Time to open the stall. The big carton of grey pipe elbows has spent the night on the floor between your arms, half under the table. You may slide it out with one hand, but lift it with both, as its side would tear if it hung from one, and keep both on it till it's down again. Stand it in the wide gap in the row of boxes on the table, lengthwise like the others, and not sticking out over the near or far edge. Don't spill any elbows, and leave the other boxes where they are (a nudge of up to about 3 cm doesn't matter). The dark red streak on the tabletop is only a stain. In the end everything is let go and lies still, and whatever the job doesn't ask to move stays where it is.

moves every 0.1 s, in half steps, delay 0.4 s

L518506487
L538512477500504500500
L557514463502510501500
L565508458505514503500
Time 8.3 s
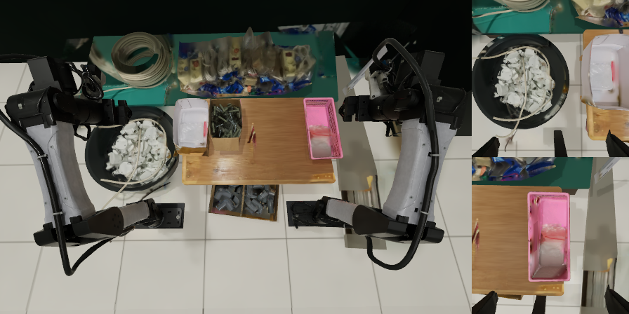C572 R589643330498588547600500504092 L412645328500589546600499503092

L564506455505516503500
L563510457503520504491
L562514459503522504491
L561516461503522504495
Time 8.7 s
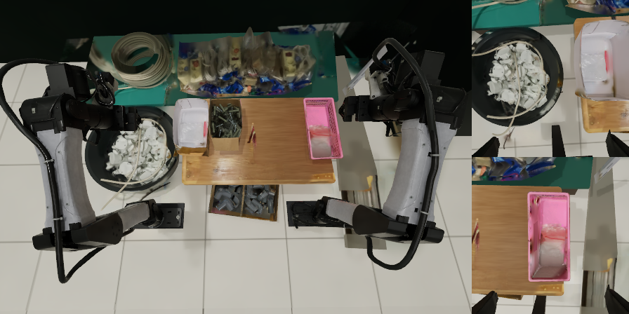C572 R589643330498588547600500504092 L421649323504590543600499494092

L560514458503524504494
L562514459503524504494
L558514461503522504500
L558516461501522503494
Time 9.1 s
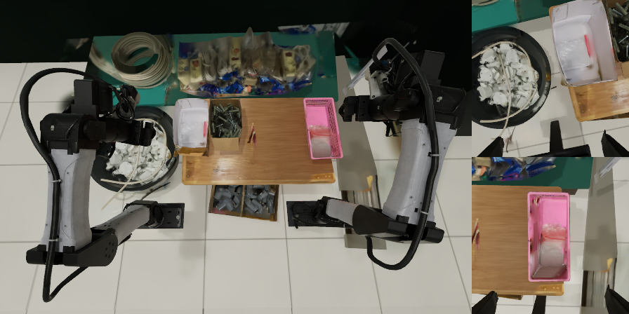C572 R589643330498588547600500504092 L433652315509591541597501477084

L558518461502522501494
L558518461502520501500
L558520461502520501495
L560520462502520501495
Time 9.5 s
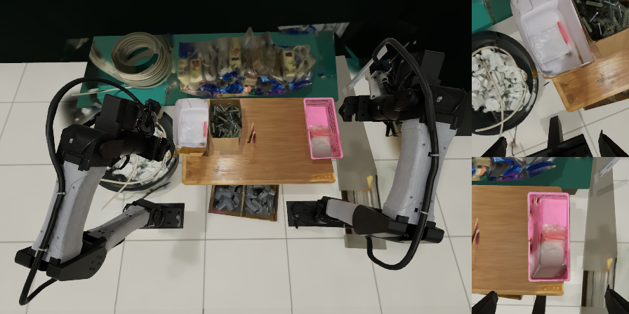C572 R589643330498588547600500504092 L445656308514592538591503459076

L554522464502520501500
R489506491 L554524464502520501494
R479512484 L555528462502520501494
R475510479 L555528462502520501500
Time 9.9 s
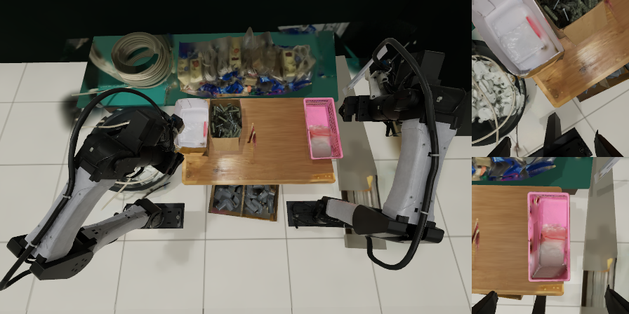C572 R589643330498588547600500504092 L456660300519593533582504442069

R470502476507502499490 L555532462499520502494
R467502473509502500490 L557536463499522502494
R467506473507502499495 L554538464499522502500
R469508474507504499492 L551540462498524503495
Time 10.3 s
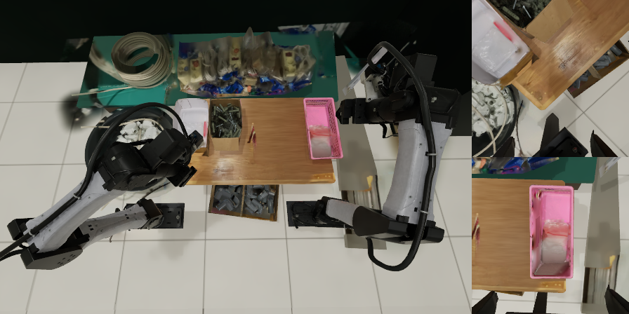C572 R586646328497590544600501506092 L467665292523593529570504429064

R468508475507504499492 L552542460498524503495
R471508475507506499500 L552542460498524503500
R472508476506506501492 L550546459498526503494
R471510477506506501492 L549548457498528503494
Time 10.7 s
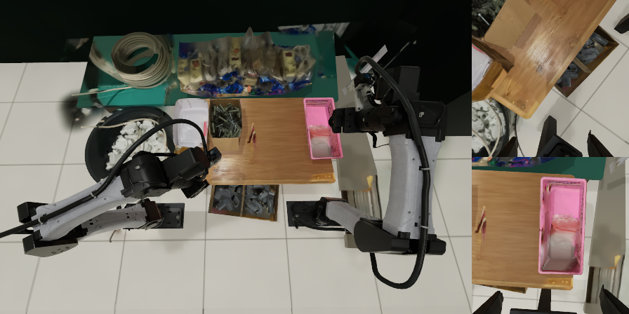C572 R580649323496589545600500509078 L476671285526594523557504418056

R471508477506506501500 L548548456498528503500
R471510477506506501492 L548552456495530504494
R471508477507506499492 L548556456495532504494
R473508478507508499500 L545556456495534504500
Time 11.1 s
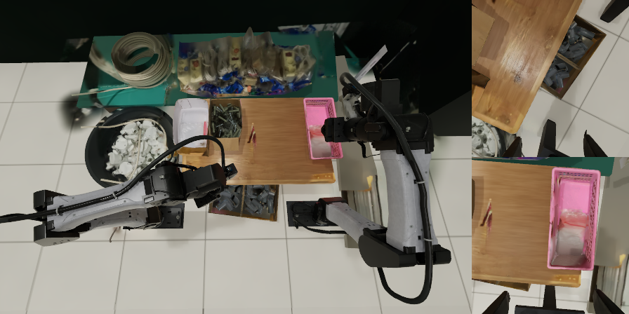C572 R574652318495589545599500511067 L485679279528594518544505410049

R473508478508508502493 L543560455494536503495
R472510480508510502493 L542562457494536503495
R474510481508510502500 L539564458493536505500
R474510481508510502492 L538566460494538506494
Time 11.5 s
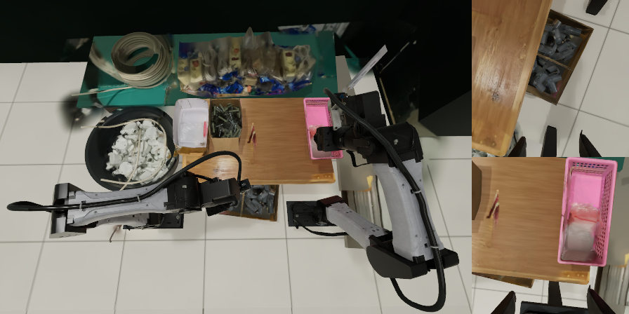C572 R567655313494590544599499514060 L494688272528595514529505404044

R474510481508510502492 L539570462493538505494
R473508483510510503500 L536570465493538505500
R475508484510510503492 L534572468493534505500
R475508484510512503492 L533574470494530503500
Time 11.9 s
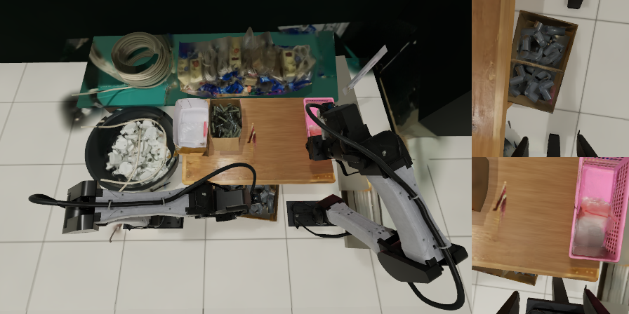C572 R561659308494590544599499516049 L501699267528596507512504401037

R475508484509512505500 L533578470494528503500
R486502492509512505500 L520556477495520504500
R486502492507512504493 L518558480495514504500
R479504488507510504493 L528562483496508500500
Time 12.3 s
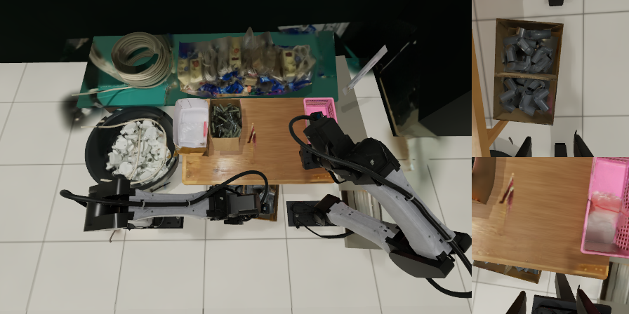C572 R555662304494589544598498518038 L509710264527596501496502400035

R473510483505508503500 L529578484495506502500
R483508490506508501500 L515560485495504504500
R484510491506510501500 L517558486496504503500
R480512487506508501500 L529562489
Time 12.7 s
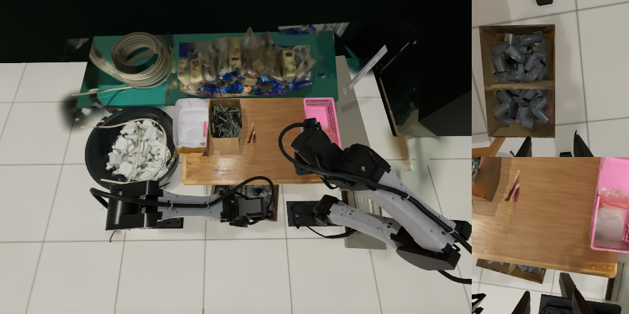C572 R551664300493589546598499517031 L513721262527596499489502401035

R473514483506506501500 L531578490
R482508492505508503500 L521556491
R483506493507510504500 L530546491
R480506491507508504500 L543538492496502491500
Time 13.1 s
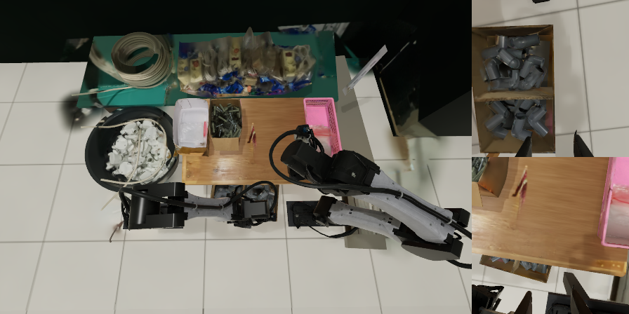C572 R547667297493589546598498518031 L516732262525597498488501401035

R476508489507506504500 L543542492497502494500
R481506494507508504500 L533540491
R483502497507508504500 L534530492496502495500
R487498502507506504500 L533514491497502494500
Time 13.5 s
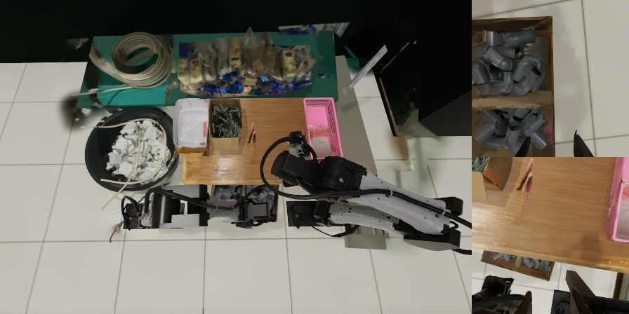C572 R543669293493589546598498519031 L518743262524597498487501401035

R487498502507506504500 L530510491497502494500
R487500499507504504500 L530510491497502494500
R485502498507504504500 L530512491497502494500
R485502498507504504500 L527514492496502495500
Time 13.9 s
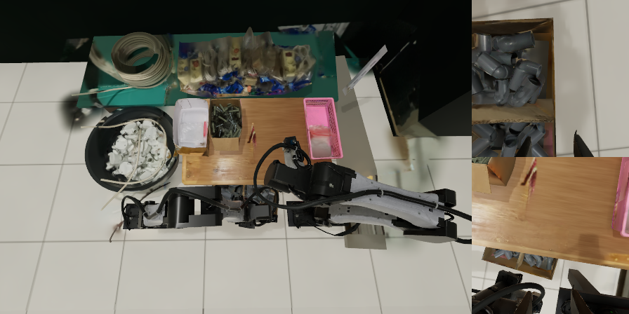C572 R541671291494589546598497518031 L519750262522597498487501401035

R484500500506504506500 L527512492496502495500
R484500500506504506500 L530512491497502494500
R486500501505504503500 L529508493497500494500
R489498503505504503500 L525504491497502494500
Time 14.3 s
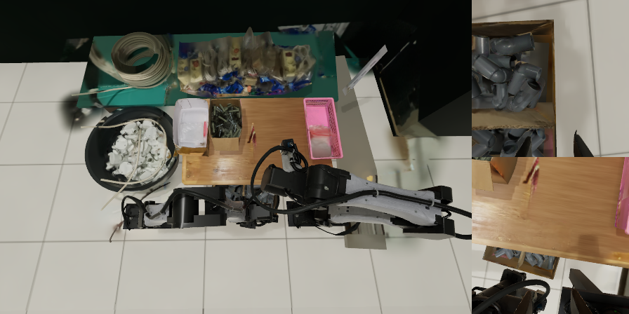C572 R539672290494589546598497518031 L520753262523597498487501401035

R493496505507504504500 L523500492496502495500
R494494506507504504500 L523498492496502495500
R496492507507504504500 L523498492496502495500
R496494507507504504500 L520498493496502495500
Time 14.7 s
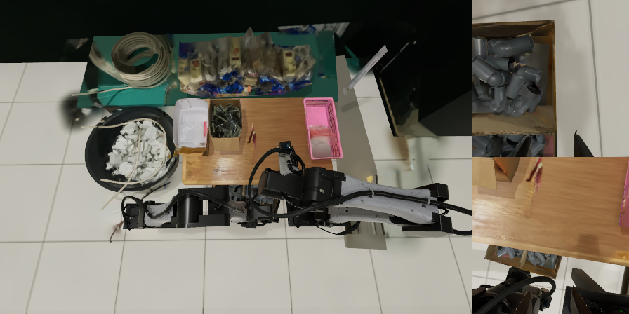C572 R537673289494589546598497518031 L521755262523597498487501401035

R496494507507502504500 L514498492
R497494505505502503500 L508498493
R498496503 L506500497
L505500498
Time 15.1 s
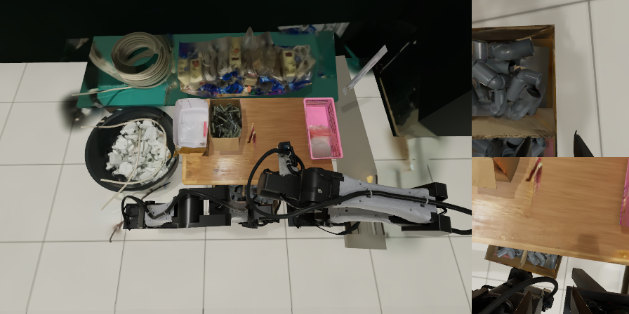C572 R537673289494588547599498517031 L523755261524597497487500401035

hold
hold
hold
hold
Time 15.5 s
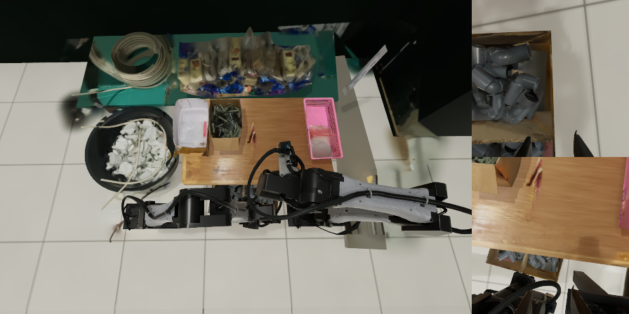C572 R537672290494587549599498516031 L524755261525597496486499401035

L510522499500498500500
L518544496
L524566495502494501500
L522576494501492503500
L523568497501490503500
L522562501502492501500
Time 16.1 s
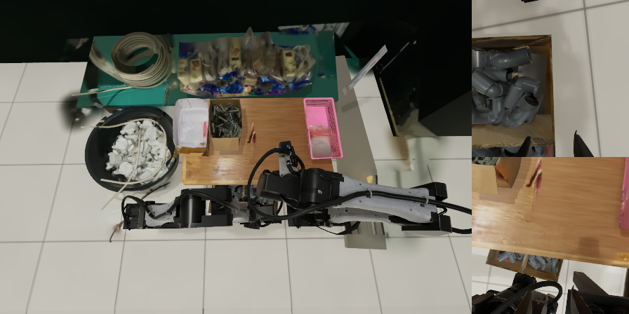C572 R537672290494587549599498516031 L527758260526596496486500401034

L520556504502492501500
L516550504502494501500
L509544505502494501500
L507532504
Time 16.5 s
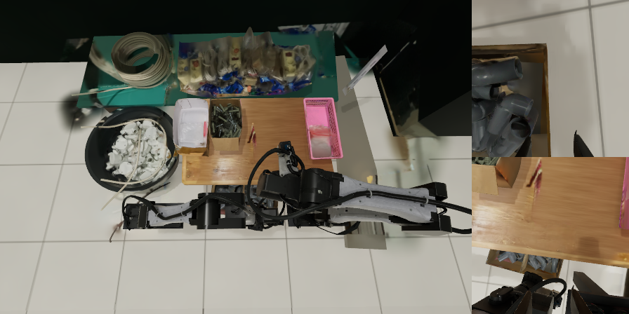C572 R537672290494587549599498516031 L531770259525597495487499401034

L504526505
L504522505
L504520505
L503520504
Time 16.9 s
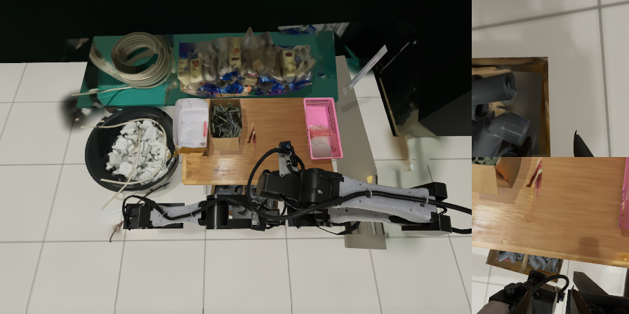C572 R537672290494587549599498516031 L533778259525597495488498401034

L502518505
L502518505
L500516504
L500512504
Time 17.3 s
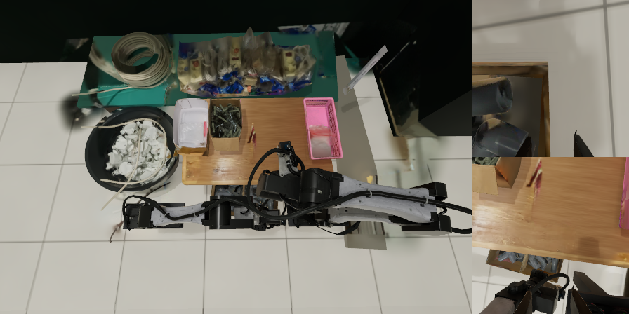C572 R537672290494587549599498516031 L534781258525597495488498401034

L497506505
L497504505
L497502505
L497502505
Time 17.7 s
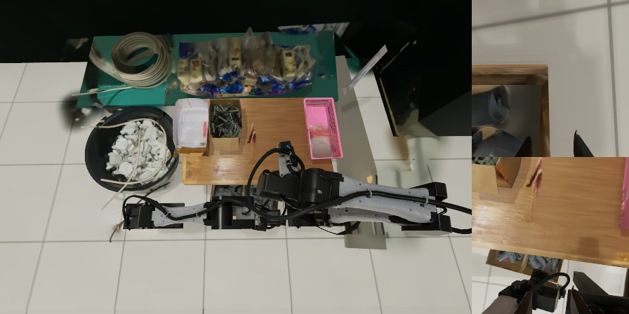C572 R537672290494587549599498516031 L535784258525597495488498401034

L497502505
L498502503
L498502503
hold
hold
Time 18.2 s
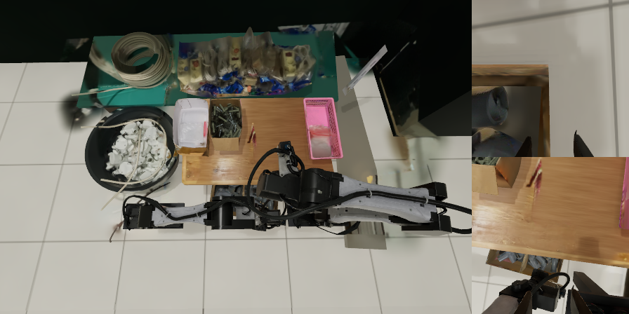C572 R537672290494587549599498516031 L535784258525597495489498401034

hold
L500500500502500501466
L500500500500500500466
L498500499500500500489
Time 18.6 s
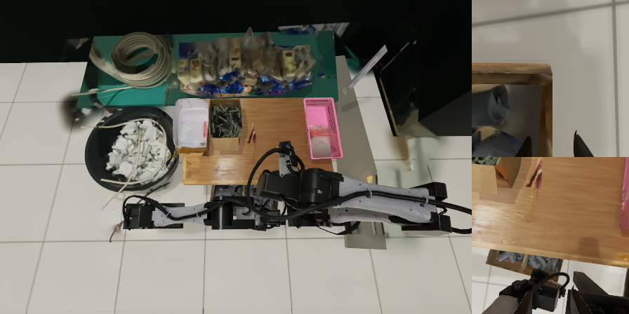C572 R537672290494587549599498516031 L535784259525597496490499401034

L497500496
L497500496
L497500496
L497492496
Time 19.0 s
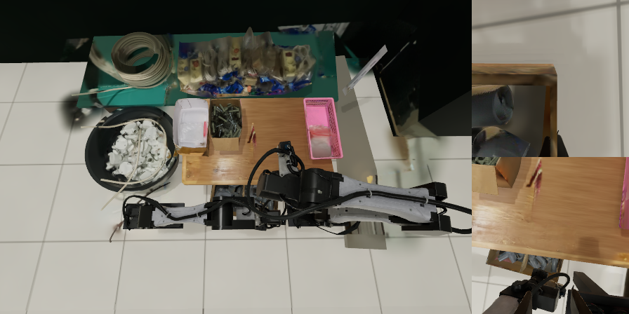C572 R537672290494587549599498516031 L535784259525597498489501401003

L497484496
L497484496
L497486496
L497486496
L497486496
L497486496
L497486496
L497486496
L497486496
L497486496
L502486497
L506488497
L510488499
L510488499
L510490499
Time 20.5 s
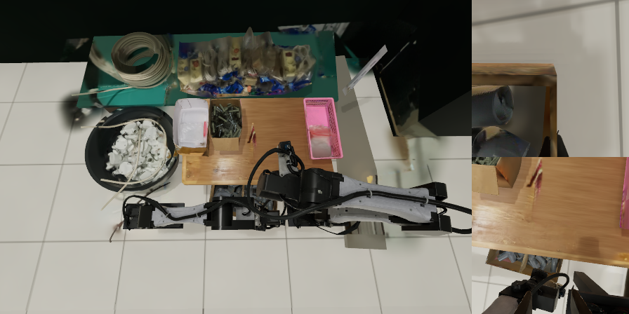C572 R537672290493587549599499516031 L534784259525597498489501401003

L510490499
L512492500
L510494499
L504494481501506498498
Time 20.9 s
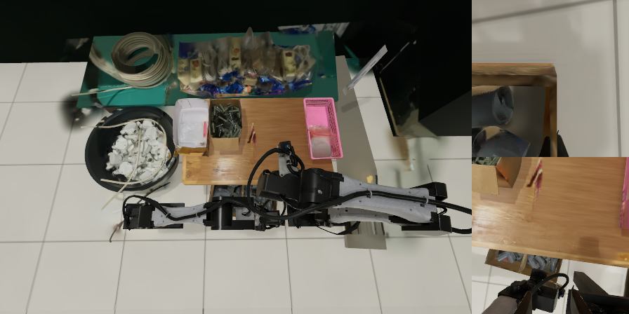C572 R537672290493587549599499516031 L533783259524597497489500401003

L496494466501512498498
L487494445501520498498
L484496427501528498498
L482496417500532496498
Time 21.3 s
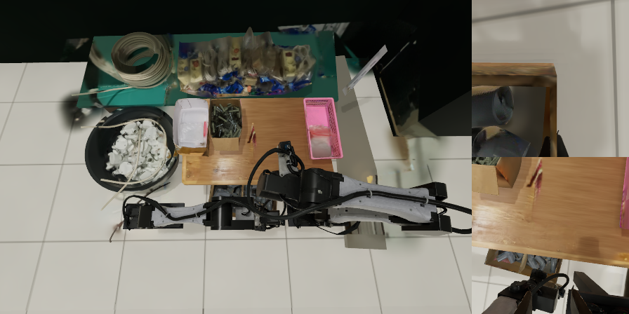C572 R537672290493587549599499516031 L533783258524597497489499401003

L482494412499536493498
L494492437499530493498
L493492434498532492498
L491490426498536492498
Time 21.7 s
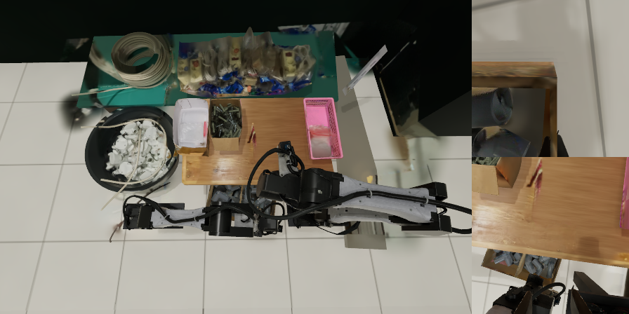C572 R537672290493587549599499516031 L528783250521598495481500402003

L498490437496532491498
L495490426496536491498
L489490421496540491498
L496490434496534491498
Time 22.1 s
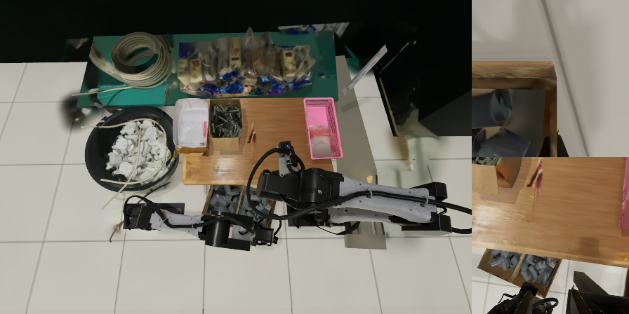C572 R537672290493587549599499516031 L523783241520598494471500404003

L491488426494538490498
L485488421494542490498
L493490434494536490498
L492488424492540489498
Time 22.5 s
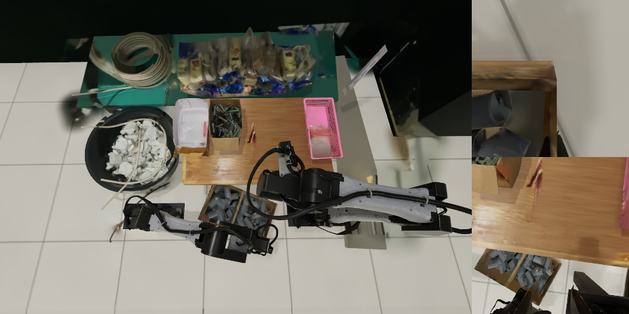C572 R537672290493587549599499516031 L517784233518598493462500408003

L484488418492542489498
L492488432492538489498
L486488422491542491498
L481488419491544491498
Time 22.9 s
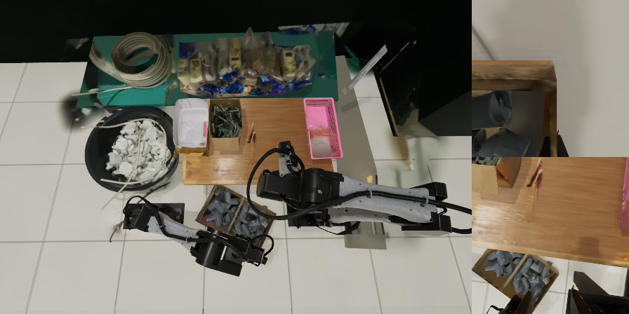C572 R537672290493587549599499516031 L512783226517598491453500412003

L489488430491540491498
L482488421491542491498
L475488417491546491498
L484490429491540491498
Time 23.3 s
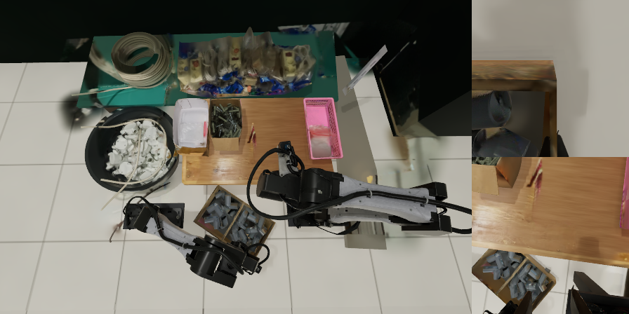C572 R537672290493587549599499516031 L506783218516598489444500417003

L481490428491542491498
L482490430491542491498
L482490433491540491498
L484490434491540491498
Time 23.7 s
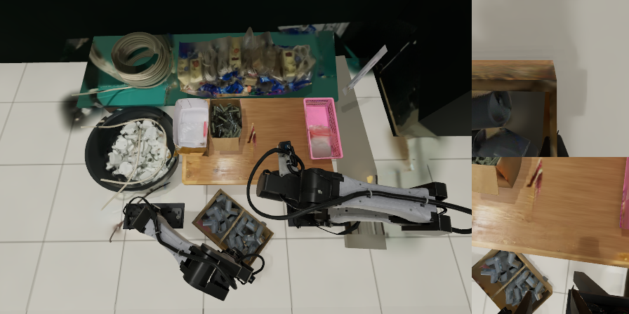C572 R537672290493587549599499516031 L500783210514598487435500424003

L487490440489538491498
L490490444489536491498
L493490446490534492498
L495490447490534492498
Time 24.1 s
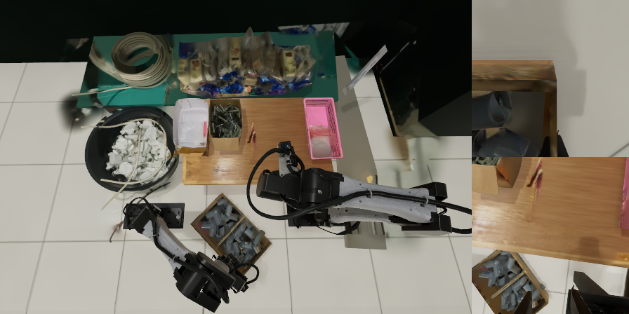C572 R537672290493587549599499516031 L495783205513598486429500430003

L497490448489534491498
L499490449489532491498
L498490451490532492498
L498490451489532491498
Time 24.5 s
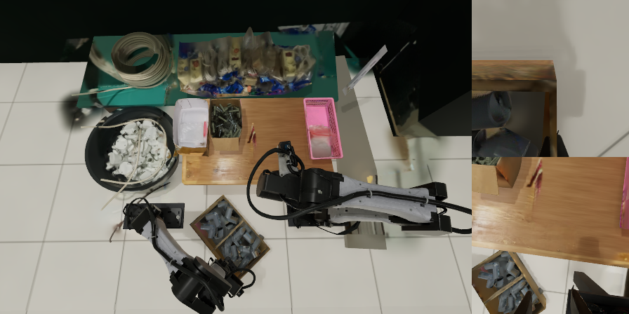C572 R537672290493587549599499516031 L492783202512598486425500434003

L501490453489532491498
L505490457490530492498
L509490459489528491498
L511490460489528491498
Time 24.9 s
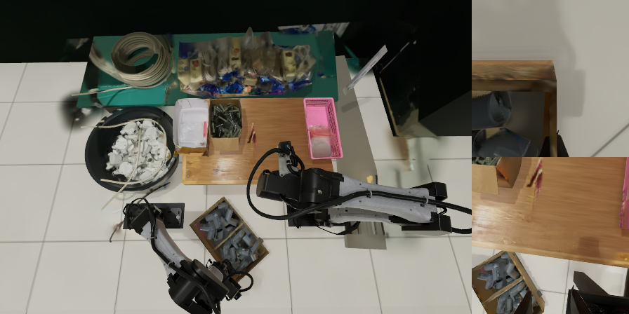C572 R537672290493587549599499516031 L490783200512598485423500436003

L511490460489528491498
L508490461490528492498
L510490462490526492498
L511492467490524492498
L513492473492522493498
L512494479494518494498
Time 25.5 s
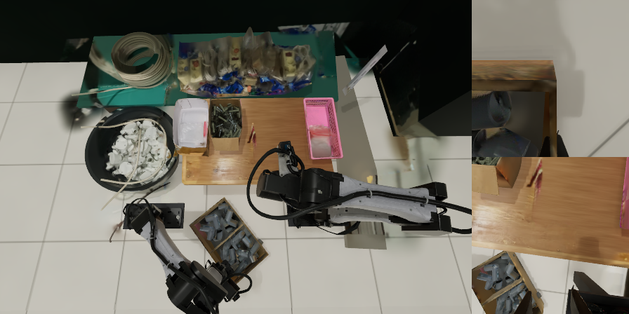C572 R537672290493587549599499516031 L489783199511598485422499438003

L511494483497516494498
L511496488498514495498
L509498491500510496498
L508498498502504497498
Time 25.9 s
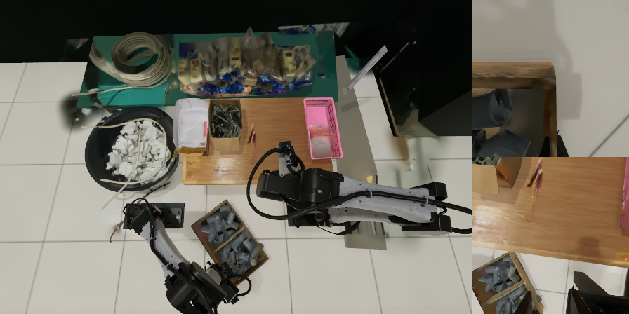C572 R537672290493587549599499516031 L489783197512597481419498441003

L506500506
L503502511504496497498
L504502514505496498498
L504502514505494498498
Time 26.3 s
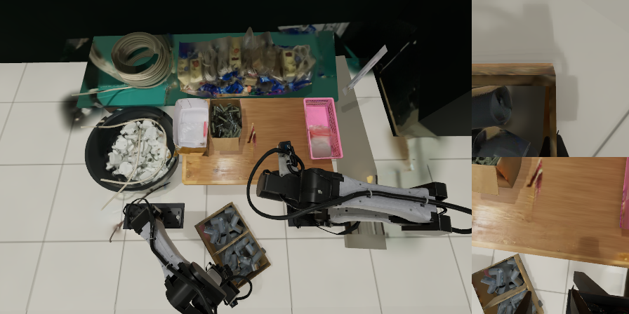C572 R537672290493587549599499516031 L490782194511597477415497448003

L503502511505496498498
L503502511505496498498
L503502511504496497498
L503502511504496497498
L507510513505496498514
L510518515503496499506
L506518515504494500516
L482528531510490508511
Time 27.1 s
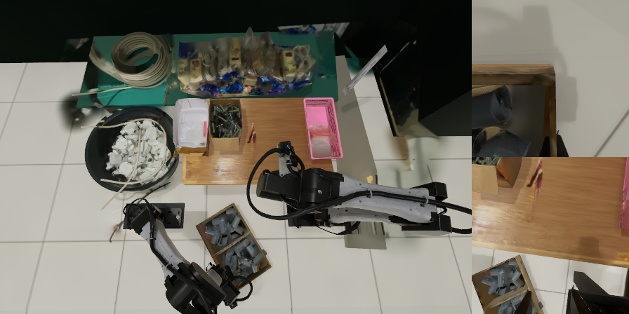C572 R537672290493587549599499516031 L490782193511597477415497448003

L473532540510488510507
L467534543511488513500
L464534544510488515500
L463536546512486516500
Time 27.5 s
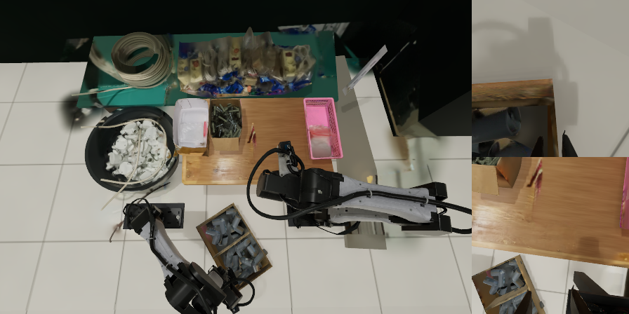C572 R537672290493587549599499516031 L495780189516595473412501452021

L461514549512488516509
L458492550510488515509
L465458542506488510505
L485424523501486503500
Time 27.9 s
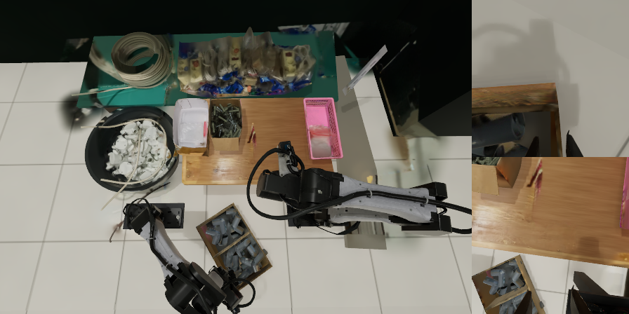C572 R537672290493587549599499516031 L495780189517595473412502452022

L496428511497486501500
L497452510499474502500
L489476515503460506500
L487488516504450509500
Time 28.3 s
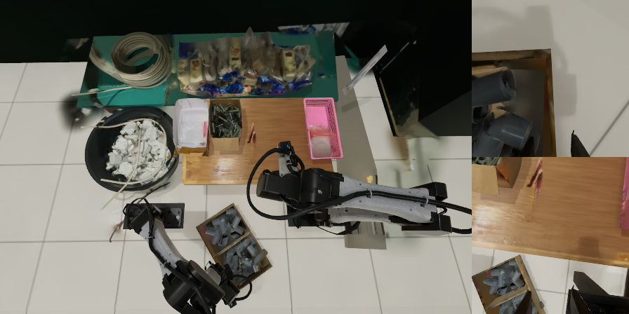C572 R537672290493587549599499516031 L490775196513597478414499448030

L494486506503446506500
R485512485 L497486496502444505500
R472524468500496500500 L504486489500442504500
R461536455500494500500 L512488482499446502500
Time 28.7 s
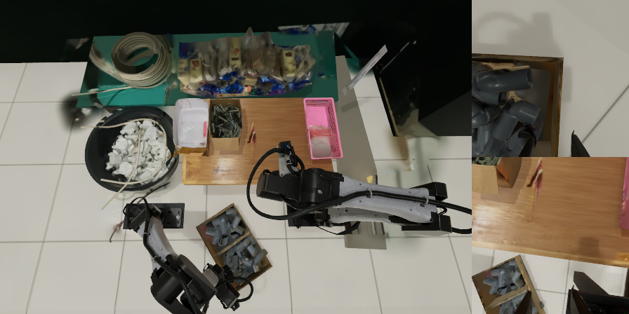C572 R537672290493587549599499516031 L491768196516597480423499436030

R460546453500494500500 L517488477498452499500
R463554452501496498500 L516490479498456499500
R481544469 L511494485498468499500
R484548471503500495500 L509496489498468499500
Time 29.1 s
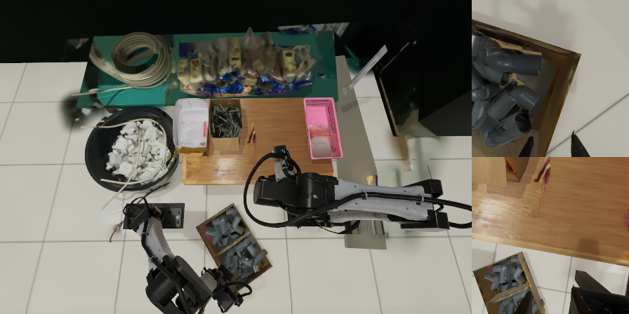C572 R531674285490587548598500522031 L491766196517598486441499419030

R479556468504496497500 L506498490500468500500
R473568462505492496500 L506498485500466500500
R487556474506496494500 L505500487500472500500
R490560481506496494500 L506502490502470501500
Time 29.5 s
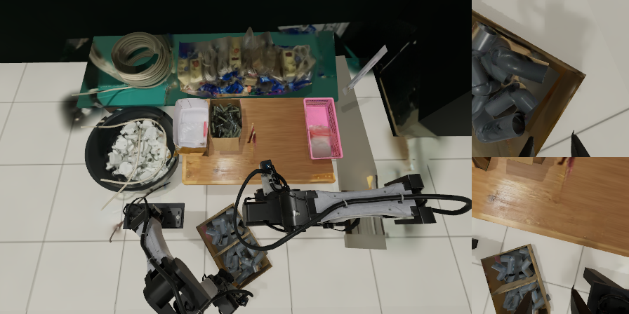C572 R524679277486588546596501527031 L493765194520597489456499410030

R486568481506494497500 L502506492503468502500
R485582478507490492500 L503506490502466501500
R498566487508494490500 L499512493502472501500
R502568492508492490500 L498516499503472504500
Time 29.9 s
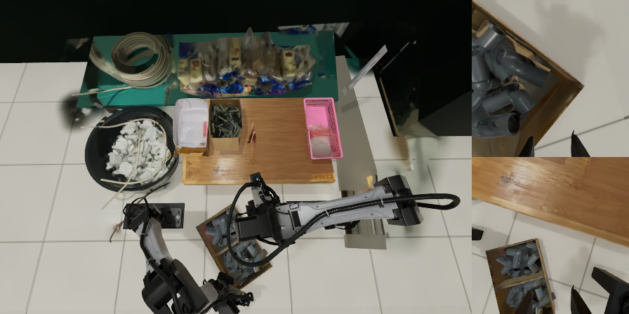C572 R517688269482588544594503533031 L494764192521597492469499405030

R499576493506490494500 L497518501504468505500
R499592493508488490500 L497520498504466505500
R512576500510490487500 L493524501505472503500
R514576503509488489500 L489528503507472504500
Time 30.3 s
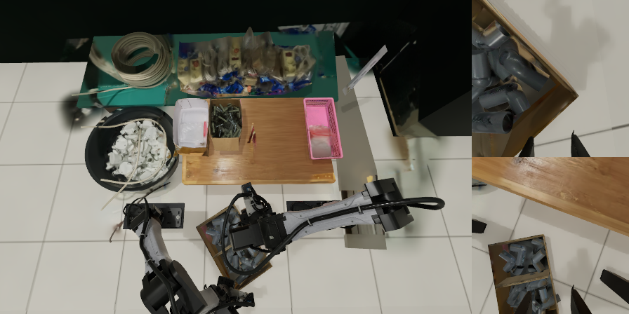C572 R512698264479588543592503539031 L496762189523597493482497402030

R511580504507486492500 L490528506508470507500
R515596506509484489500 L494528503506466506500
R525578509509486484500 L495526502505472503500
R528578511508488486500 L492526502507470504500
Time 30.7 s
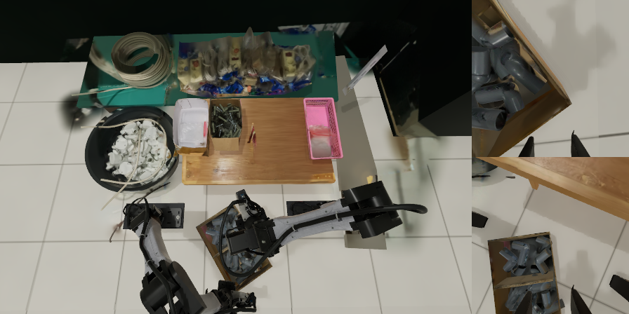C572 R509709262475587542590505544031 L498760187523597496495497400030

R520582509506490490500 L491528504508468507500
R525598512507492488500 L493528501506466506500
R531582515508494486500 L494528503505472503500
R532578516505496487500 L492528502507472504500
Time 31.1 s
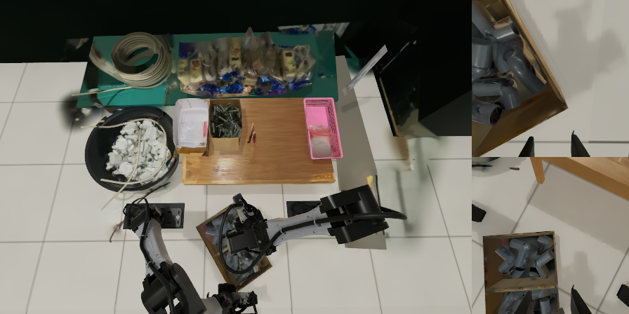C572 R507721261472587541587505550031 L499760185522597499509497400030

R524582514506498490500 L491530504509470505500
R528596516505500487500 L493530501507466504500
R534578517505500487500 L491530504505472503500
R534572517504500489500 L491528504505472503500
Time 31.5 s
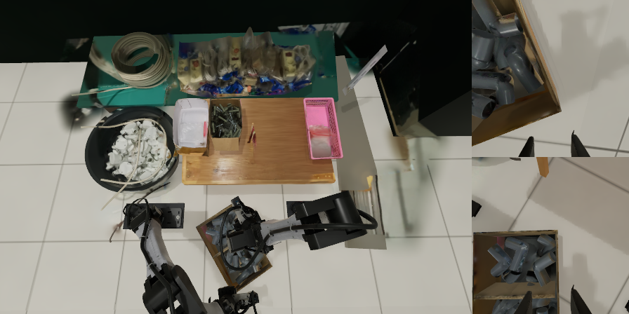C572 R506733261470587540585504553031 L500760183521598502522497403030

R526568515505500491500 L490530506507474504500
R531572515504502489500 L491530504509474505500
R529562514504502489500 L490530506509478505500
R517546511503502495500 L490530506507480504500
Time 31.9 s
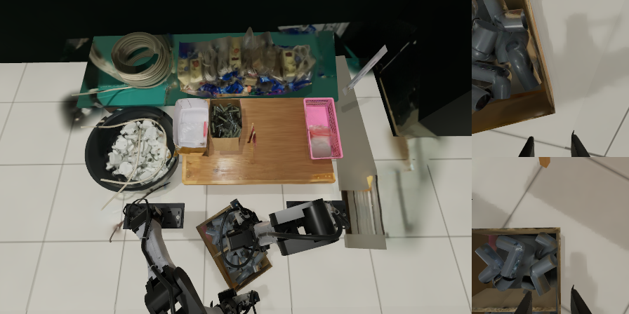C572 R505745260470587540584504554031 L501759182520598504535497406030

R509528509 L488532509508486502500
R509524509 L486532508508488502500
R509522509 L485532510509490505500
R510526510 L486532508509490505500
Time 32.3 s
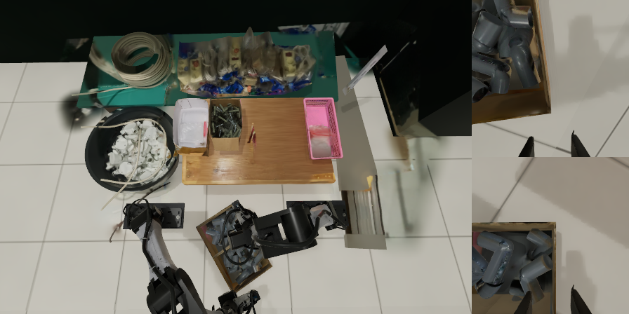C572 R507756261473587541584500554031 L502759180519598507545497411030

R510524510503502495500 L489532508507490504500
R510524510 L489532508507492504500
R510522510 L486532508509492505500
R510522510 L486532508509492505500
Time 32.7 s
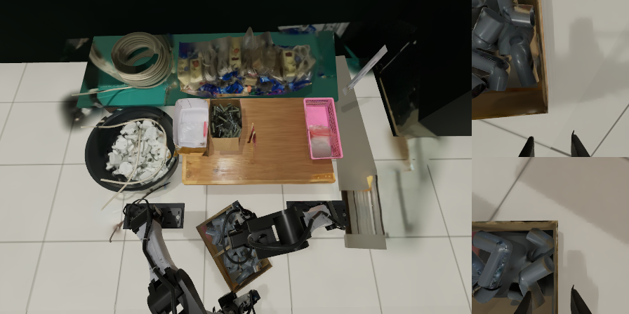C572 R507759261473587541584501554031 L503759180519598508549497413030

R512516511 L485532510509494505500
R512510511 L484532512509496505500
R512506511 L484532512509496505500
R512506511 L483534514509498505500
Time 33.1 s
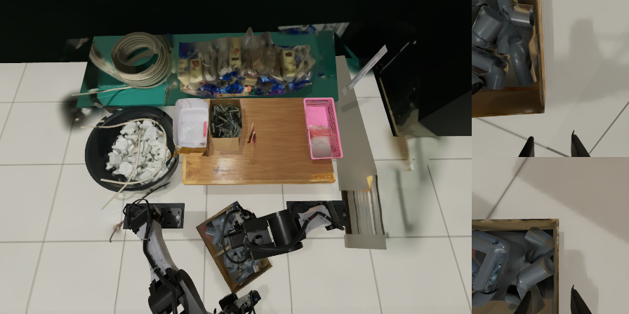C572 R507762261473587541584500554031 L503759179518598508552497414030

R512506511 L483534514507498504500
R512506511 L484528512507498504500
R512506511 L491516509
R511504509 L498506503
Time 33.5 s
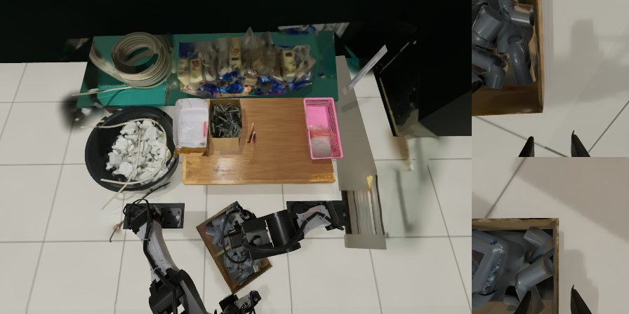C572 R507762261473587541584500554031 L503759178518598509553498415030

R509502505
R507502504
R507502504
R507500504
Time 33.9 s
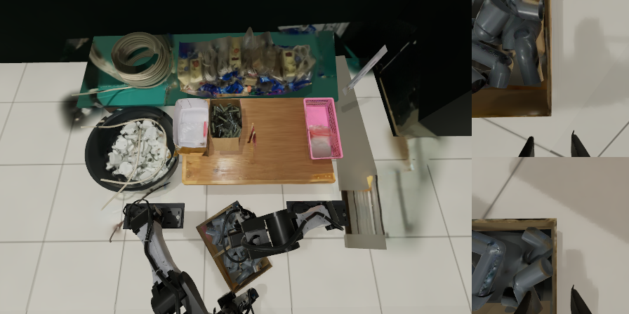C572 R507763262474587541584500554031 L501763180516598512553502415030

R505500503
R503500502
hold
hold
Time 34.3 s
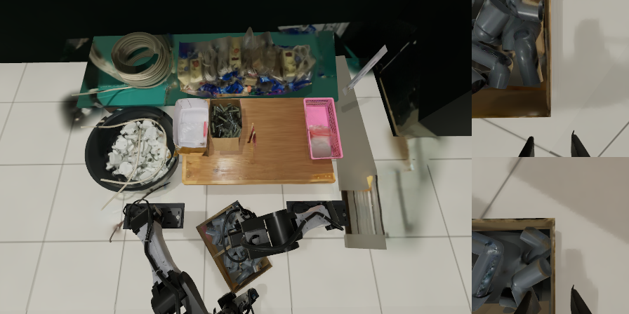C572 R508763262474587541584499554031 L502763180516598512553501415030

R497512510 L501516503
R491526516 L503532504
R487550527 L507558508
R478558527 L510568508500498500500
R472544517 L508552507
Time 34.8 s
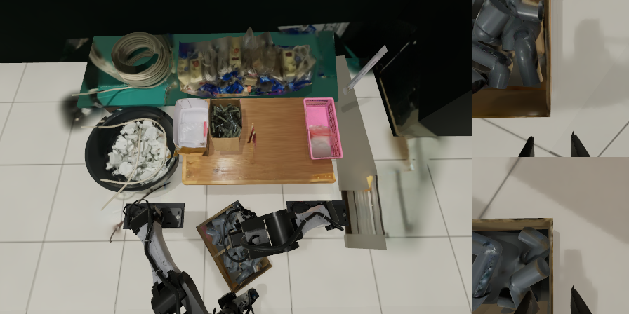C572 R508763262474587542584499554031 L502763180516598512553501416030

R473536512497494501500 L512542507
R468532508496494503500 L520534502
R471534507497494501500 L521536503
R476530503496494500500 L509540512
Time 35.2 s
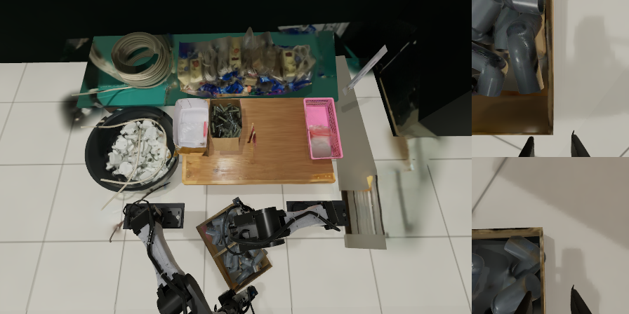C572 R508772268477587543585497552031 L500774181514598514553504416030

R476524498495496502500 L501534510
R476520498494496503500 L498528503
R477518496494496503500 L496526500
R480518496495496502500 L493528501498504503500
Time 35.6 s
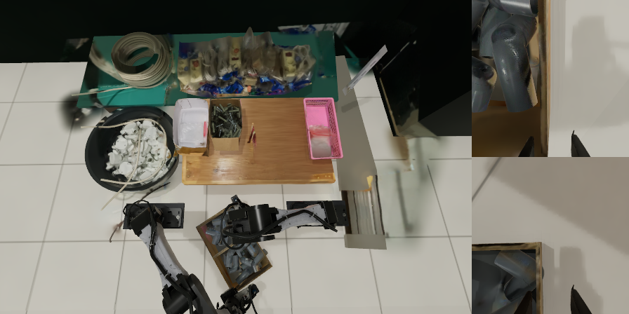C572 R506777271476587544585496553031 L504778182517598514555502416030

R478518495495498502500 L492530502497504505500
R478518495494498503500 L489532503496504507500
R478512495494498503500 L487526502496502507500
R482508492494498503500 L484522500496502507500
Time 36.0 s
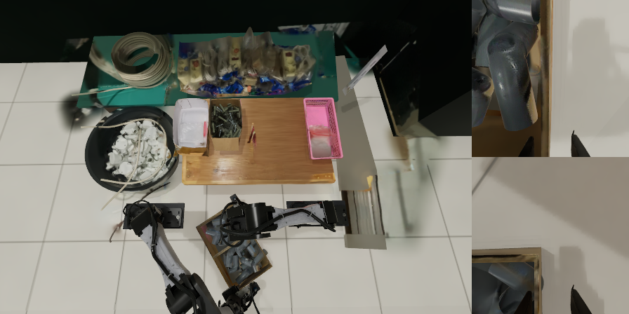C572 R505780272476586544584496554031 L505781182519597514555502417030

R481506489494498503500 L482518499495502509500
R482504488494498503500 L484516500495502509500
R482504488494498503500 L484516500495502509500
R483504489494498503500 L482516499495502509500
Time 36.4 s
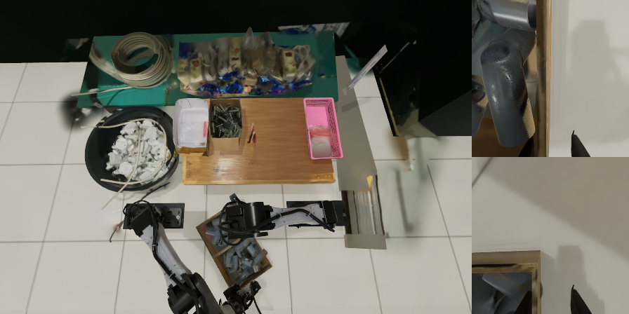C572 R505782273476586544584496553031 L507782183520597515555501417030

R487504490494498503500 L482516499498502508500
R492504493 L482514499498502508500
R496502495 L484512500498502508500
L484512500498502508500
L484510500499502506500
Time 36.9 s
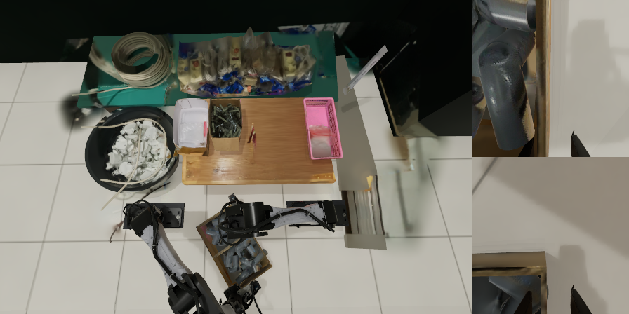C572 R503782272475587543584498554031 L507783183520597514555501417030

L484510500
L486508501
L486508501
L486510501
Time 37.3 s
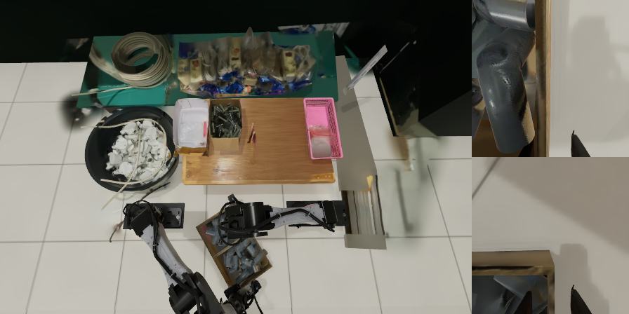C572 R502782271474587541584499554031 L507783183518597513555501416030

L486510501
L486508501
L486508501
L486508501
L486508501
R500500500500500500469 L487506502500500504470
R500500500500500500469 L488502505500500504470
R502500501500500500492 L492498502499500502490
R505500503 L495496497497500501495
R505500503 L494498499497500501495
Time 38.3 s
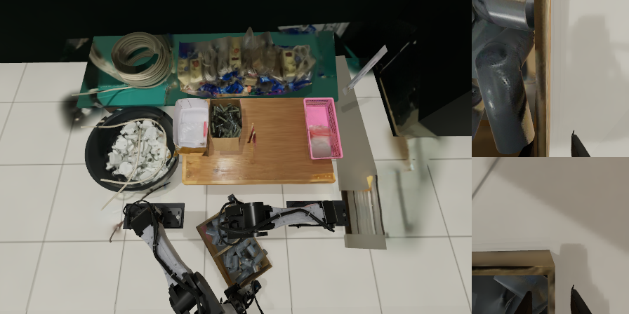C572 R502782271474587541584499554009 L506784184517597514554502416010

R505500503 L495496497497500501495
R505500503 L494498499
R505500503 L494496499
R505500503 L494498499
R505500503 L494496499
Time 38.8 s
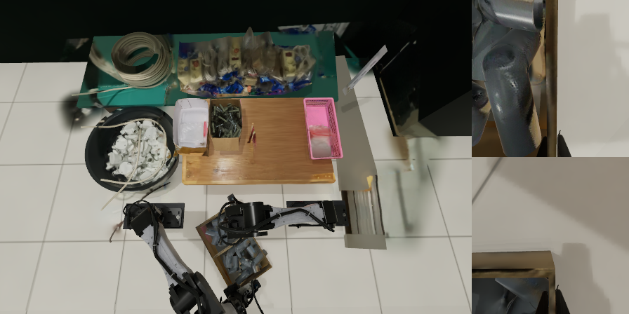C572 R502782271473587541584501554005 L506784184517597514554503416007

R505500503 L494496499
R505500503 L494498499
R505500503 L494496499
R505500503 L494496499
R505500503 L494496499
R503500502 L494498499
L494498499
L494496499
R502484501 L495482497
R503470499 L496468495
R500450496 L495450493498500503495
R501432494503500504496 L497430489
R509400491502508505496 L488394484497506505495
R521382487501516507496 L481360476494512506495
R531366478497522510497 L478328469490518506495
R522410478495516509497 L488360468486512504495
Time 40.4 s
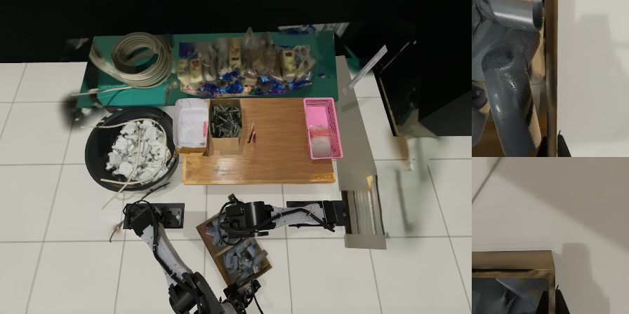C572 R503779272474587541585500553004 L506783185518597515552503415006

R525408480495520509497 L482360471488516505495
R533396486498524508497 L471354482491520504495
R538366489499530513497 L463326489493526505495
R520404488497522514496 L475358484489516503495
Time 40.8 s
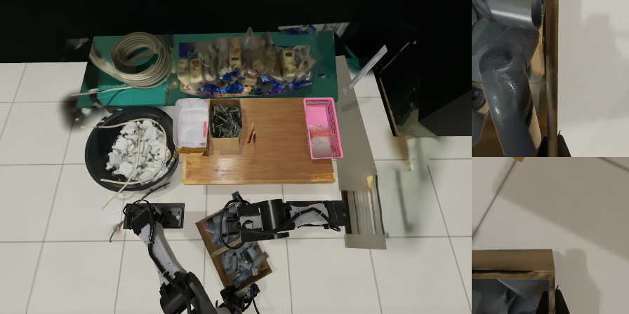C572 R507761271476586545589501545004 L502768184515598515544507410006

R523408488496522511497 L474360485488518500495
R535398490499526506497 L470354492489522499495
R539370487501532507497 L461326496490528497495
R516406488499522511497 L466358490488518500495
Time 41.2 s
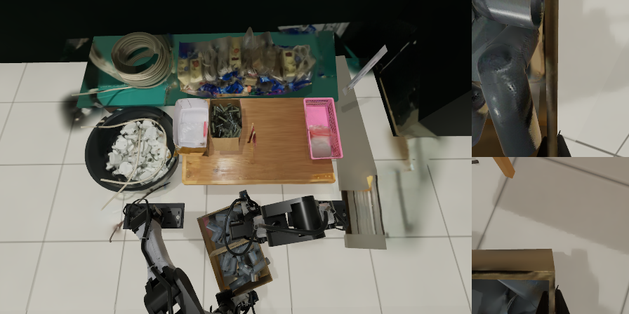C572 R513744270481586548594502534004 L497752185513598513533509406006

R516410488499524511497 L464360491487520499495
R528396491501526507497 L464354498489522496495
R534368489501532510497 L458324506489528496495
R517406489500524512497 L465354497487520495495
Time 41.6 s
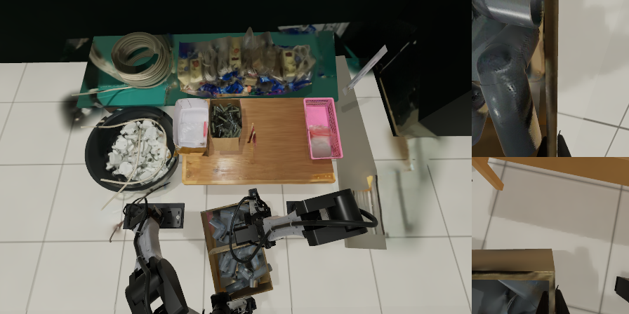C572 R520729268488586549598502521004 L492736186513598512520509402006

R514408492499520511497 L473358494485516494495
R519392495502520505497 L478350499488516493495
R515360506502516508497 L487318507488512493495
R504400505499510511497 L495346493483506490494
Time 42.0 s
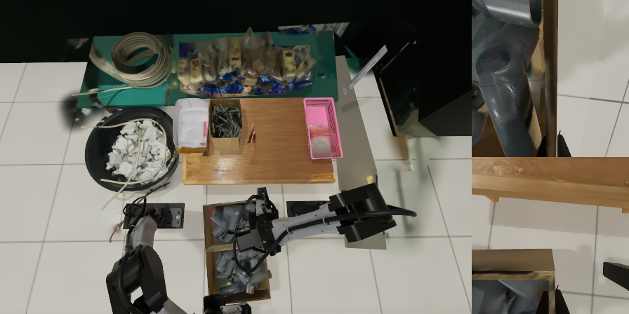C572 R525713266494586551600502509004 L487720188512599511508510401007

R504402509498504508497 L505346491479502488494
R512390532500504504497 L516342513482500488494
R508404534501502507497 L515358515483500486494
R512402548500502509497 L517352530483502486494
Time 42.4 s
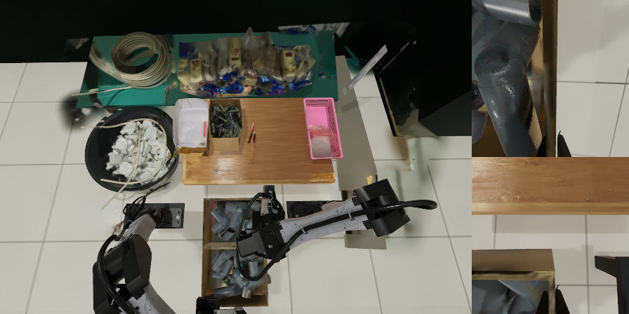C572 R527697266497586552600502502004 L484705191510599512501512401007

R518404570502504508497 L521358553483502486494
R526392597502504508496 L528348582484502484494
R523418577504504509496 L520376564484506484494
R522440567505504507496 L518402554486506483494
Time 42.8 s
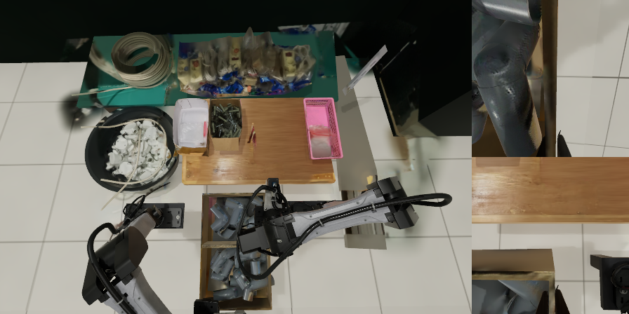C572 R527686269498586551600501503004 L486692194509599511502511401007

R517456560505504507496 L515420547486504483494
R517454564507506508496 L512422552488504484494
R517454560509506509496 L506424551490506485494
R513456555512506511496 L500432546492508486494
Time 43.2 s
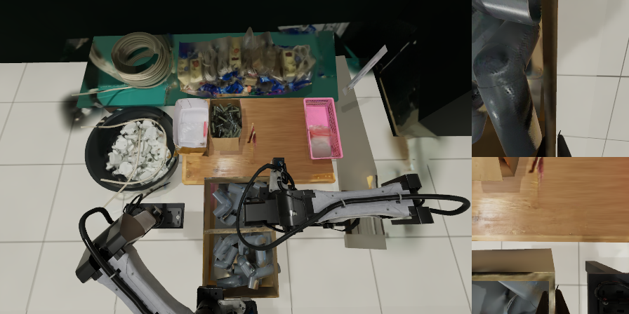C572 R530676281498587549600501503004 L489681204508599510503509400007

R508458543512508511496 L496438537493508487494
R507460541515508511496 L493442533494508485494
R505460540514508512496 L491444532496508486494
R506458542517508511496 L492444535496508486494
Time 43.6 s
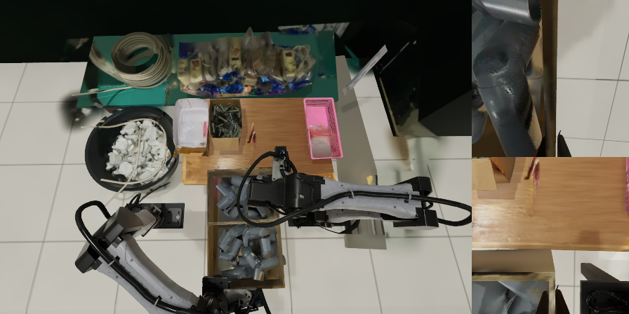C572 R533674287498589546600500505004 L493678210509599507504506400007

R509458542517510511496 L493446537496508486494
R509458542517510511496 L491448536498510487494
R511458543517510511496 L490448538498510487494
R508460539517510511496 L489450533499508486494
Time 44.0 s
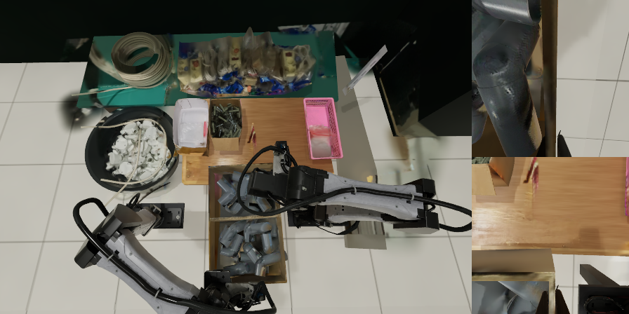C572 R533674290498589545600500505004 L494677213509599505505505400007

R508460532517510511496 L487450527499508486494
R506460526517510511496 L486450522499508486494
R504460525517510511496 L487450520499508486494
R504460525517510511496 L487450520499508486494
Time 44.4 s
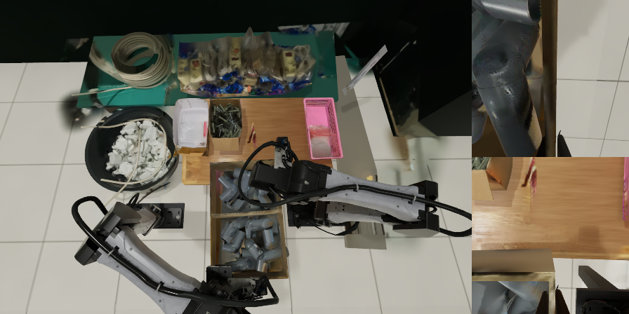C572 R534674293498590544600499505004 L495676216509599505505504400007

R504460525517510511496 L487450520499508486494
R503462523517508511496 L489452517499508486494
R504470521516508509496 L496458511497506485494
R505476519514506503497 L502468505497502485494
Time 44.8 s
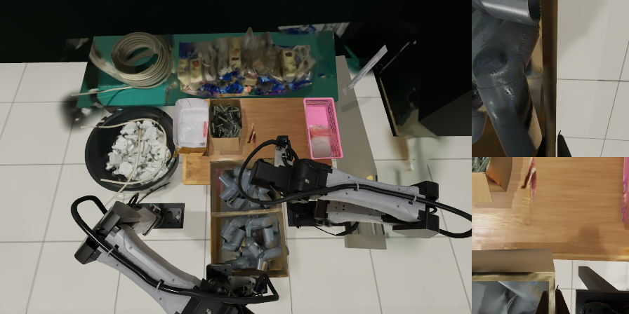C572 R534674293498590545600500505004 L494676216508600505504505400007

R506480517513504501497 L505474503498500487494
R506482517513504501497 L508478502498500487494
R505486516512502500497 L509482500499500490494
R506490515512502500497 L507486499498498492494
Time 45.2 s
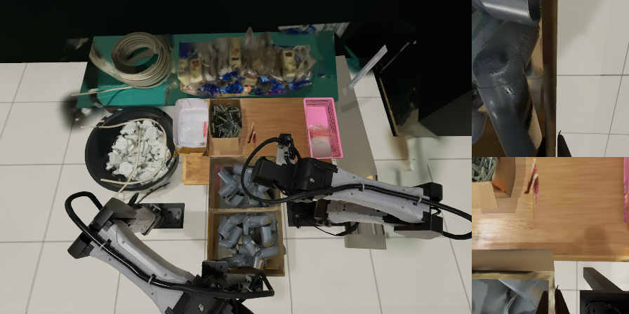C572 R534671294495589546600504502004 L492673218508600504501504400007

R504492514510502499497 L506488497498498492494
R505492512510502499497 L506488497497498494494
R503494511508502498497 L506490497497498494494
R503494511508502498497 L506490497497498494494
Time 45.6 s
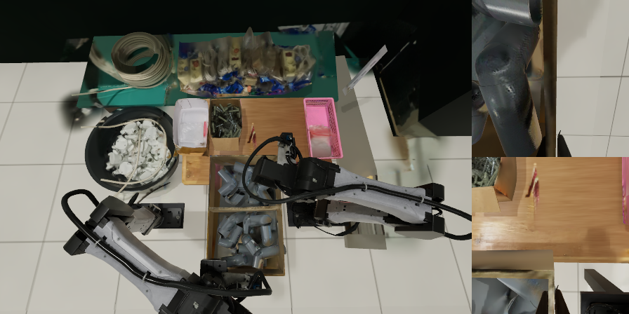C572 R534670294495588547600505502004 L492672219511599505501505400007

R503494511508502498497 L507490495498498495494
R503494511508502498497 L507490495498498495494
R503494511508502498497 L507490495497498494494
R503494511508502498497 L507490495497498494494
R503494511508502498497 L507490495498498495494
R503494511508502498497 L507490495497498494494
R503494511508502498497 L507490495497498494494
R509494533508502498497 L512490516498498495494
R515494552508502498497 L518490538498498495494
R521494573508502498497 L526490560497500494494
R526498581505502498497 L529492571497500494494
R526502581 L530492569497500494494
R527504579 L533492569496500495494
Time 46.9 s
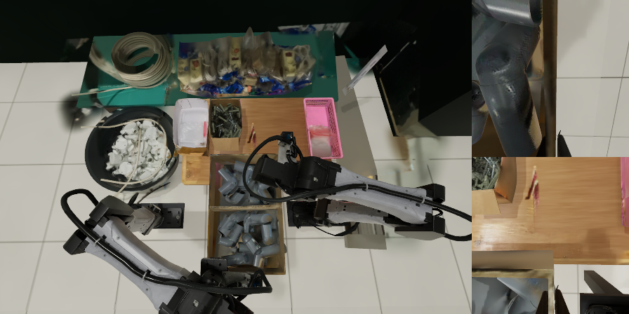C572 R535669298495587548600505502004 L493671222511599505501505400007

R526508576 L535492570496500495494
R523510577 L535492572494500494494
R509514553 L526492544494498494494
R506514556 L526494544493496496494
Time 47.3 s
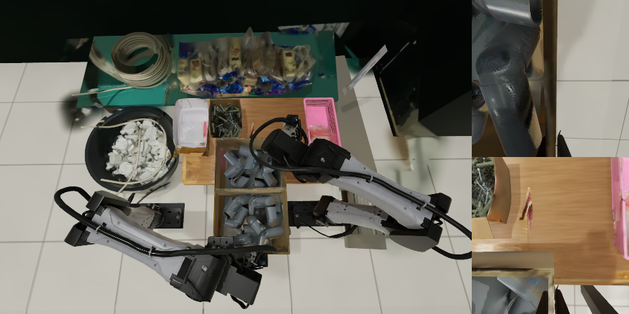C572 R540668311496586550600504501004 L497671236511599506500506400007

R508512564496496503497 L530494553495496497494
R514510581498496503497 L536492571495496497494
R506504563500494504497 L533492548497494498494
R509500567500492504497 L539492549497494496494
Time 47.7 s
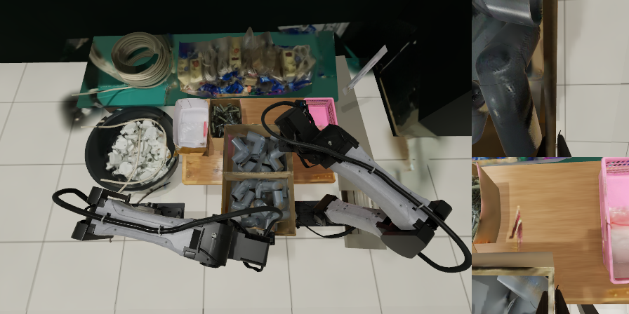C572 R545668321498586551600503500004 L501671246513599505499505400007

R511500575500492504497 L543492558497492496494
R515500593500492504497 L548494575497492496494
R504500571502492505497 L536494554499492497494
R506500572503494506497 L538494555499494497494
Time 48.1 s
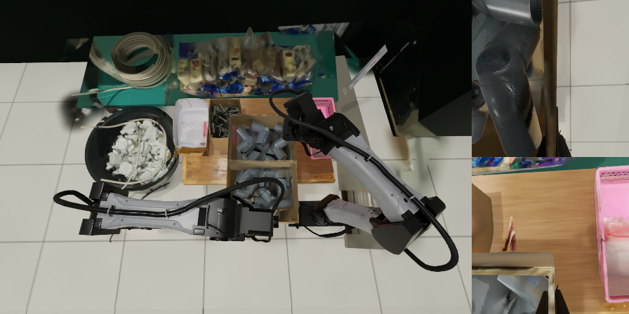C572 R549669330498587550600503498004 L504671256513599503498503400007

R508500580502494508497 L540494564499494497494
R514498597502494508497 L546494583501494498494
R503496577504494509497 L534494562
R500500578504494509497 L529496562
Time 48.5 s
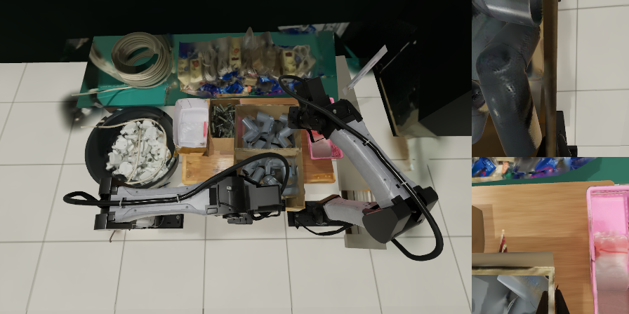C572 R554670340499587549600502499004 L509671265514599502498502400007

R501502585503494511497 L530498569
R505504601503494511497 L535500588
R499504580505496512497 L527502567
R492506576505496512497 L520504564
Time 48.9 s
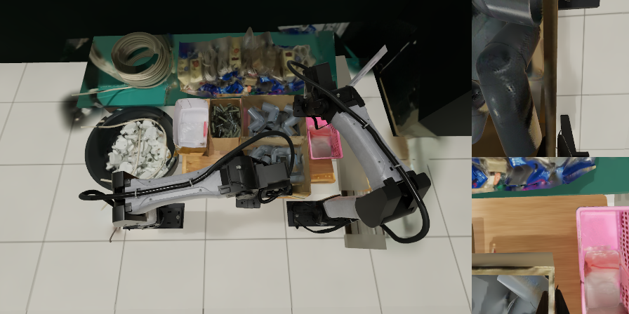C572 R558670350500587549600500499004 L514671275514599501499501400007

R489506574505496512497 L514504561
R488508578505496512497 L516506566
R491510570505496512497 L515508559
R487508564507496513497 L513506551
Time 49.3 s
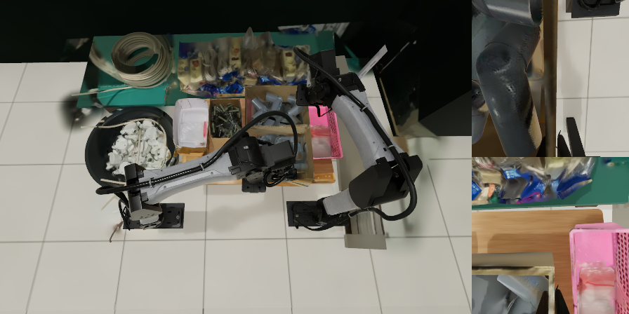C572 R562671360500588548600500500004 L518671286515599501499501400007

R483502550507496513497 L510502540
R481502547507496513497 L507502536
R481502547507496513497 L507502533
R481502547507496513497 L506504535
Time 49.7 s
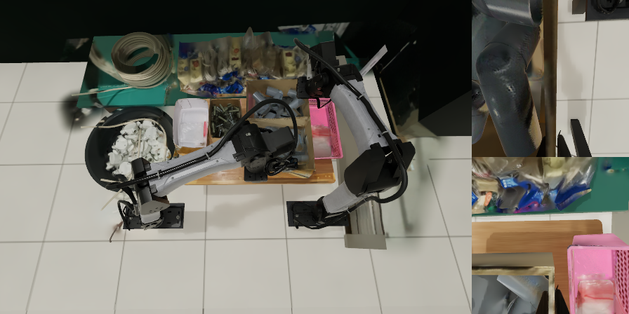C572 R563672368500588548600500500004 L519673293515599500500500400007

R481504547507496513497 L506504535
R482506545507496513497 L506504535
R483506548507496513497 L507506536
R483504543507496513497 L508504532
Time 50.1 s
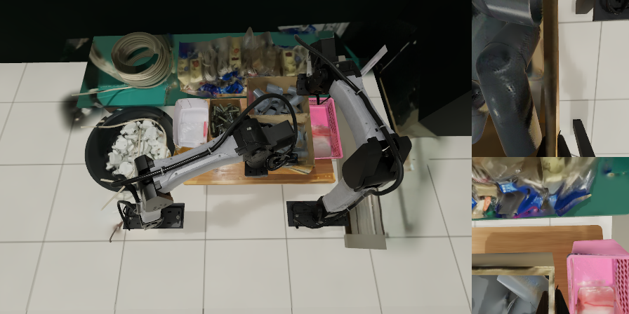C572 R563673371500588548600500500004 L519673296515599500500500400007

R481502538507496513497 L506502526
R482498533507496513497 L507500520
R482498531507496513497 L507500520
R482498531507496513497 L507500520
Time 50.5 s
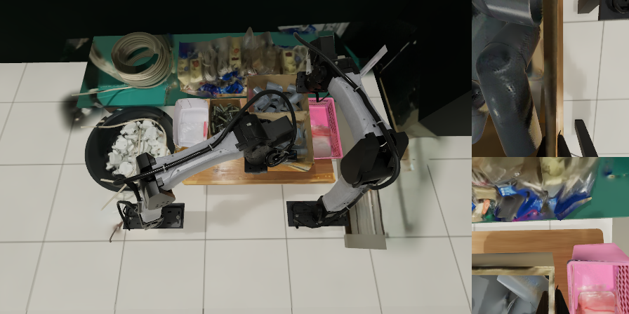C572 R563674374500588547600500500004 L519674299515599500499500400007

R481498530507496513497 L508500518
R482498524507496513497 L506500515
R482498515505498512497 L502496508
R486496508502498508497 L503494502
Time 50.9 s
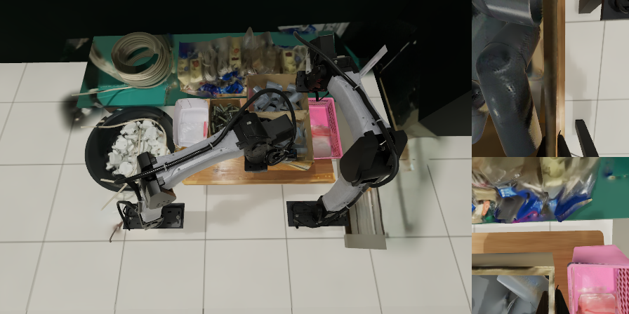C572 R563674375500588548600500500004 L520674300515599500500500400007

R488496505501498507497 L505492498
R489498503501498507497 L504494497
R490500501501500507497 L505494496
R491502500501500507497 L503494495
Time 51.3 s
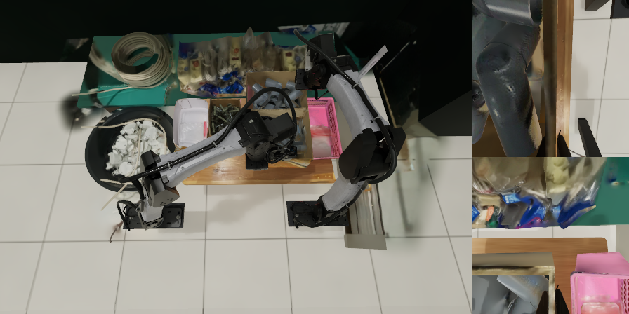C572 R562674377497587550600502501004 L520675302513599502501502400007

R491502500499500506497 L503494495
R492502498499500506497 L506494494
R492502498499500506497 L506494494
R492502498 L506494494
R494502499 L504494493
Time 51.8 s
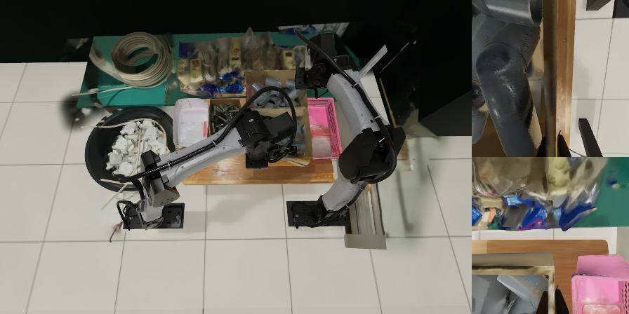C572 R562673378497586550600503502004 L519675302512599503501503400007

R494502499 L504494493
R494502499 L504494493
R494502499 L503496495
R498518495 L508510490
R502534492 L511526488
R504556489 L512544486
R511570481495502502497 L511554481495502497494
R508570477495502502497 L507554479493502496494
R504566477495502502497 L504550477495502497494
R501562478495502502497 L501550478495502497494
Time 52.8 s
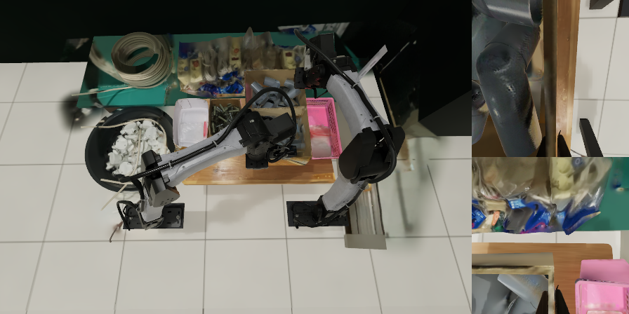C572 R561677380494585552600505503004 L520678303512599504502504400007

R497562477 L498550478496502495494
R494564478495502502497 L496552479495502497494
R489568478494502503497 L492550477495502497494
R488550477492502502497 L489530478494502499494
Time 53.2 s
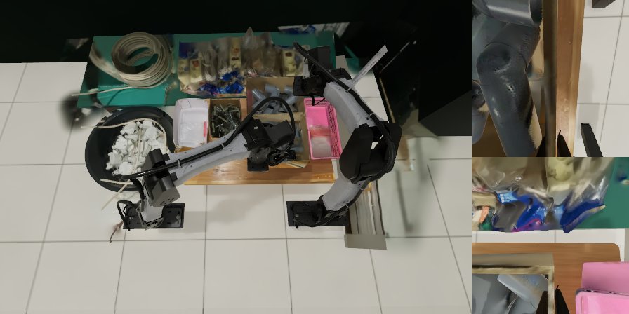C572 R563687379495585552600505503004 L521688303512599504502504400007

R488548477492502502497 L489528478494500499494
R488546480494502503497 L490530481
R490548481494502503497 L490532481
R491546479494502503497 L490528481494502499494
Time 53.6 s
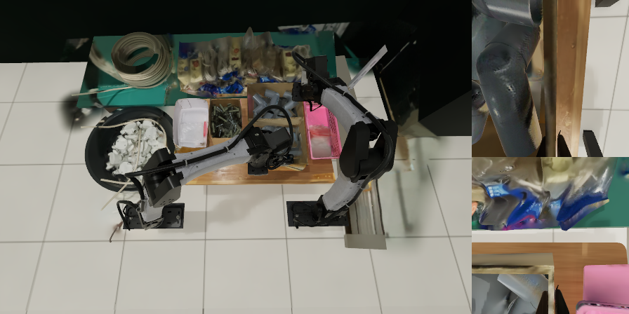C572 R564695379495585552600504502004 L522697303512599504502504400007

R491542479494502503497 L493526480
R493540480494502503497 L493524480
R493534480495502502497 L495518481
R495532481495502502497 L495518481
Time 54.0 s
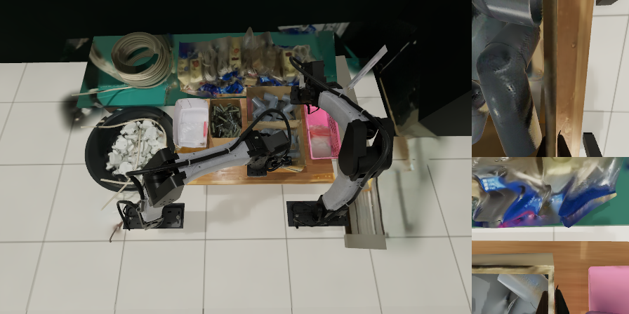C572 R563699379495585552600504503004 L521701303512599504502504400007

R496534482495502502497 L496520482
R496538482493502501497 L496524482
R496536482493502501497 L496522482
R496534482493502501497 L496518482495500497494
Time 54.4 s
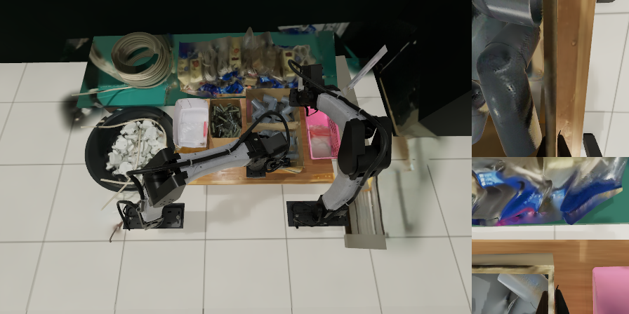C572 R563702379495585552600505502004 L521703303512599504502504400007

R496532479493502501497 L495516481494502499494
R496532479492502502497 L495516481494502499494
R496534479492502502497 L495516481494502499494
R496534479492502502497 L495514481494502499494
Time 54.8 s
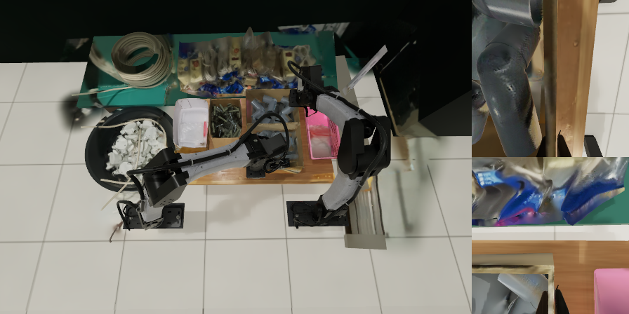C572 R563703379495585553600505503004 L521705303512599504502504400007

R496534479492502502497 L495514481494502499494
R497534477492502502497 L493514480494502499494
R497534477492502502497 L493514480493502501494
R497534477492502502497 L493514480495502502494
R497534477492502502497 L495514481495502502494
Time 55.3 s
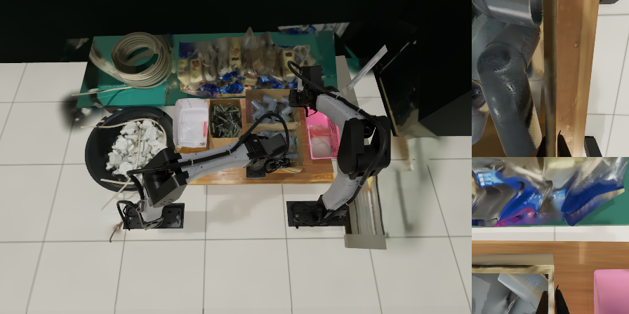C572 R563703379495585553600504503004 L521705303513599505502504400007

R497534477492502502497 L492514482495502502494
R497534477492502502497 L492514482495502502494
R497534477492502502497 L493514480494502503494
R497534477492502502497 L493514480494502503494
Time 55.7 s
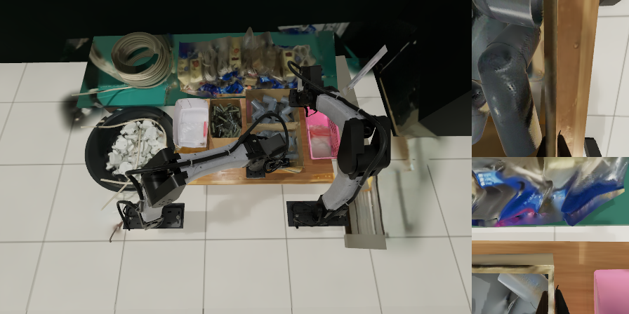C572 R563703379495585553600504503004 L521705303514599505502504400007

R497534477492502502497 L495514481494502503494
R497524485492502502514 L496508486494502503514
R499514490492502502506 L499504493494502503500
R499516486488502500511 L498504495495502502509
R488528473484496500506 L494506503494498503500
R487534465482496499500 L489512503494498503500
R481544460479494500500 L491510504494498503500
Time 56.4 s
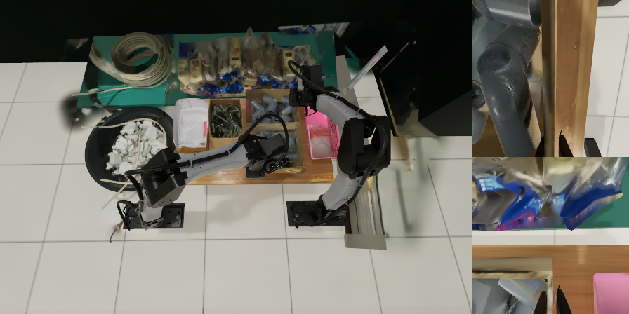C572 R564701382495582557600505501013 L522704301515599504501504400019

R481544460479494500500 L489510503494498503500
R481544460479494500500 L491510504494496503500
R481522460481494501500 L490492501494496503500
R485496464486494501500 L494472499494498503500
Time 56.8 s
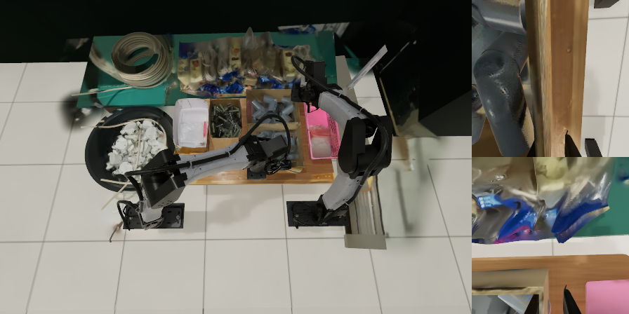C572 R565699384496581558600505499018 L522704301515599504500504400019

R487450470493496501500 L494436499
R488406477 L497408501
R489372475508496502500 L498392503
R489350475516496504500 L497386505504498493500
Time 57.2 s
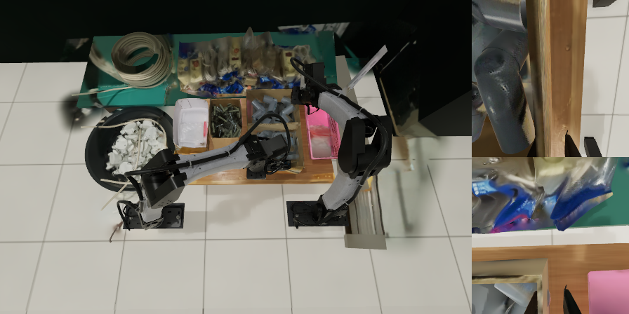C572 R565702379497586550600504499019 L521702301514599503500503400019

R488366477516496504500 L497410510506498494500
R487396479514496503500 L494434510
R487438486508496502500 L496470511
R486464488505496503500 L498494512
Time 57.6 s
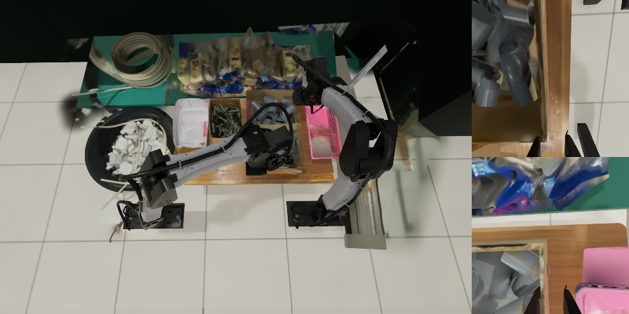C572 R566691374497589546600504499019 L520685300513599500499500400019

R484470491505496503500 L496510511
R484472491505494503500 L494512510500496504500
R484472491505494503500 L494514510500496504500
R484472491507494504500 L494514510500496504500
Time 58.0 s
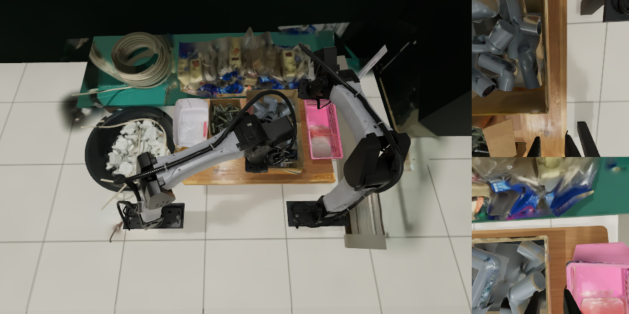C572 R566681372497587548600504499019 L520675300516599501499502400019

R487474495507496504500 L494512510502496505500
R490480494505496503500 L495512509502498505500
R493494496 L496512507
R496504500 L496512507
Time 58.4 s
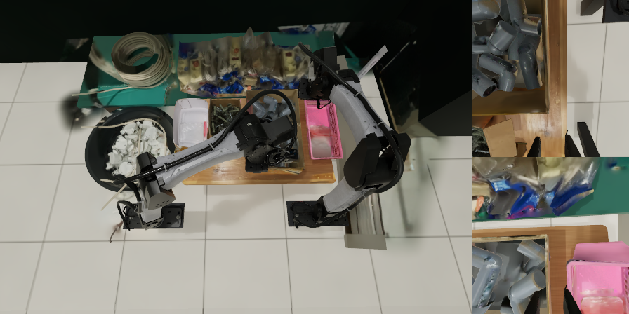C572 R566680372497587549600504499019 L520675300516599501499502400019

R497506498 L497512505
R498506499 L498512503
R498506499 L499512502
R498506499 L499510502
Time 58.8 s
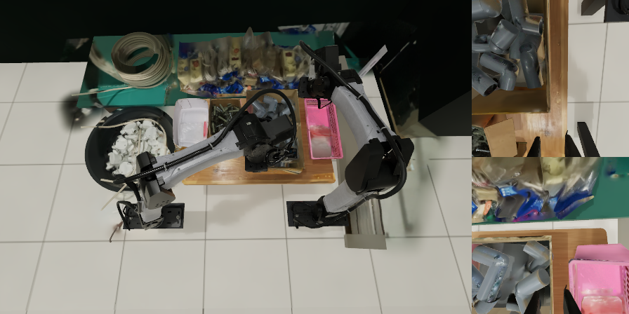C572 R565677371496586551600504500019 L520675300516599501500501400019

R498506499 L500506500
R500506500
R500506500
R500506500
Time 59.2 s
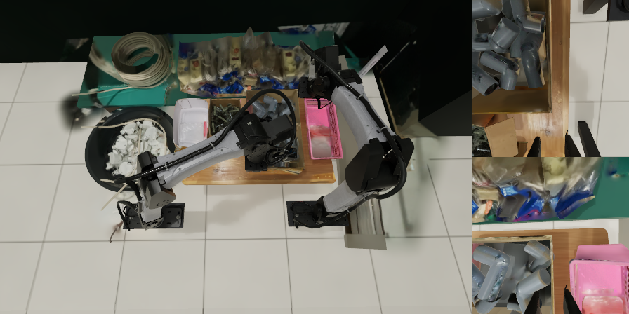C572 R565677371495586551600505500019 L520676301515599502500502400019

R500506500
R501506498
R501506498
R501506498
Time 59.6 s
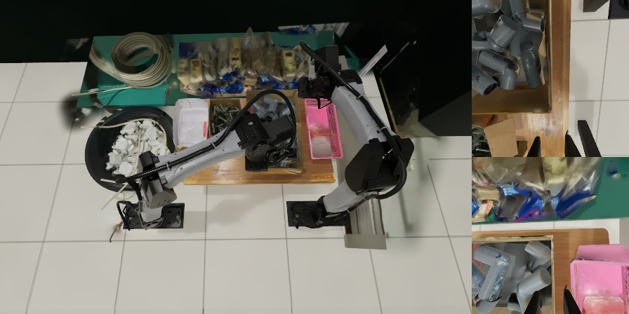C572 R564677371495586551600505500019 L520676301514599502500502400019

R501506498
R501504498
hold
hold
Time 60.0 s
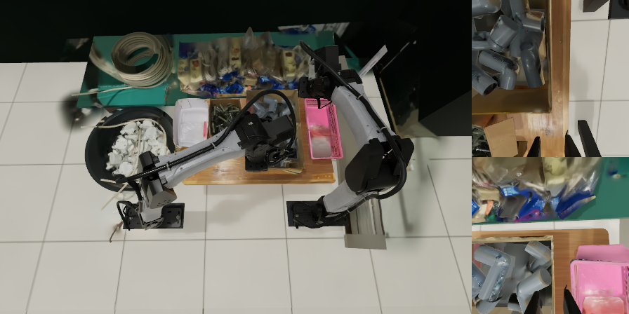C572 R564677371495586551600505500019 L520676301514599502500502400019

hold
hold
hold
hold
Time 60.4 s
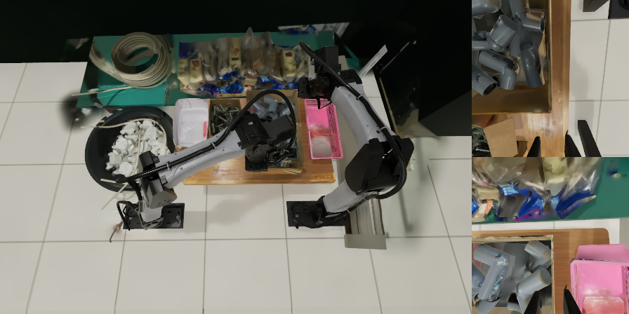C572 R564677371495586551600505501019 L520676301514599502500502400019

done
